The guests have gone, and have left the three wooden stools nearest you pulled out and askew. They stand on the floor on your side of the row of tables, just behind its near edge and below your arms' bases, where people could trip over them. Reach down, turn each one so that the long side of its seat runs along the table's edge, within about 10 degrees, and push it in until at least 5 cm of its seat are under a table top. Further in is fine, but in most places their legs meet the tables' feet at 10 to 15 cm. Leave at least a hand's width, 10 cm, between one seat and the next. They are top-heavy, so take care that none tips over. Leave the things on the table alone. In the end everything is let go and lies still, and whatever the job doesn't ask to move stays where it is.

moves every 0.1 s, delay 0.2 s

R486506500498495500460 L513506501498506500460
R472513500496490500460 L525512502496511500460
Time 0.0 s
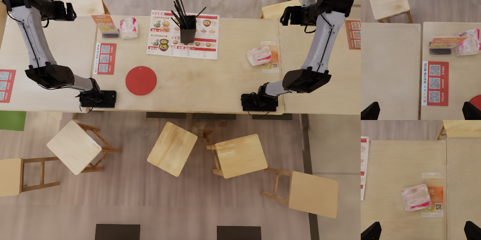C579 R624685396499589546600501499095 L376684401499588548600502500094

R463518499494486500460 L534517502494515501460
R461520496493486500460 L536518500494516501460
R463519494494486499460 L535518499494516502460
R464520493494487499472 L533518498494516502471
R464520490493487498489 L533518496495516503487
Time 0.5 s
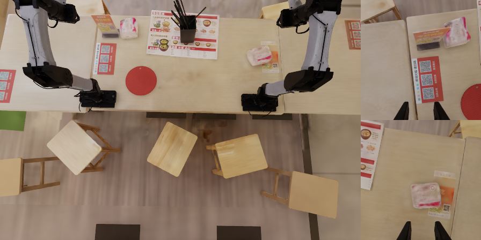C579 R612690396492591540599502516020 L388689401506591542599501484021

R464520488494487498500 L533519495495516503500
R466519487494488498500 L531518495495516503500
R468520484494488497500 L531516494496516503500
R468519482494487496500 L531517492496517503500
R470519482494488496500 L530517491496516503500
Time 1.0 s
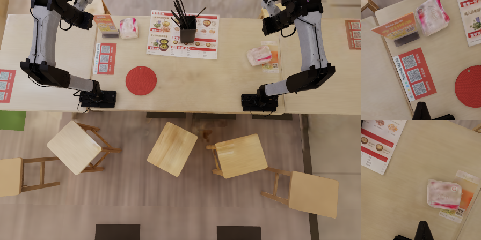C579 R596698392486594530593503537000 L402696397512594531592501461000

R472519479494487496500 L530518489496516504500
R473521477494487495500 L530517488497517504500
R475520477494488495500 L528517488497516504500
R476520474494487495500 L526517486497516504500
R477520472495487494500 L526518483497517504500
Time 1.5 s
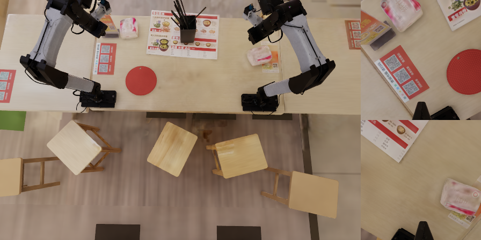C579 R582704384484597520583502556000 L414703390514597521580501441000

R480520473495488494500 L524517483497516504500
R482520470495487494500 L523517481497516504500
R484520469496487493500 L523516479497517505500
R486518471496488493500 L520516481498516505500
R487517469496487493500 L519517478498516505500
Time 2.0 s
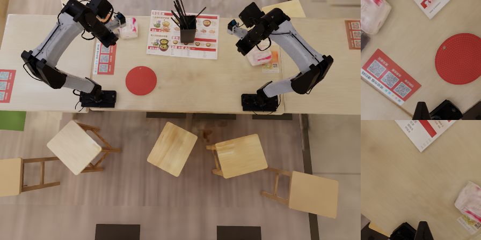C579 R572711374486598511569502572000 L424709382513598512565501424000

R488518467497487493500 L517517476498517505500
R490518468497487493500 L516516477498516505500
R491517465497487494500 L515514476498516505500
R491515465498487494500 L515515475498516505500
R492515465498487494500 L514515475498516505500
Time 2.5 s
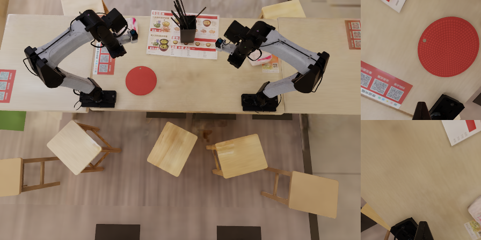C579 R564718361491599504552501586000 L432716371509599506545501411000

R493514463499487495500 L513515472499517504500
R495515462499487495500 L513513471499517504500
R496514462499487495500 L513512470500517503500
R498513461499487496500 L513511469500517502500
R499513461500487496500 L512512467500517502500
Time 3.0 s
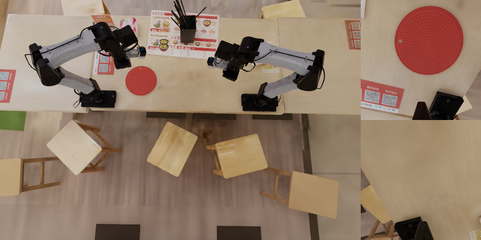C579 R558723346494600501531501595000 L437721359504600501523500403000

R501513462500487496500 L511510468500515502500
R501513462500486496500 L509510466500516502500
R500514462501486496500 L507511464500516502500
R500513467501487496500 L505511467500514502500
R498514466501486496500 L505512466500515502500
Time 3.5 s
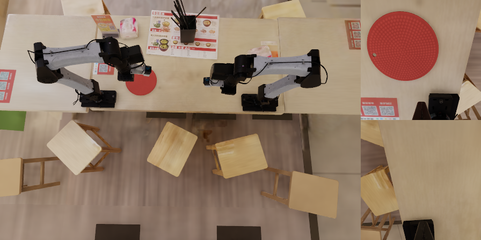C579 R555727329495600499509501600000 L442724344503600500496500400000

R496514466501486496500 L505512466500515502500
R496513469501487496500 L504511469500514502500
R494512468501486497500 L507512471500514502500
R492511466501486499500 L510512471501515501500
R491508466501486500500 L511512473501515501500
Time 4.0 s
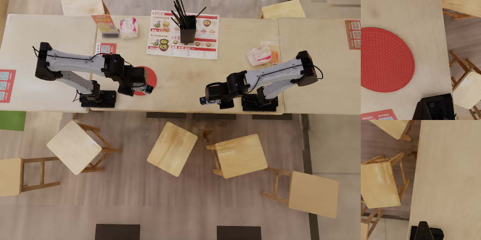C579 R552732314499600499486501599000 L443728330500600500472500404000

R491508463501485500500 L514513472501516501500
R492509463501485500500 L517513473501516500500
R493509463501485500500 L519512473500517500500
R497511462501484500500 L522510471500518498500
R498511461501484500500 L523510470500518497500
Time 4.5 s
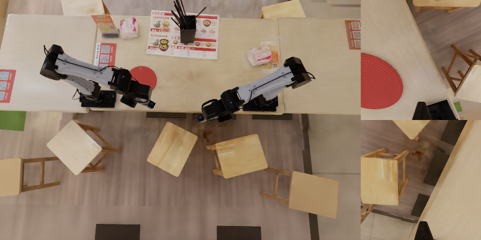C579 R549738300500600499466501594000 L446734318497600501453499412000

R500512460501483500500 L522511468500518497500
R502513460501483500500 L520513467500518498500
R504514460501483500500 L519514467500518498500
R506515460501483500500 L518514466500519498500
R507516460501482500500 L516516464499519498500
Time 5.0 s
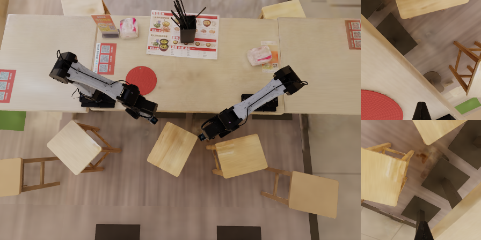C579 R549744283501600499447501585000 L452740306497600501433499425000

R508517461501482500500 L515517463499520498500
R508516463501483500500 L513517464499519499500
R508518463501482500500 L513519464500519499500
R508520463501481500500 L512520464499520499500
R508519466501482500500 L511520467499519499500
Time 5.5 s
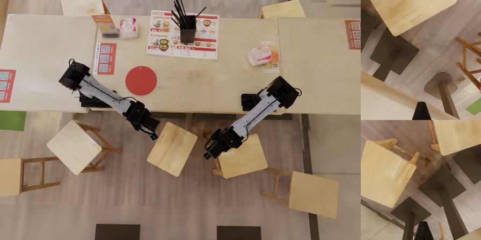C579 R552751267501600500429501570000 L455748292497600502417498444000

R509521467501482500500 L510521468499520499500
R511522467501481500500 L510523467499520498500
R510521469501482500500 L510522469499519498500
R513523470501482500500 L508524469499520499500
R515524470501481500500 L507525469499520499500
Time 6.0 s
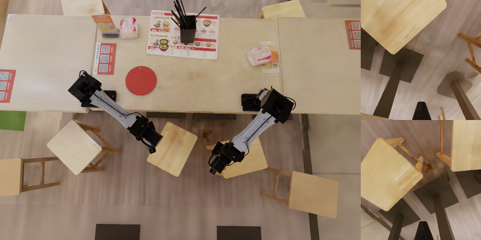C579 R555760253501600500415501552000 L457757280497600502406498465000

R515524471501482500500 L507525470499519499500
R518526471501481500500 L504527470500520499500
R519527472501481500500 L502528470500520499500
R519527473501482500500 L502528470499520499500
R521528474502481500500 L500530471499520499500
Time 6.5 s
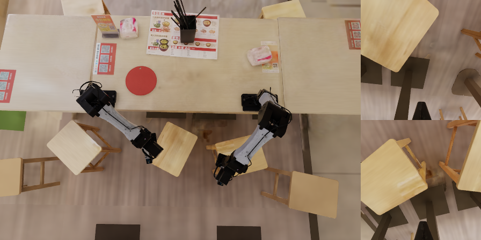C579 R561769240501600499405501532000 L458768269497600503401498489000

R523529475502481500500 L499531472499520499500
R524529477502481500500 L498531472499520500500
R526530479502481500500 L496532472500520500500
R526531481502481500500 L494533472500520500500
R525530482502482500500 L493532475500519500500
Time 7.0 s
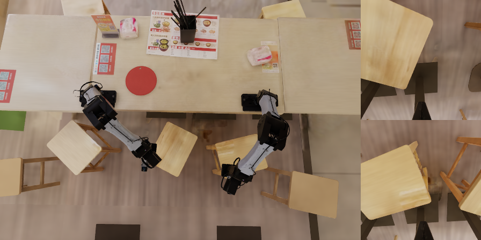C579 R569780229501600499400501509000 L457779259498600503401498513000

R518523488502487500500 L494524482500515500500
R516519492502489500500 L496520486500513500500
R514516494501490500500 L497517488499511500500
R514516495502491500500 L497518488499510500500
R514517496502491500500 L495518490500509500500
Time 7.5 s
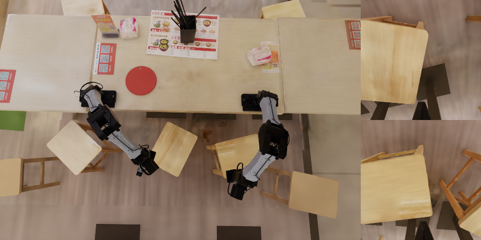C579 R577789223500600499400500491000 L454789251499600503405498532000

R513515498503492500500 L494516491501508501500
R511513499503493500500 L495513492500507501500
R509511499503494500500 L496511493500506500500
R509511500503495500500 L496511495500505500500
R509511501503495500500 L495512495501505501500
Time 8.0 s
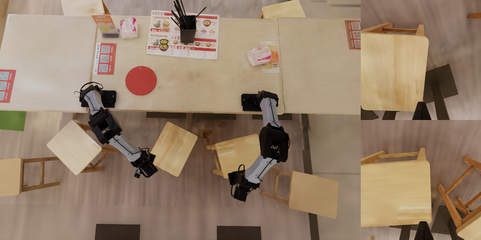C579 R581794220500600499401500483000 L453794248500600502409499541000

R509512502503495500500 L494514496502505501500
R507510503503496500500 L495512498502504502500
R505508504503497500500 L496509499501503501500
R504506504503498500500 L498506499
R503506505503498500500 L498505500
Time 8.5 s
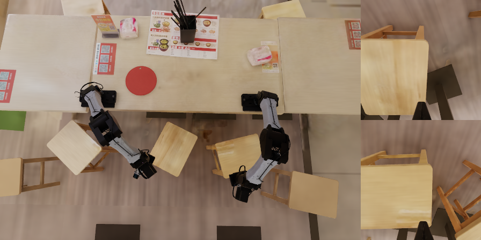C579 R583796218500600498402499479000 L452796246500600502411499545000

R504506505504498500500 L497505501
R504505505504498500500 L497505501
R504505506504498499500 L497505501
R503503507503499499500 L497504501
R501501505 L498502500
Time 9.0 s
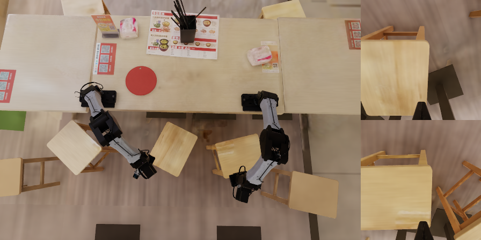C579 R583797218499600499403499478000 L452797246500600502411499546000

R500500503
R500500502 L501499498
hold
hold
hold
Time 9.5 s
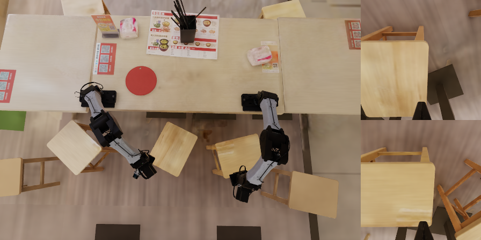C579 R584797219500600501403500477000 L451797246500600502411499546000

hold
R500512491 L499512492499499502500
R501524482 L498524483
R501535475 L497534475498500503500
R503526483 L494525482498500503500
R506525485499500500500 L492524482497499504500
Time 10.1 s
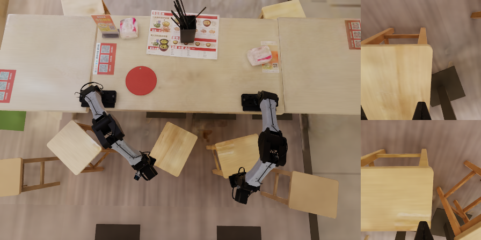C579 R583801216500600500403500477000 L452802242500600501412499547000

R507525483 L494524480497498503500
R506532476497501500500 L495531474496497503500
R505526484 L493525483497498503500
R506528490 L489527487498498504500
R507529489 L490528486497498504500
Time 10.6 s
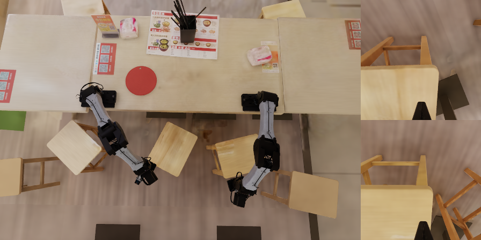C579 R584814209500600499403499475000 L450814235497600499412498548000

R507535482497502500500 L491534480496497504500
R508526490 L490525486497498503500
R507530498 L491528493499498503500
R505532498 L494530495499498501500
R502526493497502500500 L499525494498497500500
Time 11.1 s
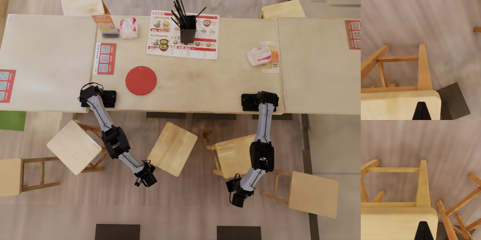C579 R585827206500600500403499475000 L446827230494600498413496548000

R502531500 L499529502500497499500
R501533503 L500532505501498498500
R499533502498502500500 L505532506501498496500
R498532508 L507531511503498495500
R497522514501502500500 L508522518505497495500
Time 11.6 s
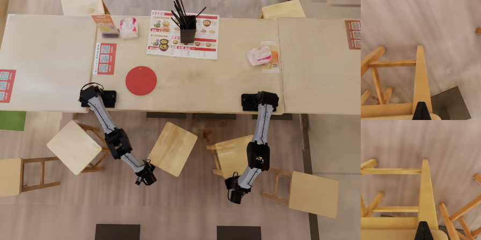C579 R586840207500600500403500475000 L445839231494600498412495548000

R495516522505502501500 L511514520506497495500
R497514523506502501500 L511505514504497496500
R498512524507502500500 L509502511503497497500
R498512524507502500500 L509502510503497497500
R498511524507502500500 L508502511503498497500
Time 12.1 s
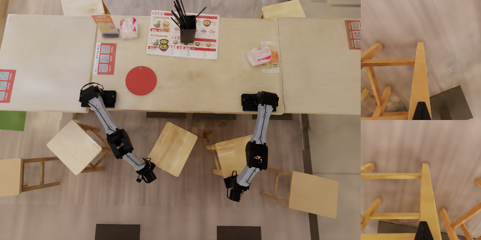C579 R586845207500600496403499475000 L445846234496600501412497548000

R498511524507502500500 L508502511503498497500
R498511525508502500500 L508502511503497498500
R498509525509502500500 L507502511503497498500
R498509525509502500500 L506502511503498498500
R498509525509502500500 L505502511503498499500
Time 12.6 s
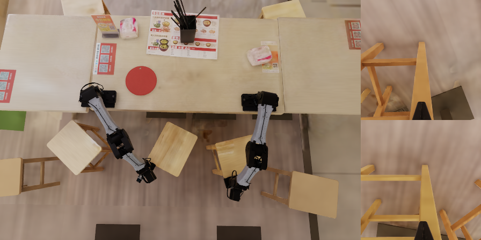C579 R586846207500600495403499475000 L446846234497600500412498547000

R498508525509501500500 L505501511504499499500
R499508523508501500500 L504501511504499500500
R500508521507501500500 L503500510504499500500
R501508522507501500500 L502501513504500500500
R502507522506502499500 L502501517505501499500
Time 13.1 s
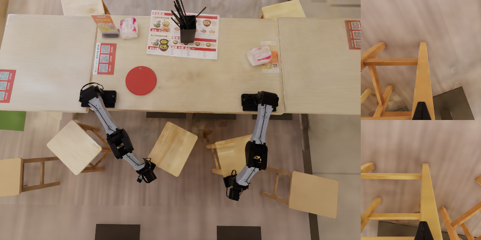C579 R585846209499600498403499477000 L446847234499600500412499547000

R502506521506503499500 L501502520505502499500
R502504519505504499500 L501501522505502499500
R501501513503504499500 L501500521505502500500
R501498507501504500500 L502498518504503500500
R502496503500503500500 L502497514503503499500
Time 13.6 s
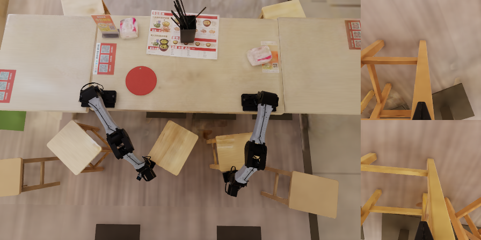C579 R585850218499600507402501480000 L446848238499600503412498548000

R502493499499503500500 L503495510501504499500
R501492497498504499500 L503493509501505499500
R501490496497504499500 L503492508501506499500
R500490497497506499500 L503491510501507499500
R501490498498507499500 L503491511501508499500
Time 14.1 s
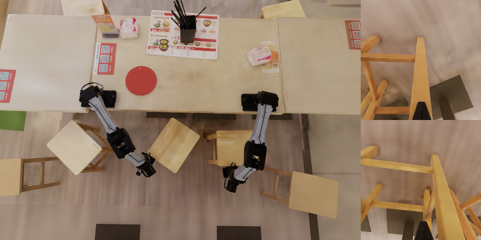C579 R585852226500599513401502485000 L445849246500600508414496551000

R502490497498507499500 L504490510500509500500
R502489497498508499500 L506490507499509499500
R503489497497507499500 L507490503497509499500
R503489496496507499500 L508489501496508498500
R503489494495507499500 L508489501496509498500
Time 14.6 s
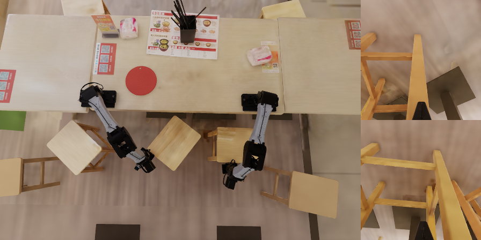C579 R585852233501598517400502494000 L444849254500599512419493559000

R503489492495507500500 L509489501495509498500
R501487472490505500500 L510489500495510498500
R500485453485503501500 L512489499494510498500
R500483438482501501500 L513488498494511498500
R501480424478500501500 L515488497493511497500
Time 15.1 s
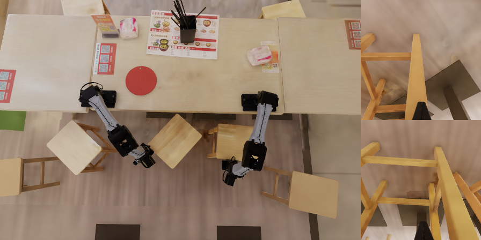C579 R585852238502598520400501502000 L443849262500599513425492566000

R499481424478500501500 L515488491493509497500
R511481422478499501500 L517488490493509496500
R524482425480499501500 L518488490493509496500
R524484434482498500500 L518488487492508496500
R518486442483499500500 L519487489493508496500
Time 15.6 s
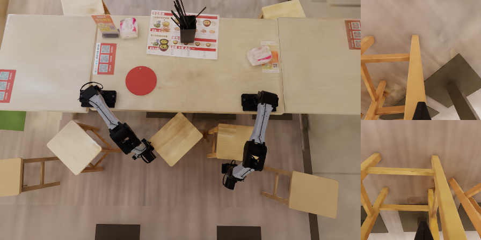C579 R584849230500599514400500504000 L443848268500599512432491573000

R508486450484500499500 L520487491492509495500
R502487452484501499500 L508486477490507498500
R501487450483500499500 L497485462489505501500
R500486448482500499500 L497485456489504501500
R500487452483500500500 L501475447489497500500
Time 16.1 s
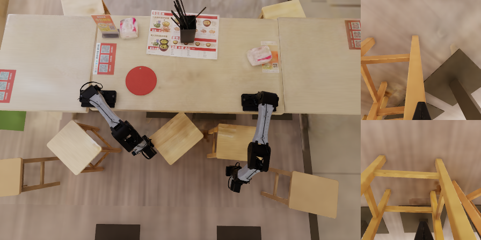C579 R590849227500599514400499502000 L444848273500599512437491577000

R500489461486500500500 L506464438488491500500
R499490469489500500500 L507464440488492500500
R498490475492500501500 L510460438488490500500
R498491481494499501500 L507461443489489501500
R498492488496499501500 L502463448490489503500
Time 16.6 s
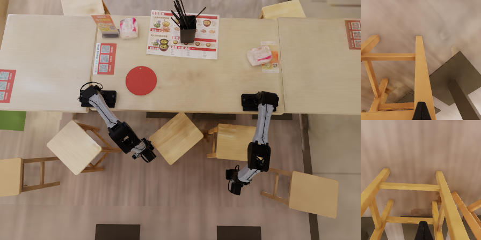C579 R589848219501600504400501504000 L445843267502599511431493572000

R499493493 L499469454491493503500
R500495496 L498470455490494503500
R500498501 L497471455490495502500
R501502506 L497471455490496502500
R501504508 L499471452489497502500
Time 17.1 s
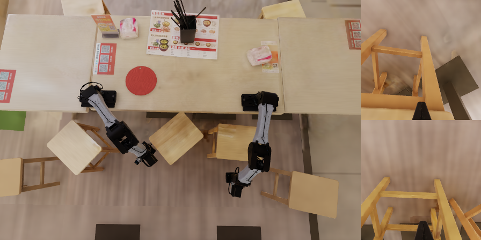C579 R588845213500600497400500504000 L448837262501599511422494562000

R501503507 L500471452488498501500
R501502504 L500471453488498501500
R501502503 L499472454489498501500
R500501502 L498472454489499502500
R500501502 L498474455489500502500
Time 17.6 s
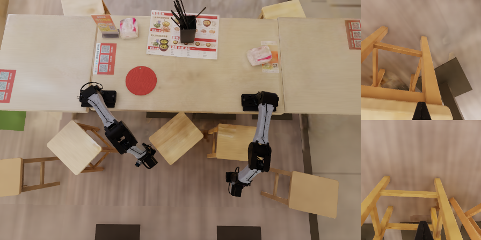C579 R589846214500600498400500503000 L448833260501599512418494556000

R501501502 L498476457488501501500
R501501502 L497478459488502501500
R500501502 L497479459488502501500
R500501502 L496480460488503501500
L496480460489503502500
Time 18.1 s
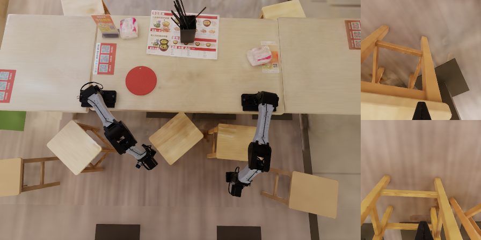C579 R589846214500600499400500503000 L449832259501599512416494554000

L497482463489503502500
L498488473491501502500
L498495487495500502500
L498501497
L499503500
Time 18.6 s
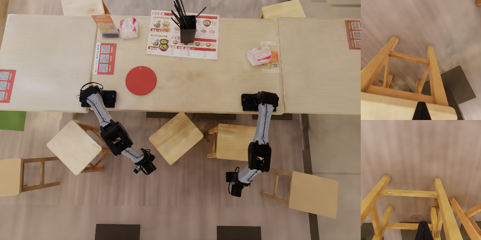C579 R589846214500600499400500503000 L448826249501600504417499556000

L500503501
L500503501
L501503501
L500503502
L500503502
L499504503
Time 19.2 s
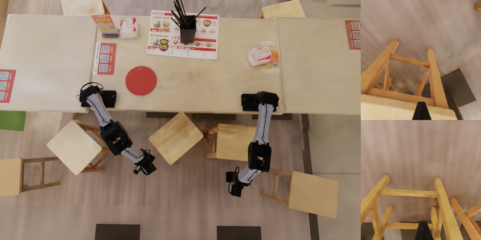C579 R589846215500600499400500503000 L448826248499600502417499556000

L499504503
L499504504
R506502507501500500540 L509505497499493499500
R512503513501500500540 L519507491497485498500
R516502518500501500540 L527509486495479497500
R516497513498501500540 L530511489495475497500
R514492504495502501540 L529512494495474498500
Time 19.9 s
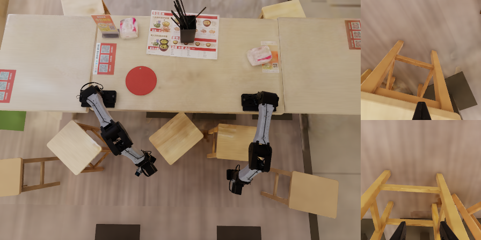C579 R592848221501600504400501502042 L451826243502600498414503551000

R511490498493503501530 L528512495495473499500
R511490500492503501513 L528511494494473499500
R512491505493503501506 L530510493494473499500
R512491508494503501500 L530509494493473499500
R512491508494503501500 L529508495493473499500
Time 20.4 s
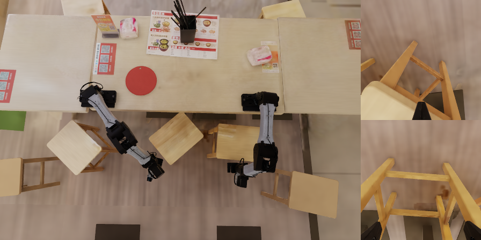C579 R599848232501600506400501500093 L464828237508599490403510522000

R507492499494503500500 L528508497493473500500
R504496498497502500500 L529508497492474500500
R501500498 L530508498492474500500
R499500498 L530507499491474500500
R499500498 L529507500491473501500
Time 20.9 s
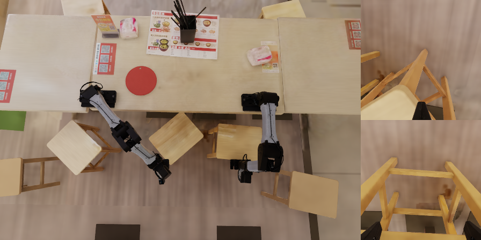C579 R603845235500600502400500501093 L476829231516597483402514489000

R500500498 L529506500490473501500
R500500498 L529505501490474501500
L529504502490474501500
R499500498 L528505503489474501500
R499500498 L528506504488475501500
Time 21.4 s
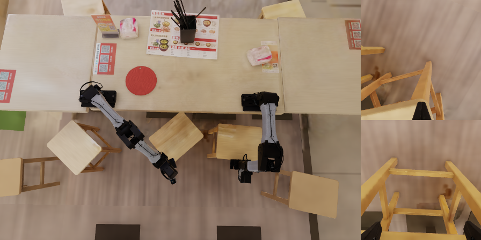C579 R603845235500600502400500502093 L488828229524594476410512458000

R500500498 L519518505490481500500
L512527505491487498500
L506531504493492497500
L503523503495495497500
L504516501496497496500
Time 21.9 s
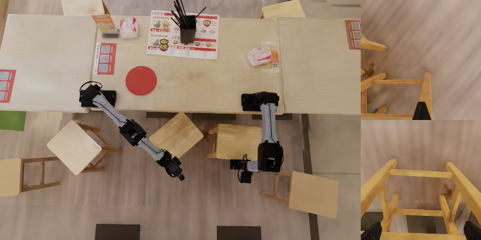C579 R603845235500600502400500503093 L496832229530591472423506436000

L507509499496498495500
L507508499496499495500
L504513502497499496500
L501517505498499497500
L500518507
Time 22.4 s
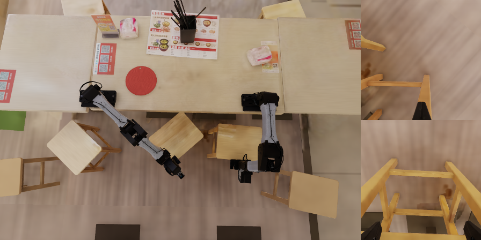C579 R603845235500600502400500503093 L496837229532590470425505434000

L500517507
L501514505
L503510504
L504507503
L505504502498499498500
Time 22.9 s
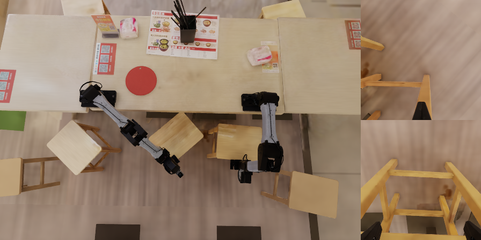C579 R603845235500600501400500503093 L494841231532590470425505434000

L505504502498499498500
L505504502498499498500
L504503502
L503503502
L501502502
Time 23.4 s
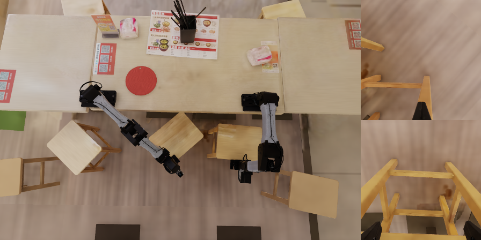C579 R603845235500600501400500503093 L495842231533589469425505434000

L499502502
L498502502
L498501502
L498502502
L498502502
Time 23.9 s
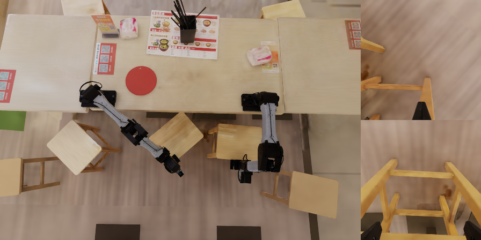C579 R603845235500600501400500503093 L496842231534588468425505434000

L498501502
L498501502
L498502502
R500502507502500500500 L495505505502500501500
R500504515503500500500 L492509509503500502500
R500506522505500500500 L488512512504499503500
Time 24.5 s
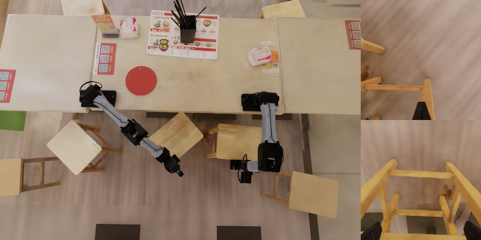C579 R603845235500600501400500503093 L496842231535588467425505434000

R501508528507500500500 L484515516505500505500
R501507525507500500500 L484515516506500506500
R501506525507500499500 L485515515506500506500
R501506525507500499500 L485515515507500507500
R501506525507500499500 L484515515507500507500
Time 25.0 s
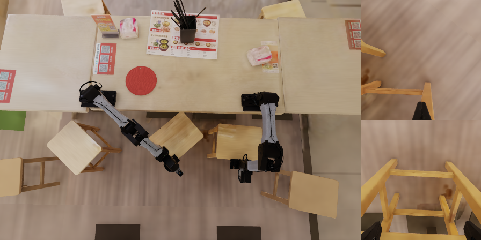C579 R603846235500600501400500503093 L496842230538586465426505433000

R501506525507500500500 L484515516507500507500
R501506525507500500500 L484515515507500507500
R501506525508500500500 L485514515507500507500
R501505523507500499500 L485514515507500507500
R501505522507500499500 L485514514506500507500
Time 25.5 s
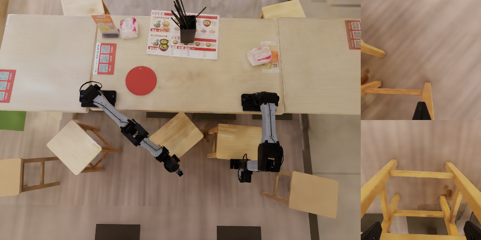C579 R603846235500600500400500504093 L496842230538586465426505433000

R501505522507500499500 L486514514506500506500
R501505521507499500500 L487514513506500506500
R500504521507499500500 L487513513505500505500
R500505526508499500500 L484516515507500506500
R499505531508499501500 L481518517508501506500
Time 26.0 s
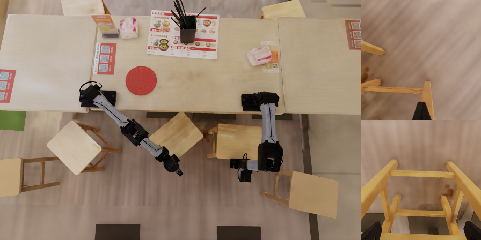C579 R603846236501600501400501504094 L496842231536587466425505434000

R499505536509499501500 L478520519509502506500
R498504538509498501500 L475522521510503507500
R498503538509499501500 L472524523511503507500
R498502535508499502500 L471526524511503507500
R498501531506499502500 L468527526512504508500
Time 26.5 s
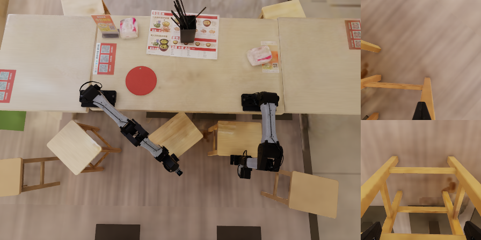C579 R604847244503600507400502504094 L494843232533589468425505434000

R497500527503500502500 L467527527513505508500
R497499523 L464527528514506509500
R497498520 L462526529515507509500
R497497517 L460525530515508510500
R497496513 L459524531516509510500
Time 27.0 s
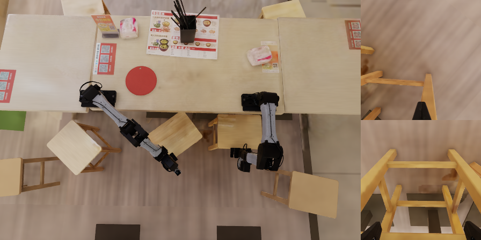C579 R605848258502599514400502502094 L490843235530591471422506437000

R496496510497501501500 L459523531516510510500
R496495508496501501500 L460521531515510509500
R495495508496501501500 L463519531515510509500
R496496510496502501500 L466516530514509508500
R496497515498502501500 L469514529513509507500
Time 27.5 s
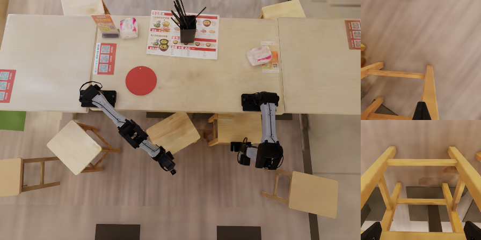C579 R606848268502599516400502501094 L481844240521595479416507446000

R496497521 L472512529513508506500
R495497504499502501500 L477508527512508505500
R495497487498502501500 L482507526511507505500
R495498479498502502500 L488506523509505503500
R494495465495502502500 L492502521508505502500
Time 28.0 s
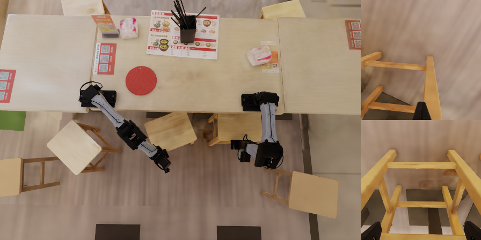C579 R606846270502599511400502501094 L471847246511599488409505458000

R494492452492502502500 L496499518507505500500
R495491455493502502500 L501496512505505499500
R495482447491502502500 L505494509504505498500
R494474434487502502500 L508492506503506497500
R494472429484502502500 L511490502502505495500
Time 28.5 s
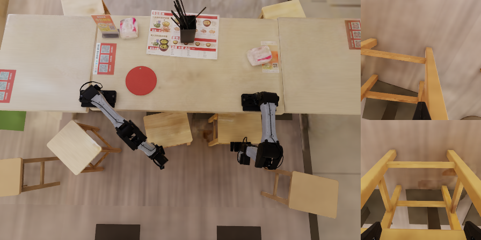C579 R605847267502599514400502501094 L462850255501600498406500465000

R494476429482502502500 L516490498500503494500
R494468428481502502500 L517489497500503494500
R495472433481502502500 L521488494499502493500
R495461430481502502500 L520488494499503493500
R495468432480502502500 L521488492498502493500
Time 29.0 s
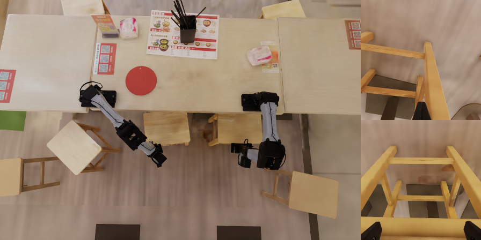C579 R605841265502598518400502501094 L458850260497600503404498471000

R495463434481502502500 L520487494498503493500
R496457436481502502500 L518487495499504494500
R496462439482503502500 L520487494498503493500
R496456436481502502500 L521487493498504493500
R496454437481502502500 L521486492498504493500
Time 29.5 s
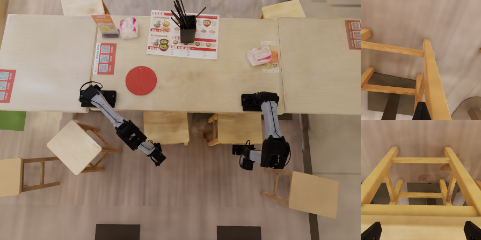C579 R605831262502598517400502501094 L455850263494600506403496475000

R496447442482502502500 L521486493498505493500
R496457442482502502500 L523486491498504493500
R496455443481502502500 L522486492498504493500
R497454447482502502500 L522486492498504493500
R497446451483502502500 L521486494498505494500
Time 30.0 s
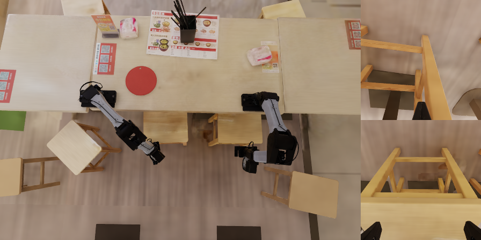C579 R604818258502599516400502501094 L452850266492599510402494480000

R497440449482502502500 L521486494498506494500
R497441450481502502500 L521486494498506494500
R497456453482502501500 L520486496498507494500
R498471455483503501500 L519486499498508495500
R498483455484502501500 L519486500497508494500
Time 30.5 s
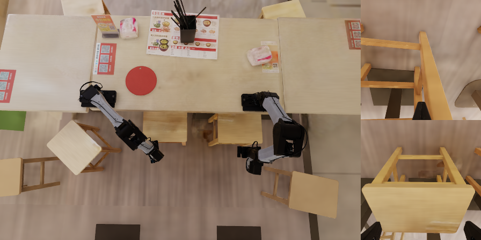C579 R604803258502599515400502501094 L449849269489598514401491487000

R497485454484502501500 L519487502497508494500
R497486452482502502500 L519488503496508493500
R497486450482502502500 L517489505496508493500
R497486450482502502500 L524490487493506491500
R498488455483502501500 L528490471490503490500
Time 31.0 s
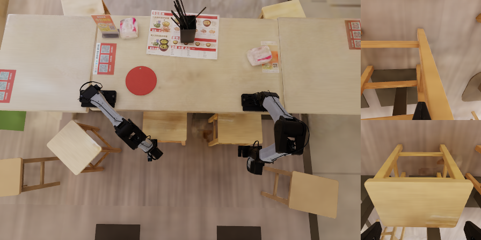C579 R604800258502599516400502501094 L447847273489598514401489499000

R499493469488501501500 L530491467490501490500
R500498486494501500500 L533490461490501489500
R500502495 L537489458490501489500
R500502499 L539489459490500489500
L538490460489500489500
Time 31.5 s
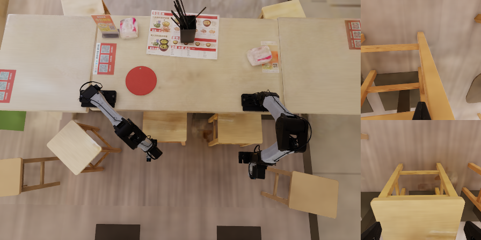C579 R603797247500600502400500503094 L448846271489599511401489503000

R500502501 L539492458488500489500
R500502502 L539493458488500489500
R500502502 L539493459488500489500
R500502503 L539492459488500489500
R500502502 L538492460488500489500
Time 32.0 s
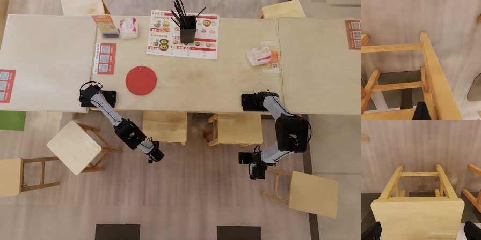C579 R603797246500600500400500503094 L451845268490599513401489503000

R500502503 L539492460488500489500
R500502503 L537492462488500489500
R500502503 L535493463488500489500
R500502503 L534493465488500489500
R500502503 L533494465488500488500
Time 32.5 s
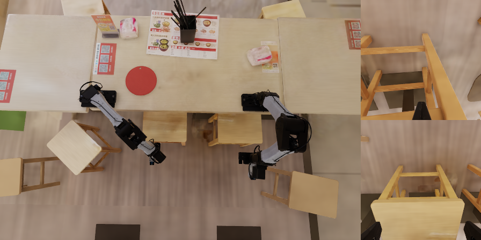C579 R603797246500600500400500503094 L453844266490599513401489503000

R500502503 L533493465488500488500
R500501502 L534493464487500488500
L532494466488500488500
L527495471489500490500
L520496478491500492500
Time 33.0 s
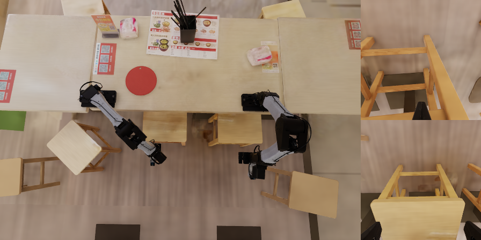C579 R603797246500600501400500503094 L455844264492599511400491503000

L514496483493500494500
L510496487495500496500
L506496491497500498500
L504496494
L502496495
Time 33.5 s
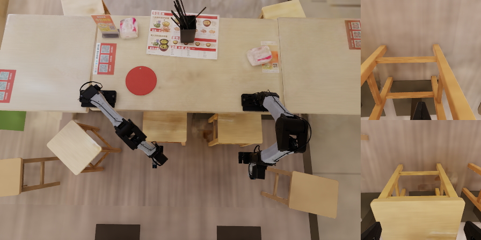C579 R603797246500600501400500503094 L460844259498600504400498504000

L502496496
L502496497
L503497498
L502497498
L502497498
L501498499
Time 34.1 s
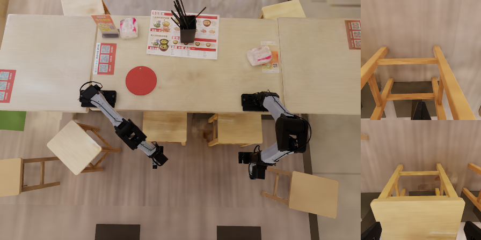C579 R603797246500600501400500503094 L460844258498600503400498504000

L501498500
L501498499
L501498499
L501498499
L501498500
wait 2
L498501501
L498502502
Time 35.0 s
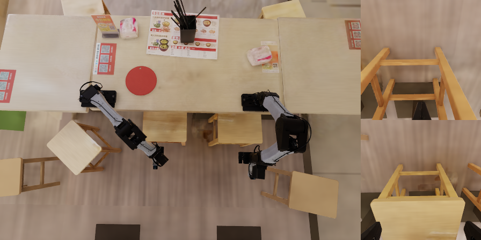C579 R603797246500600501400500503094 L461843257499600502400499503000

L498502502
L499479495
L500456489
L502434486500496500500
L505423482499493499500
L503424491500485500500
L498432503501479502500
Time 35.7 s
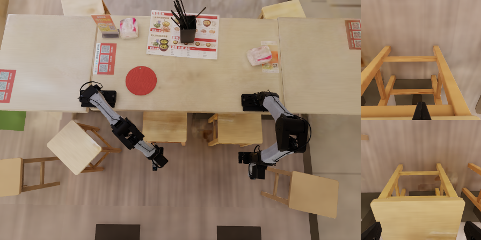C579 R603797246500600501400500503094 L462830255499600502400499502000

L491440515503474504500
L488444520504472505500
L489443522504471504500
L490442523503470503500
L489442526502469503500
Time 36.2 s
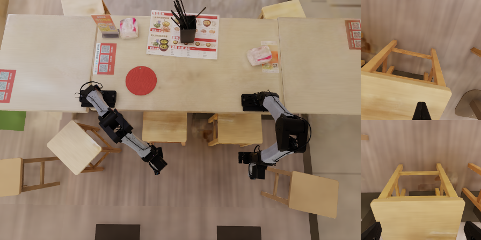C579 R603797246500600501400500503094 L463800252501600500403501477000

L487443528502469503500
L484446530503469503500
L482449531503469504500
L478452533503469504500
L477454535503469504500
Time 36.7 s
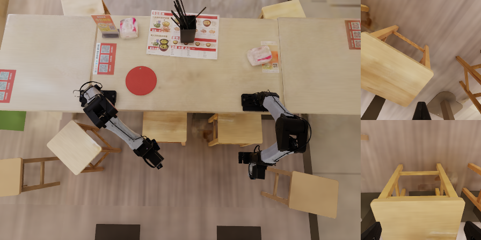C579 R603797246500600501400500503094 L461774259502600499417501445000

L479457542503469504500
L483459547503469503500
L489469551503473503500
L494476550503477503500
L497483548504481504500
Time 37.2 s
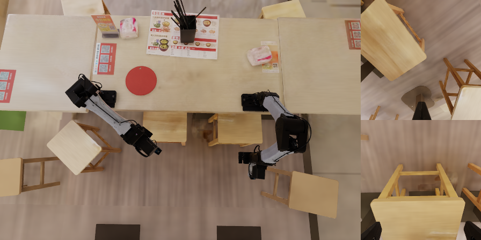C579 R603797246500600501400500503094 L455753273501600498442499419000

L497491535504487504500
L495491534503488503500
L493490537503487503500
L493486544502485502500
L496488536502488502500
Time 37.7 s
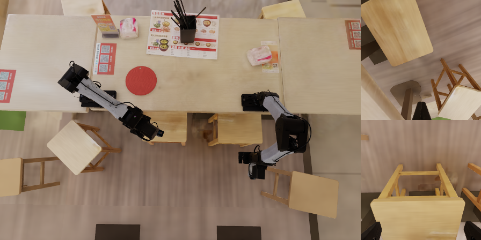C579 R603797246500600501400500503094 L455745287501600499461499408000

L492489535502488502500
L488491536503488503500
L486489542503485503500
L489491534503488502500
L486491533502488502500
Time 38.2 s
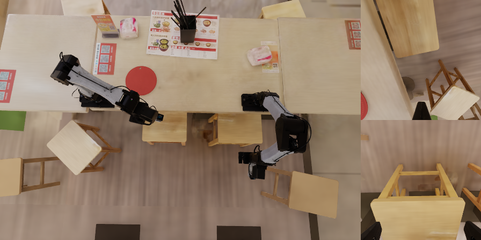C579 R603797246500600501400500503094 L454739301501600498479498402000

L482493535503487503500
L480493539503485503500
L483494531502488503500
L483496525502490504500
L485499521502491504500
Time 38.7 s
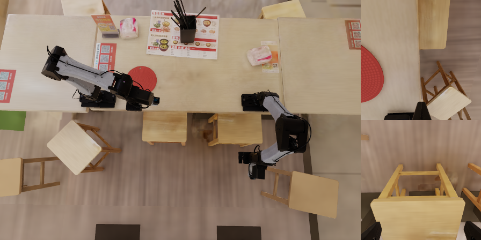C579 R603797246500600501400500503094 L449733314503600498497498400000

L485500519502491504500
L486500517502492503500
L488500514502494503500
L490501513502495503500
L491502512502495504500
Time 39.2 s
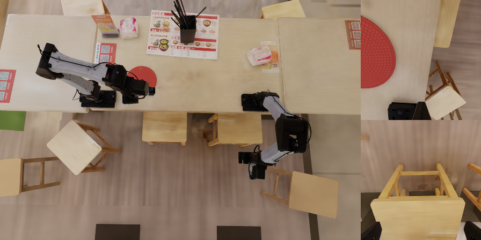C579 R603797246500600501400500503094 L445730321502600498508498400000

L491502512502495504500
L491502511502496503500
L491502510502496503500
L493503508502497503500
L496503506502498503500
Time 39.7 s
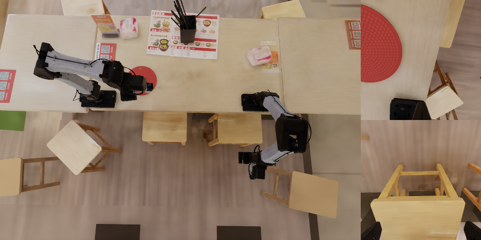C579 R603797246500600501400500503094 L443729324503600498513498401000

L497505505502499503500
L498505505502499503500
L498505505502499503500
L498504505502499503500
L498504504502499503500
L498504503502500503500
L499504503
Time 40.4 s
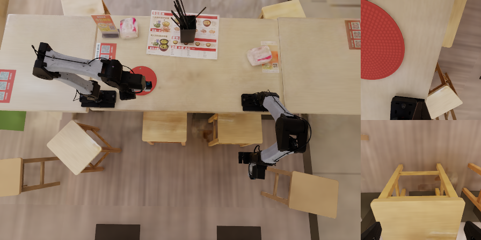C579 R603797246500600501400500503094 L442729325502600498515498401000

L499503502
L500502501
hold
hold
L500500515500495500500
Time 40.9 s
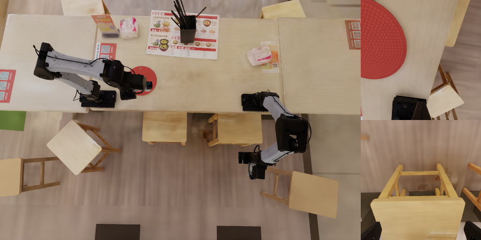C579 R603797246500600501400500503094 L442730326500600500515500401000

L499500530500489500500
L499500541500486500500
L495499542500486500500
L493499541500488499500
L491499540500488499500
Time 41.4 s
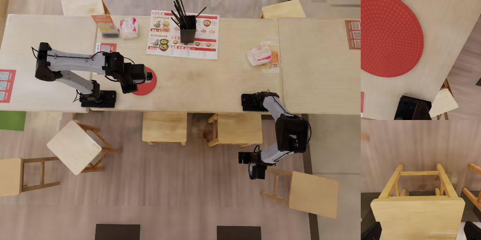C579 R603797246500600501400500503094 L442730336500600500530500405000

L487499539500489499500
L485499538500489499500
L484499537500489499500
L481498536500489499500
L478498535500489499500
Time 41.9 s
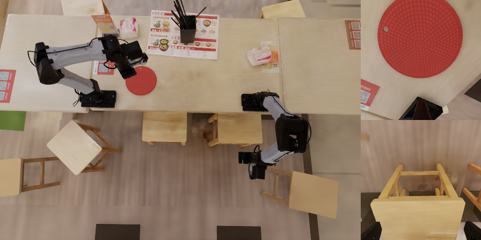C579 R603797246500600501400500503094 L437730354499600500552500414000

L477498534501489499500
L474498531501489499500
L472498529501489499500
L471498528501488499500
L468498525501488499500
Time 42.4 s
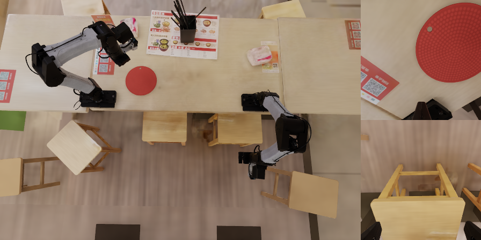C579 R603797246500600501400500503094 L427730369499600500569500428000

L466498523501489499500
L465498522501489499500
L464498518501489499500
L463498516501489499500
L462498514501489499500
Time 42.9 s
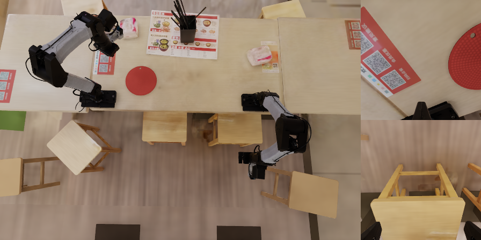C579 R603797246500600501400500503094 L412730380499600500584501446000

L461498511501489499500
L460498508501489499500
L460498506501489499500
L460498502501489499500
L460498500501489499500
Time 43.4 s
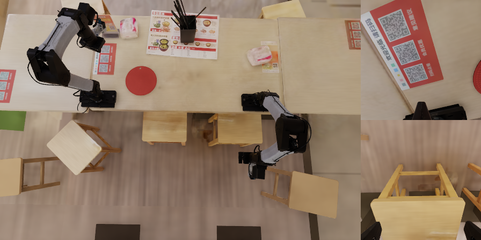C579 R603797246500600501400500503094 L395730385499600499594501466000

L461498498501489499500
L461498494501489499500
L461498492501489500500
L462498490501489500500
L463498487501489500500
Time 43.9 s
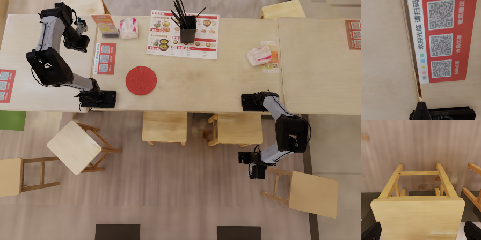C579 R603797246500600501400500503094 L377730385499600499599501488000

L463498484502488500500
L464498483502488500500
L466498479502488500500
L467498478502489500500
L468498476502489500500
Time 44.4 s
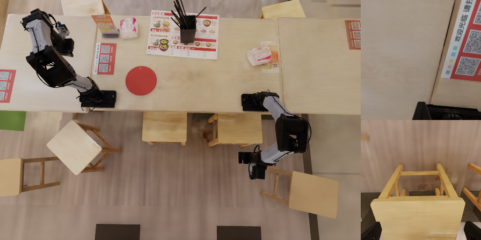C579 R603797246500600501400500503094 L360730378499600499599501512000

L471498474502489500500
L473498472502489500500
L474498471502489500500
L477498468502489500500
L479498467502489501500
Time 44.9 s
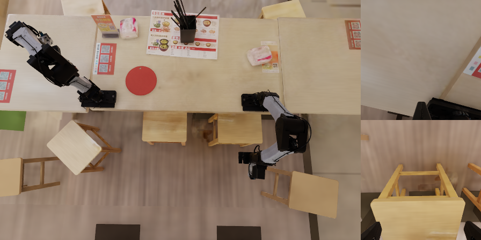C579 R603797246500600501400500503094 L346730366500600499594501534000

L480498466502489501500
L483498465502489501500
L485498464502489501500
L487498464501489501500
L488499463501488501500
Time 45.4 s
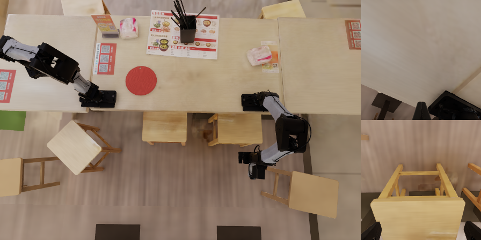C579 R603797246500600501400500503094 L337730351500600499584501554000

L489500462501488501500
L488500462502488501500
L485502462502487502500
L482503463502487502500
L478503466501487503500
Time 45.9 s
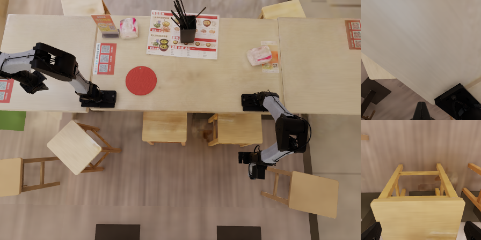C579 R603797246500600501400500503094 L334731333503600498569499572000

L473504467501487505500
L471506466500487506500
L471508464500486506500
L472509462500486506500
L473510461500485506500
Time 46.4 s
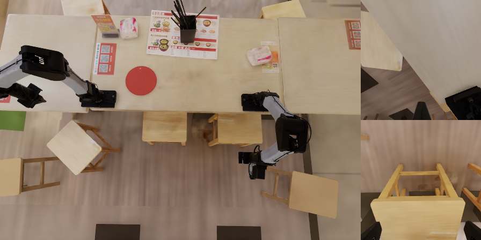C579 R603797246500600501400500503094 L329736318507600499551497586000

L474511460499485506500
L477507470499489506500
L479508470499489506500
L481509466499488506500
L482512460499485505500
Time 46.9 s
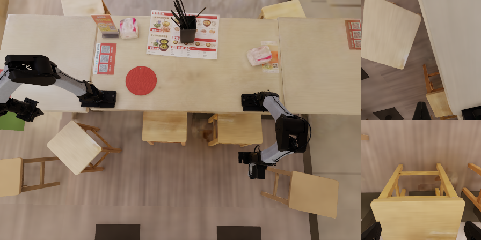C579 R603797246500600501400500503094 L323742304506600500534498594000

L483510467499488505500
L482510467499488505500
L482511465499487505500
L482514459499484505500
L484511467499487505500
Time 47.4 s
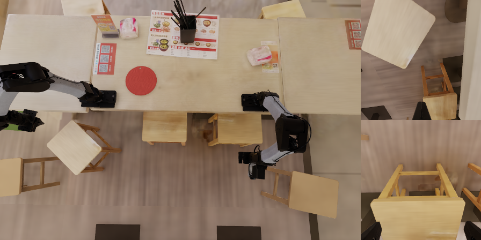C579 R603797246500600501400500503094 L321748291507600501518498598000

L483511468499487505500
L482512466498486505500
L481516460498483505500
L485512470499487504500
L486513470499487504500
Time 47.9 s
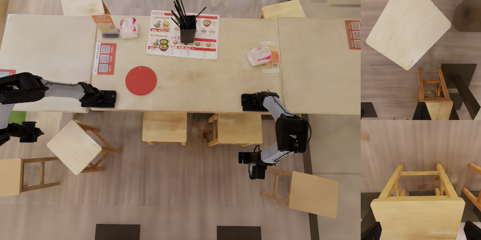C579 R603797246500600501400500503094 L318755278506600502499499600000

L485514468498486504500
L485519461498483504500
L489516470499487504500
L491517471499487504500
L491518469499486504500
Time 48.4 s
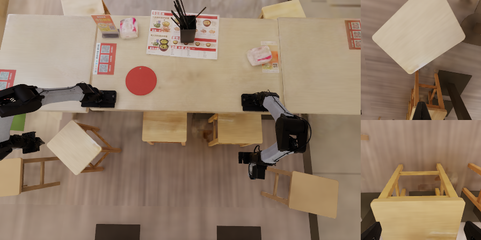C579 R603797246500600501400500503094 L316763266506600502480499598000

L490522462498484504500
L492519470499486504500
L495521471499486503500
L495521470499486504500
L496526464498484504500
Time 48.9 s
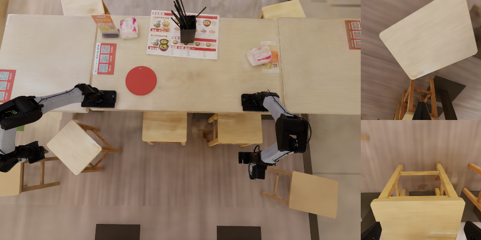C579 R603797246500600501400500503094 L316772255505600502463500593000

L498523472499486503500
L500524473499486503500
L500525471498486504500
L500527468498485504500
L500524472498487504500
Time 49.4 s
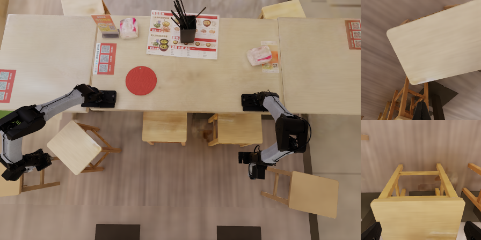C579 R603797246500600501400500503094 L318781246505600503448500585000

L501522476498488503500
L499518480498490503500
L497516481498491504500
L498515483498492504500
L498513486499493504500
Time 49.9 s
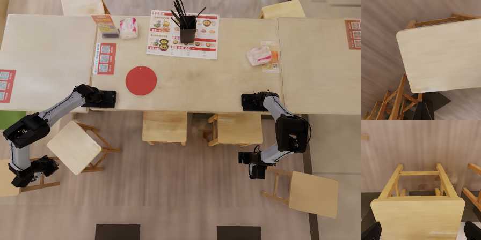C579 R603797246500600501400500503094 L321791237505600503435501576000

L497511487499494503500
L495509488498495503500
L495509489498496503500
L496509491499496503500
L497509490499496503500
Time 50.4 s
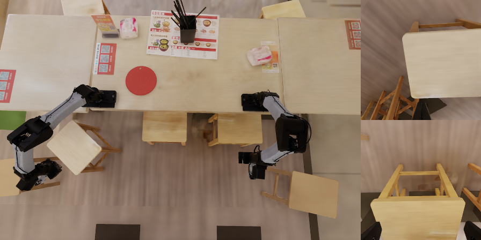C579 R603797246500600501400500503094 L323795234505600502429501571000

L496508490499496503500
L495505492499498503500
L493503493499499504500
L493502495499499503500
L493502496499499503500
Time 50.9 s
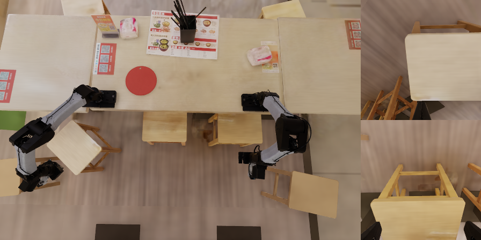C579 R603797246500600501400500503094 L324797232504600503427502568000

L494502495499499503500
L494502495499500503500
L494502496499500503500
L496502497
L497501499
hold
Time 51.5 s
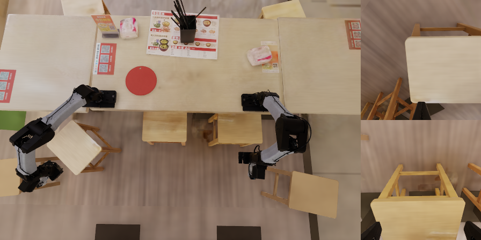C579 R603797246500600501400500503094 L323797231503600502427501568000

hold
hold
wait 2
L495511492498500501500
L489523483495500503500
L484533477493500504500
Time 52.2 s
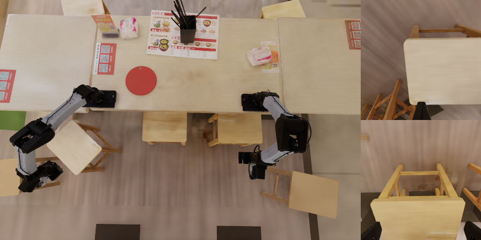C579 R603797246500600501400500503094 L322798231502600501427500568000

L489526485495500503500
L488525485495499503500
L485523482493500504500
L480528475491500506500
L485522483493500504500
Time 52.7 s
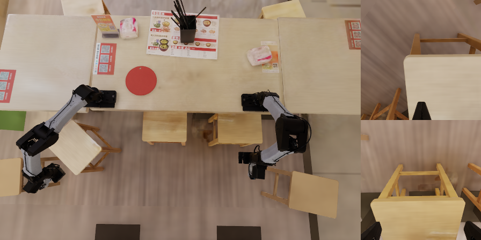C579 R603797246500600501400500503094 L318809225498600496426501568000

L486526487493500504500
L485528486493500504500
L481533480490500506500
L485525485492500505500
L489528493493500504500
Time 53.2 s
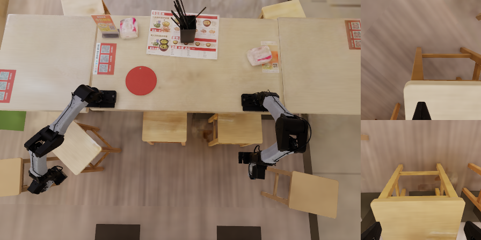C579 R603797246500600501400500503094 L313821218492599487426503567000

L490528494493500504500
L488522491492501504500
L491523494493501504500
L493520496494501503500
L492517495493501504500
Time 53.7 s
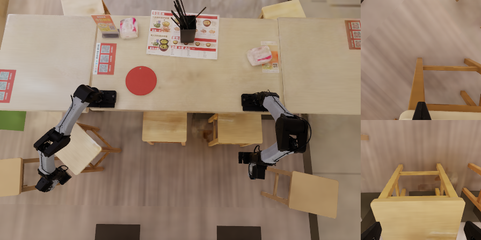C579 R603797246500600501400500503094 L312834216488598481425503566000

L492513495494501504500
L492510495494501503500
L492509496494501503500
L493509497495501503500
L493508497495500503500
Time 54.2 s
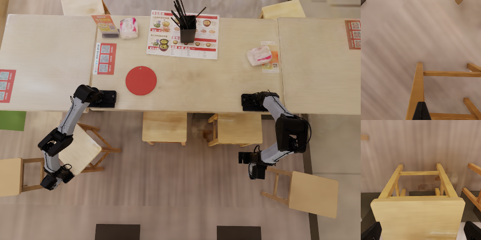C579 R603797246500600501400500503094 L312841216485596477425504566000

L494508498495500503500
L494509499495501502500
L495509500496501502500
L496508501497501501500
L496505502
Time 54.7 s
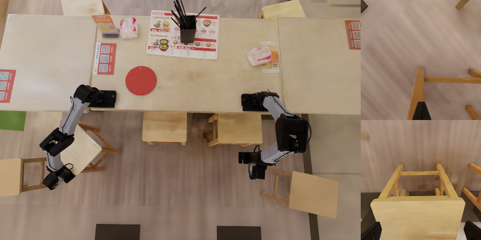C579 R603797246500600501400500503094 L311844215482595473424505565000

L495501500
L495499499
L496500500
L497500500
L497501501
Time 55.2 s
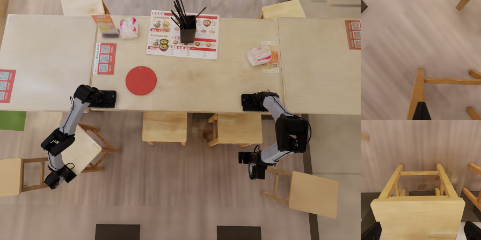C579 R603797246500600501400500503094 L311846215482594472424505565000

L498500502
L498500501
hold
hold
hold
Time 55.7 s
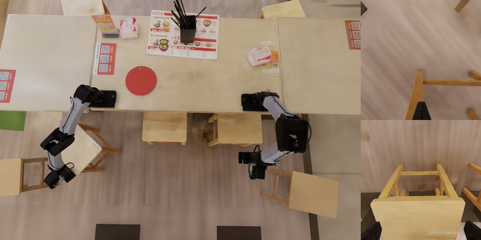C579 R603797246500600501400500503094 L310846215481594471425505566000

hold
L504503504501500499500
L507507508502499499500
L510510512503499498500
L513511515505499497500
L514510517506499496500
L514510517507500495500
L514510518508500495500
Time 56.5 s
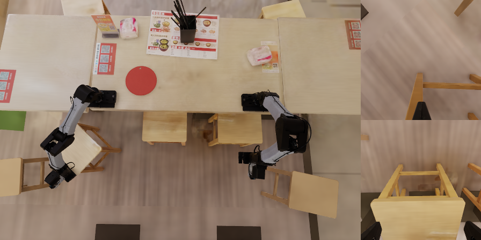C579 R603797246500600501400500503094 L310847215479592468425505566000

L514511518508500495500
L514511518508500495500
L513511518508500495500
L512510517508500495500
L511510517507500495500
L511509517507500495500
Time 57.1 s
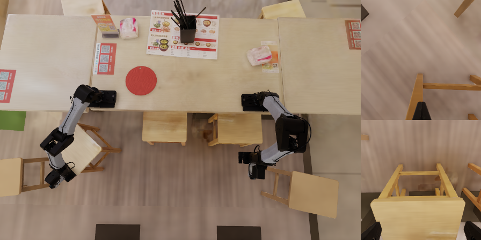C579 R603797246500600501400500503094 L310847215478592468425505565000

L511509516507500495500
L510510515506500496500
L509509514506500496500
L512511516507499496500
L516513519508498496500
L519515522509497496500
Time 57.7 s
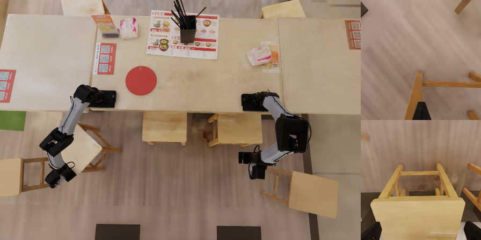C579 R603797246500600501400500503094 L310846216480593470425505566000

L521517525510496496500
L522519526510496496500
L523521527510496495500
L525522529511495495500
L526523531512495495500
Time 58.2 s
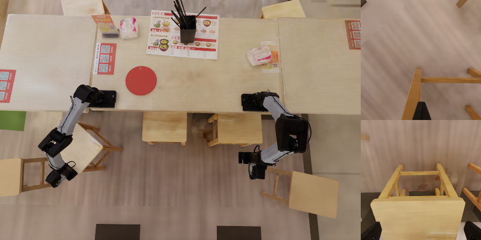C579 R603797246500600501400500503094 L313846218483595473423504564000

L529522534513494494500
L531522536514493494500
L532521537514492493500
L531519537514492493500
L531518538514492493500
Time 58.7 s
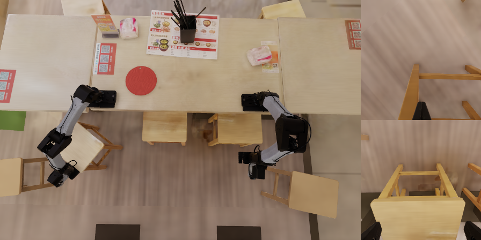C579 R603797246500600501400500503094 L317846221485596477420502560000

L530517538515491493500
L529516538515491494500
L528515538515491494500
L527514538514491494500
L525511536513491495500
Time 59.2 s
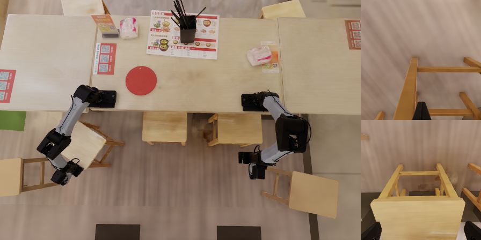C579 R603797246500600501400500503094 L324847226492598485415501553000

L523509535513491495500
L520508534513491496500
L518506532512491496500
L516505531511491496500
L515502528511491497500
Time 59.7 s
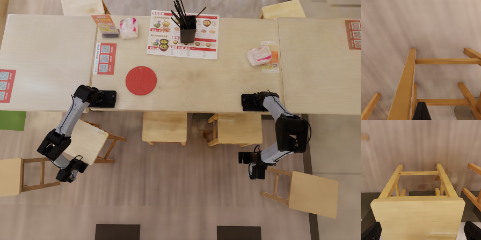C579 R603797246500600501400500503094 L333849234498600494410501543000

L513501527510491497500
L512500526510490497500
L510498525509490498500
L508497524508490498500
L507496523508490499500
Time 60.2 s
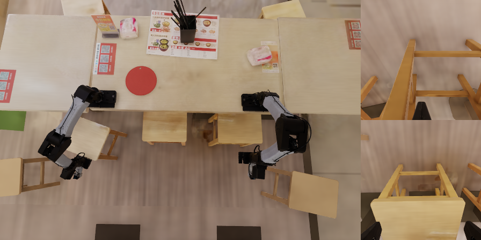C579 R603797246500600501400500503094 L339849242504600504406502534000

L505495520506490499500
L504495519506490500500
L503495517504490501500
L500495514502490502500
L498495512500490502500
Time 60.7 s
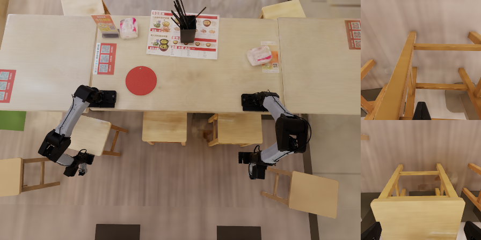C579 R603797246500600501400500503094 L345849250509599512403505524000

L496495509499490503500
L494495506497490504500
L492495503496490505500
L491496502496490505500
L491496502496490505500
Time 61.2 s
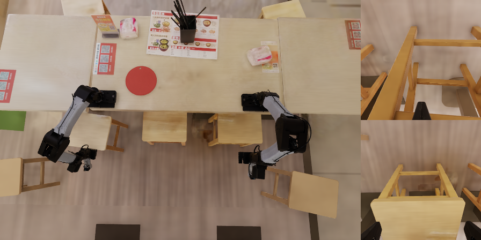C579 R603797246500600501400500503094 L350848258511598517401509514000

L485495482492492507500
L481493465488494508500
L480494462488496508500
L477492455487497508500
L473491448485497509500
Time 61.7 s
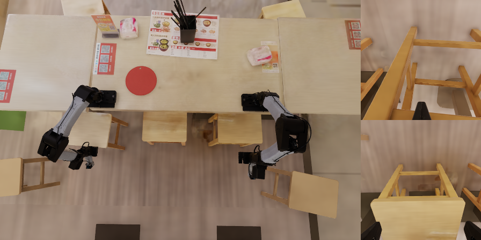C579 R603797246500600501400500503094 L352848261510598516401509507000

L471490441483497509500
L472491441482498509500
L472491445484498508500
L472492450485498507500
L472492452486498507500
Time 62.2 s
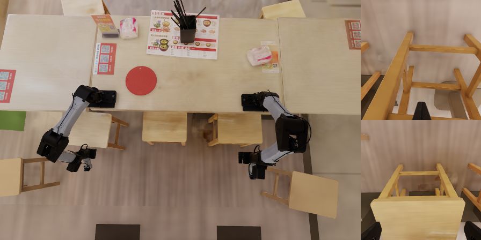C579 R603797246500600501400500503094 L349847257508599514400507506000

L473494456487498506500
L475495460488498506500
L474496462488498506500
L475496464488498506500
L477497465488498506500
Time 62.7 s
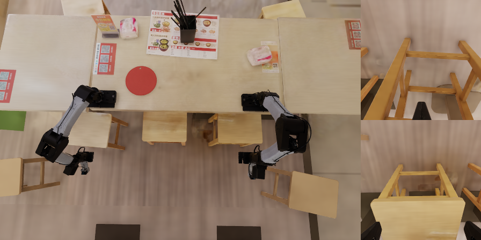C579 R603797246500600501400500503094 L345845251506599512400506505000

L479497465488498506500
L480498466488498506500
L480498466488498506500
L480498466488499506500
L480497465487499507500
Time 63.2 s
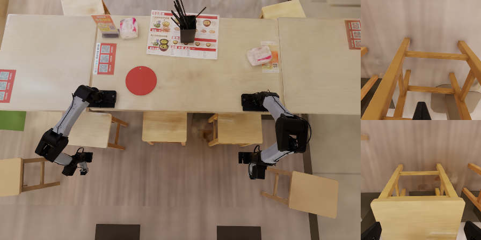C579 R603797246500600501400500503094 L344845251507599512400506505000

L482497468488499506500
L486498474490499505500
L489498479492499504500
L492498485494500503500
L495499491496500502500
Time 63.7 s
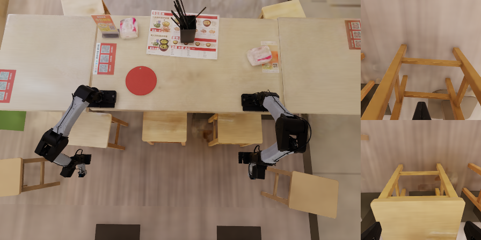C579 R603797246500600501400500503094 L341845246504600507400504504000

L498499496
hold
hold
L501499502
L501499502
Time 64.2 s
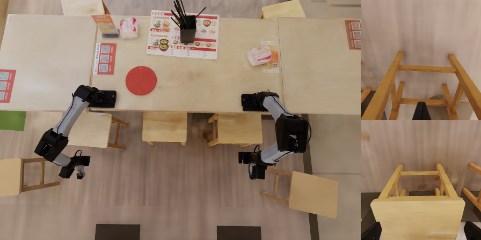C579 R603797246500600501400500503094 L339845243501600502400501503000

L501499502
hold
hold
hold
hold
hold
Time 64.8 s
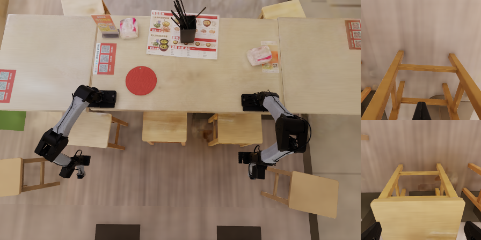C579 R603797246500600501400500503094 L339845243502600502400501503000

hold
L492499511500500500540
L485499523500500500540
L479498533500500500540
L474494530498500502540
L476492521496498503540
L480491513495497503531
L487495509497497503515
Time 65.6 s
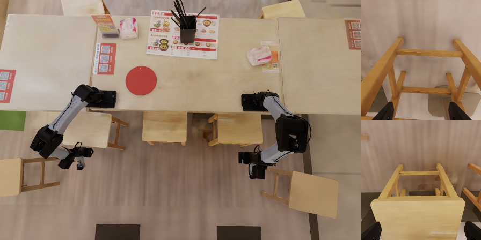C579 R603797246500600501400500503094 L337847260506600508400505507072

L495498512501497501507
L499500512503497500500
L500500511504497500500
L501500511504498500500
L501500512504498500500
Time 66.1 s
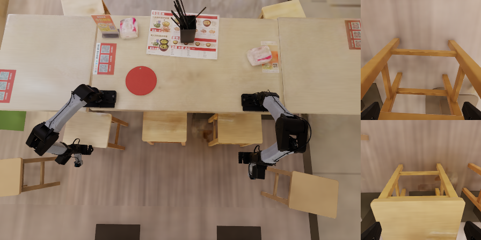C579 R603797246500600501400500503094 L334846262504600503400503506094

L501500512504498500500
L501500512504498500500
L501500512505498500500
L501501512505499499500
L501501511505499499500
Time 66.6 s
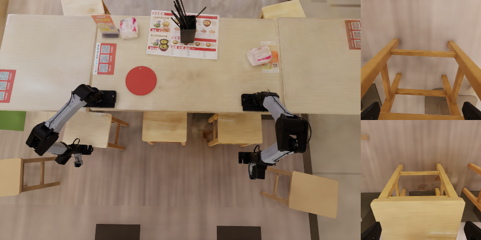C579 R603797246500600501400500503094 L333846262503600502400503505094

L501501511505499499500
L502501511504499499500
L503501510504500499500
L504502516505500499500
L505502521505500499500
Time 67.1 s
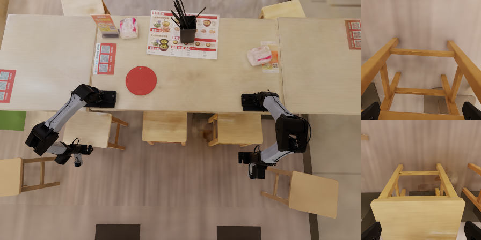C579 R603797246500600501400500503094 L333846262503600503400503504094

L506503525506500499500
L506503528506500499500
L507504528506500499500
L506505528506500499500
L506505528505501499500
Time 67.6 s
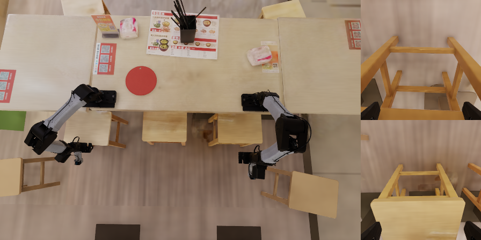C579 R603797246500600501400500503094 L334845266504600505400504504094

L506505529504502499500
L503503510502502500500
L501501491500502500500
L500500478498501501500
L500497466496501501500
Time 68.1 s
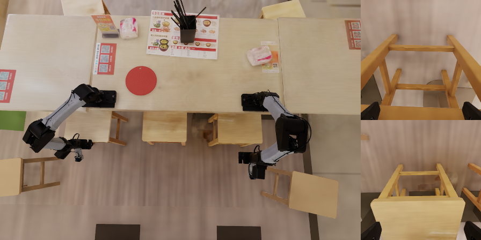C579 R603797246500600501400500503094 L333845272504600508400504503094

L499494452492502501500
L500493443489502501500
L500475439487503501500
L501459441487503501500
L501438447488504500500
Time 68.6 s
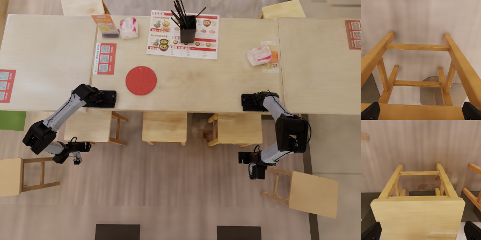C579 R603797246500600501400500503094 L331842267502599513400502500094

L496446448486504501500
L495439450485504502500
L499438458487504501500
L505429466489504499500
L504421465488504499500
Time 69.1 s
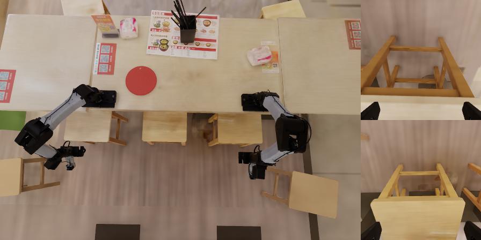C579 R603797246500600501400500503094 L330824260501599512400501500094

L503417465487504500500
L505442468488503500500
L507469471489503499500
L508491473490503498500
L509499474490503498500
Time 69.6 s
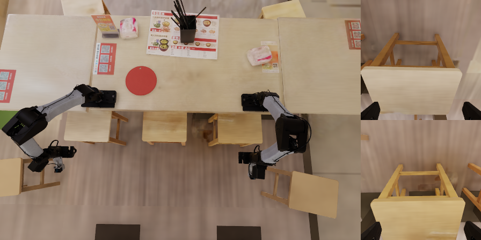C579 R603797246500600501400500503094 L329798259500599510400500501094

L507498470489503499500
L505498469488503499500
L504498470488503500500
L500498474489502500500
L497498480492502501500
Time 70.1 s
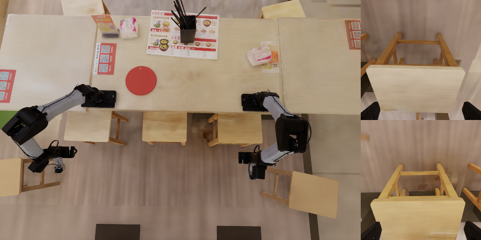C579 R603797246500600501400500503094 L331797258502599510400502502094

L496498487494501501500
L496498492497500501500
L498498495
L498498498
hold
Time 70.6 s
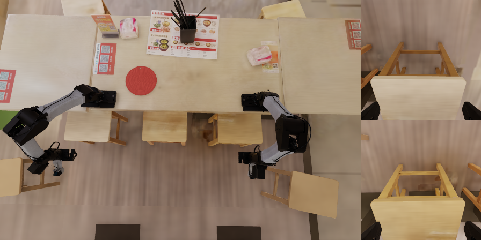C579 R603797246500600501400500503094 L331797253502600503400502504094

hold
hold
hold
hold
hold
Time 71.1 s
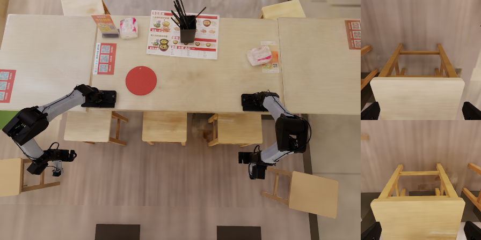C579 R603797246500600501400500503094 L331797252502600502400501504094

hold
hold
hold
hold
hold
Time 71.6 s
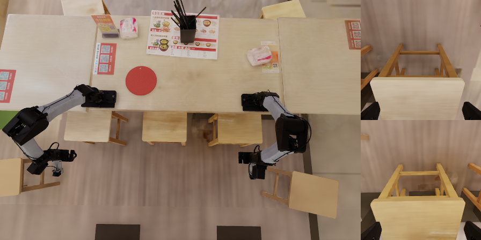C579 R603797246500600501400500503094 L331797252502600502400501504094

hold
hold
hold
hold
hold
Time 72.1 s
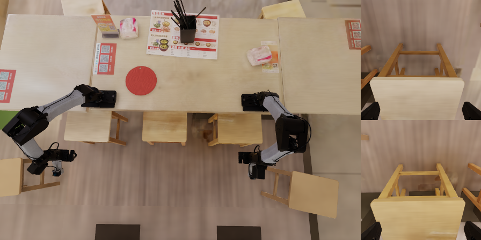C579 R603797246500600501400500503094 L331797252501600502400501504094

done
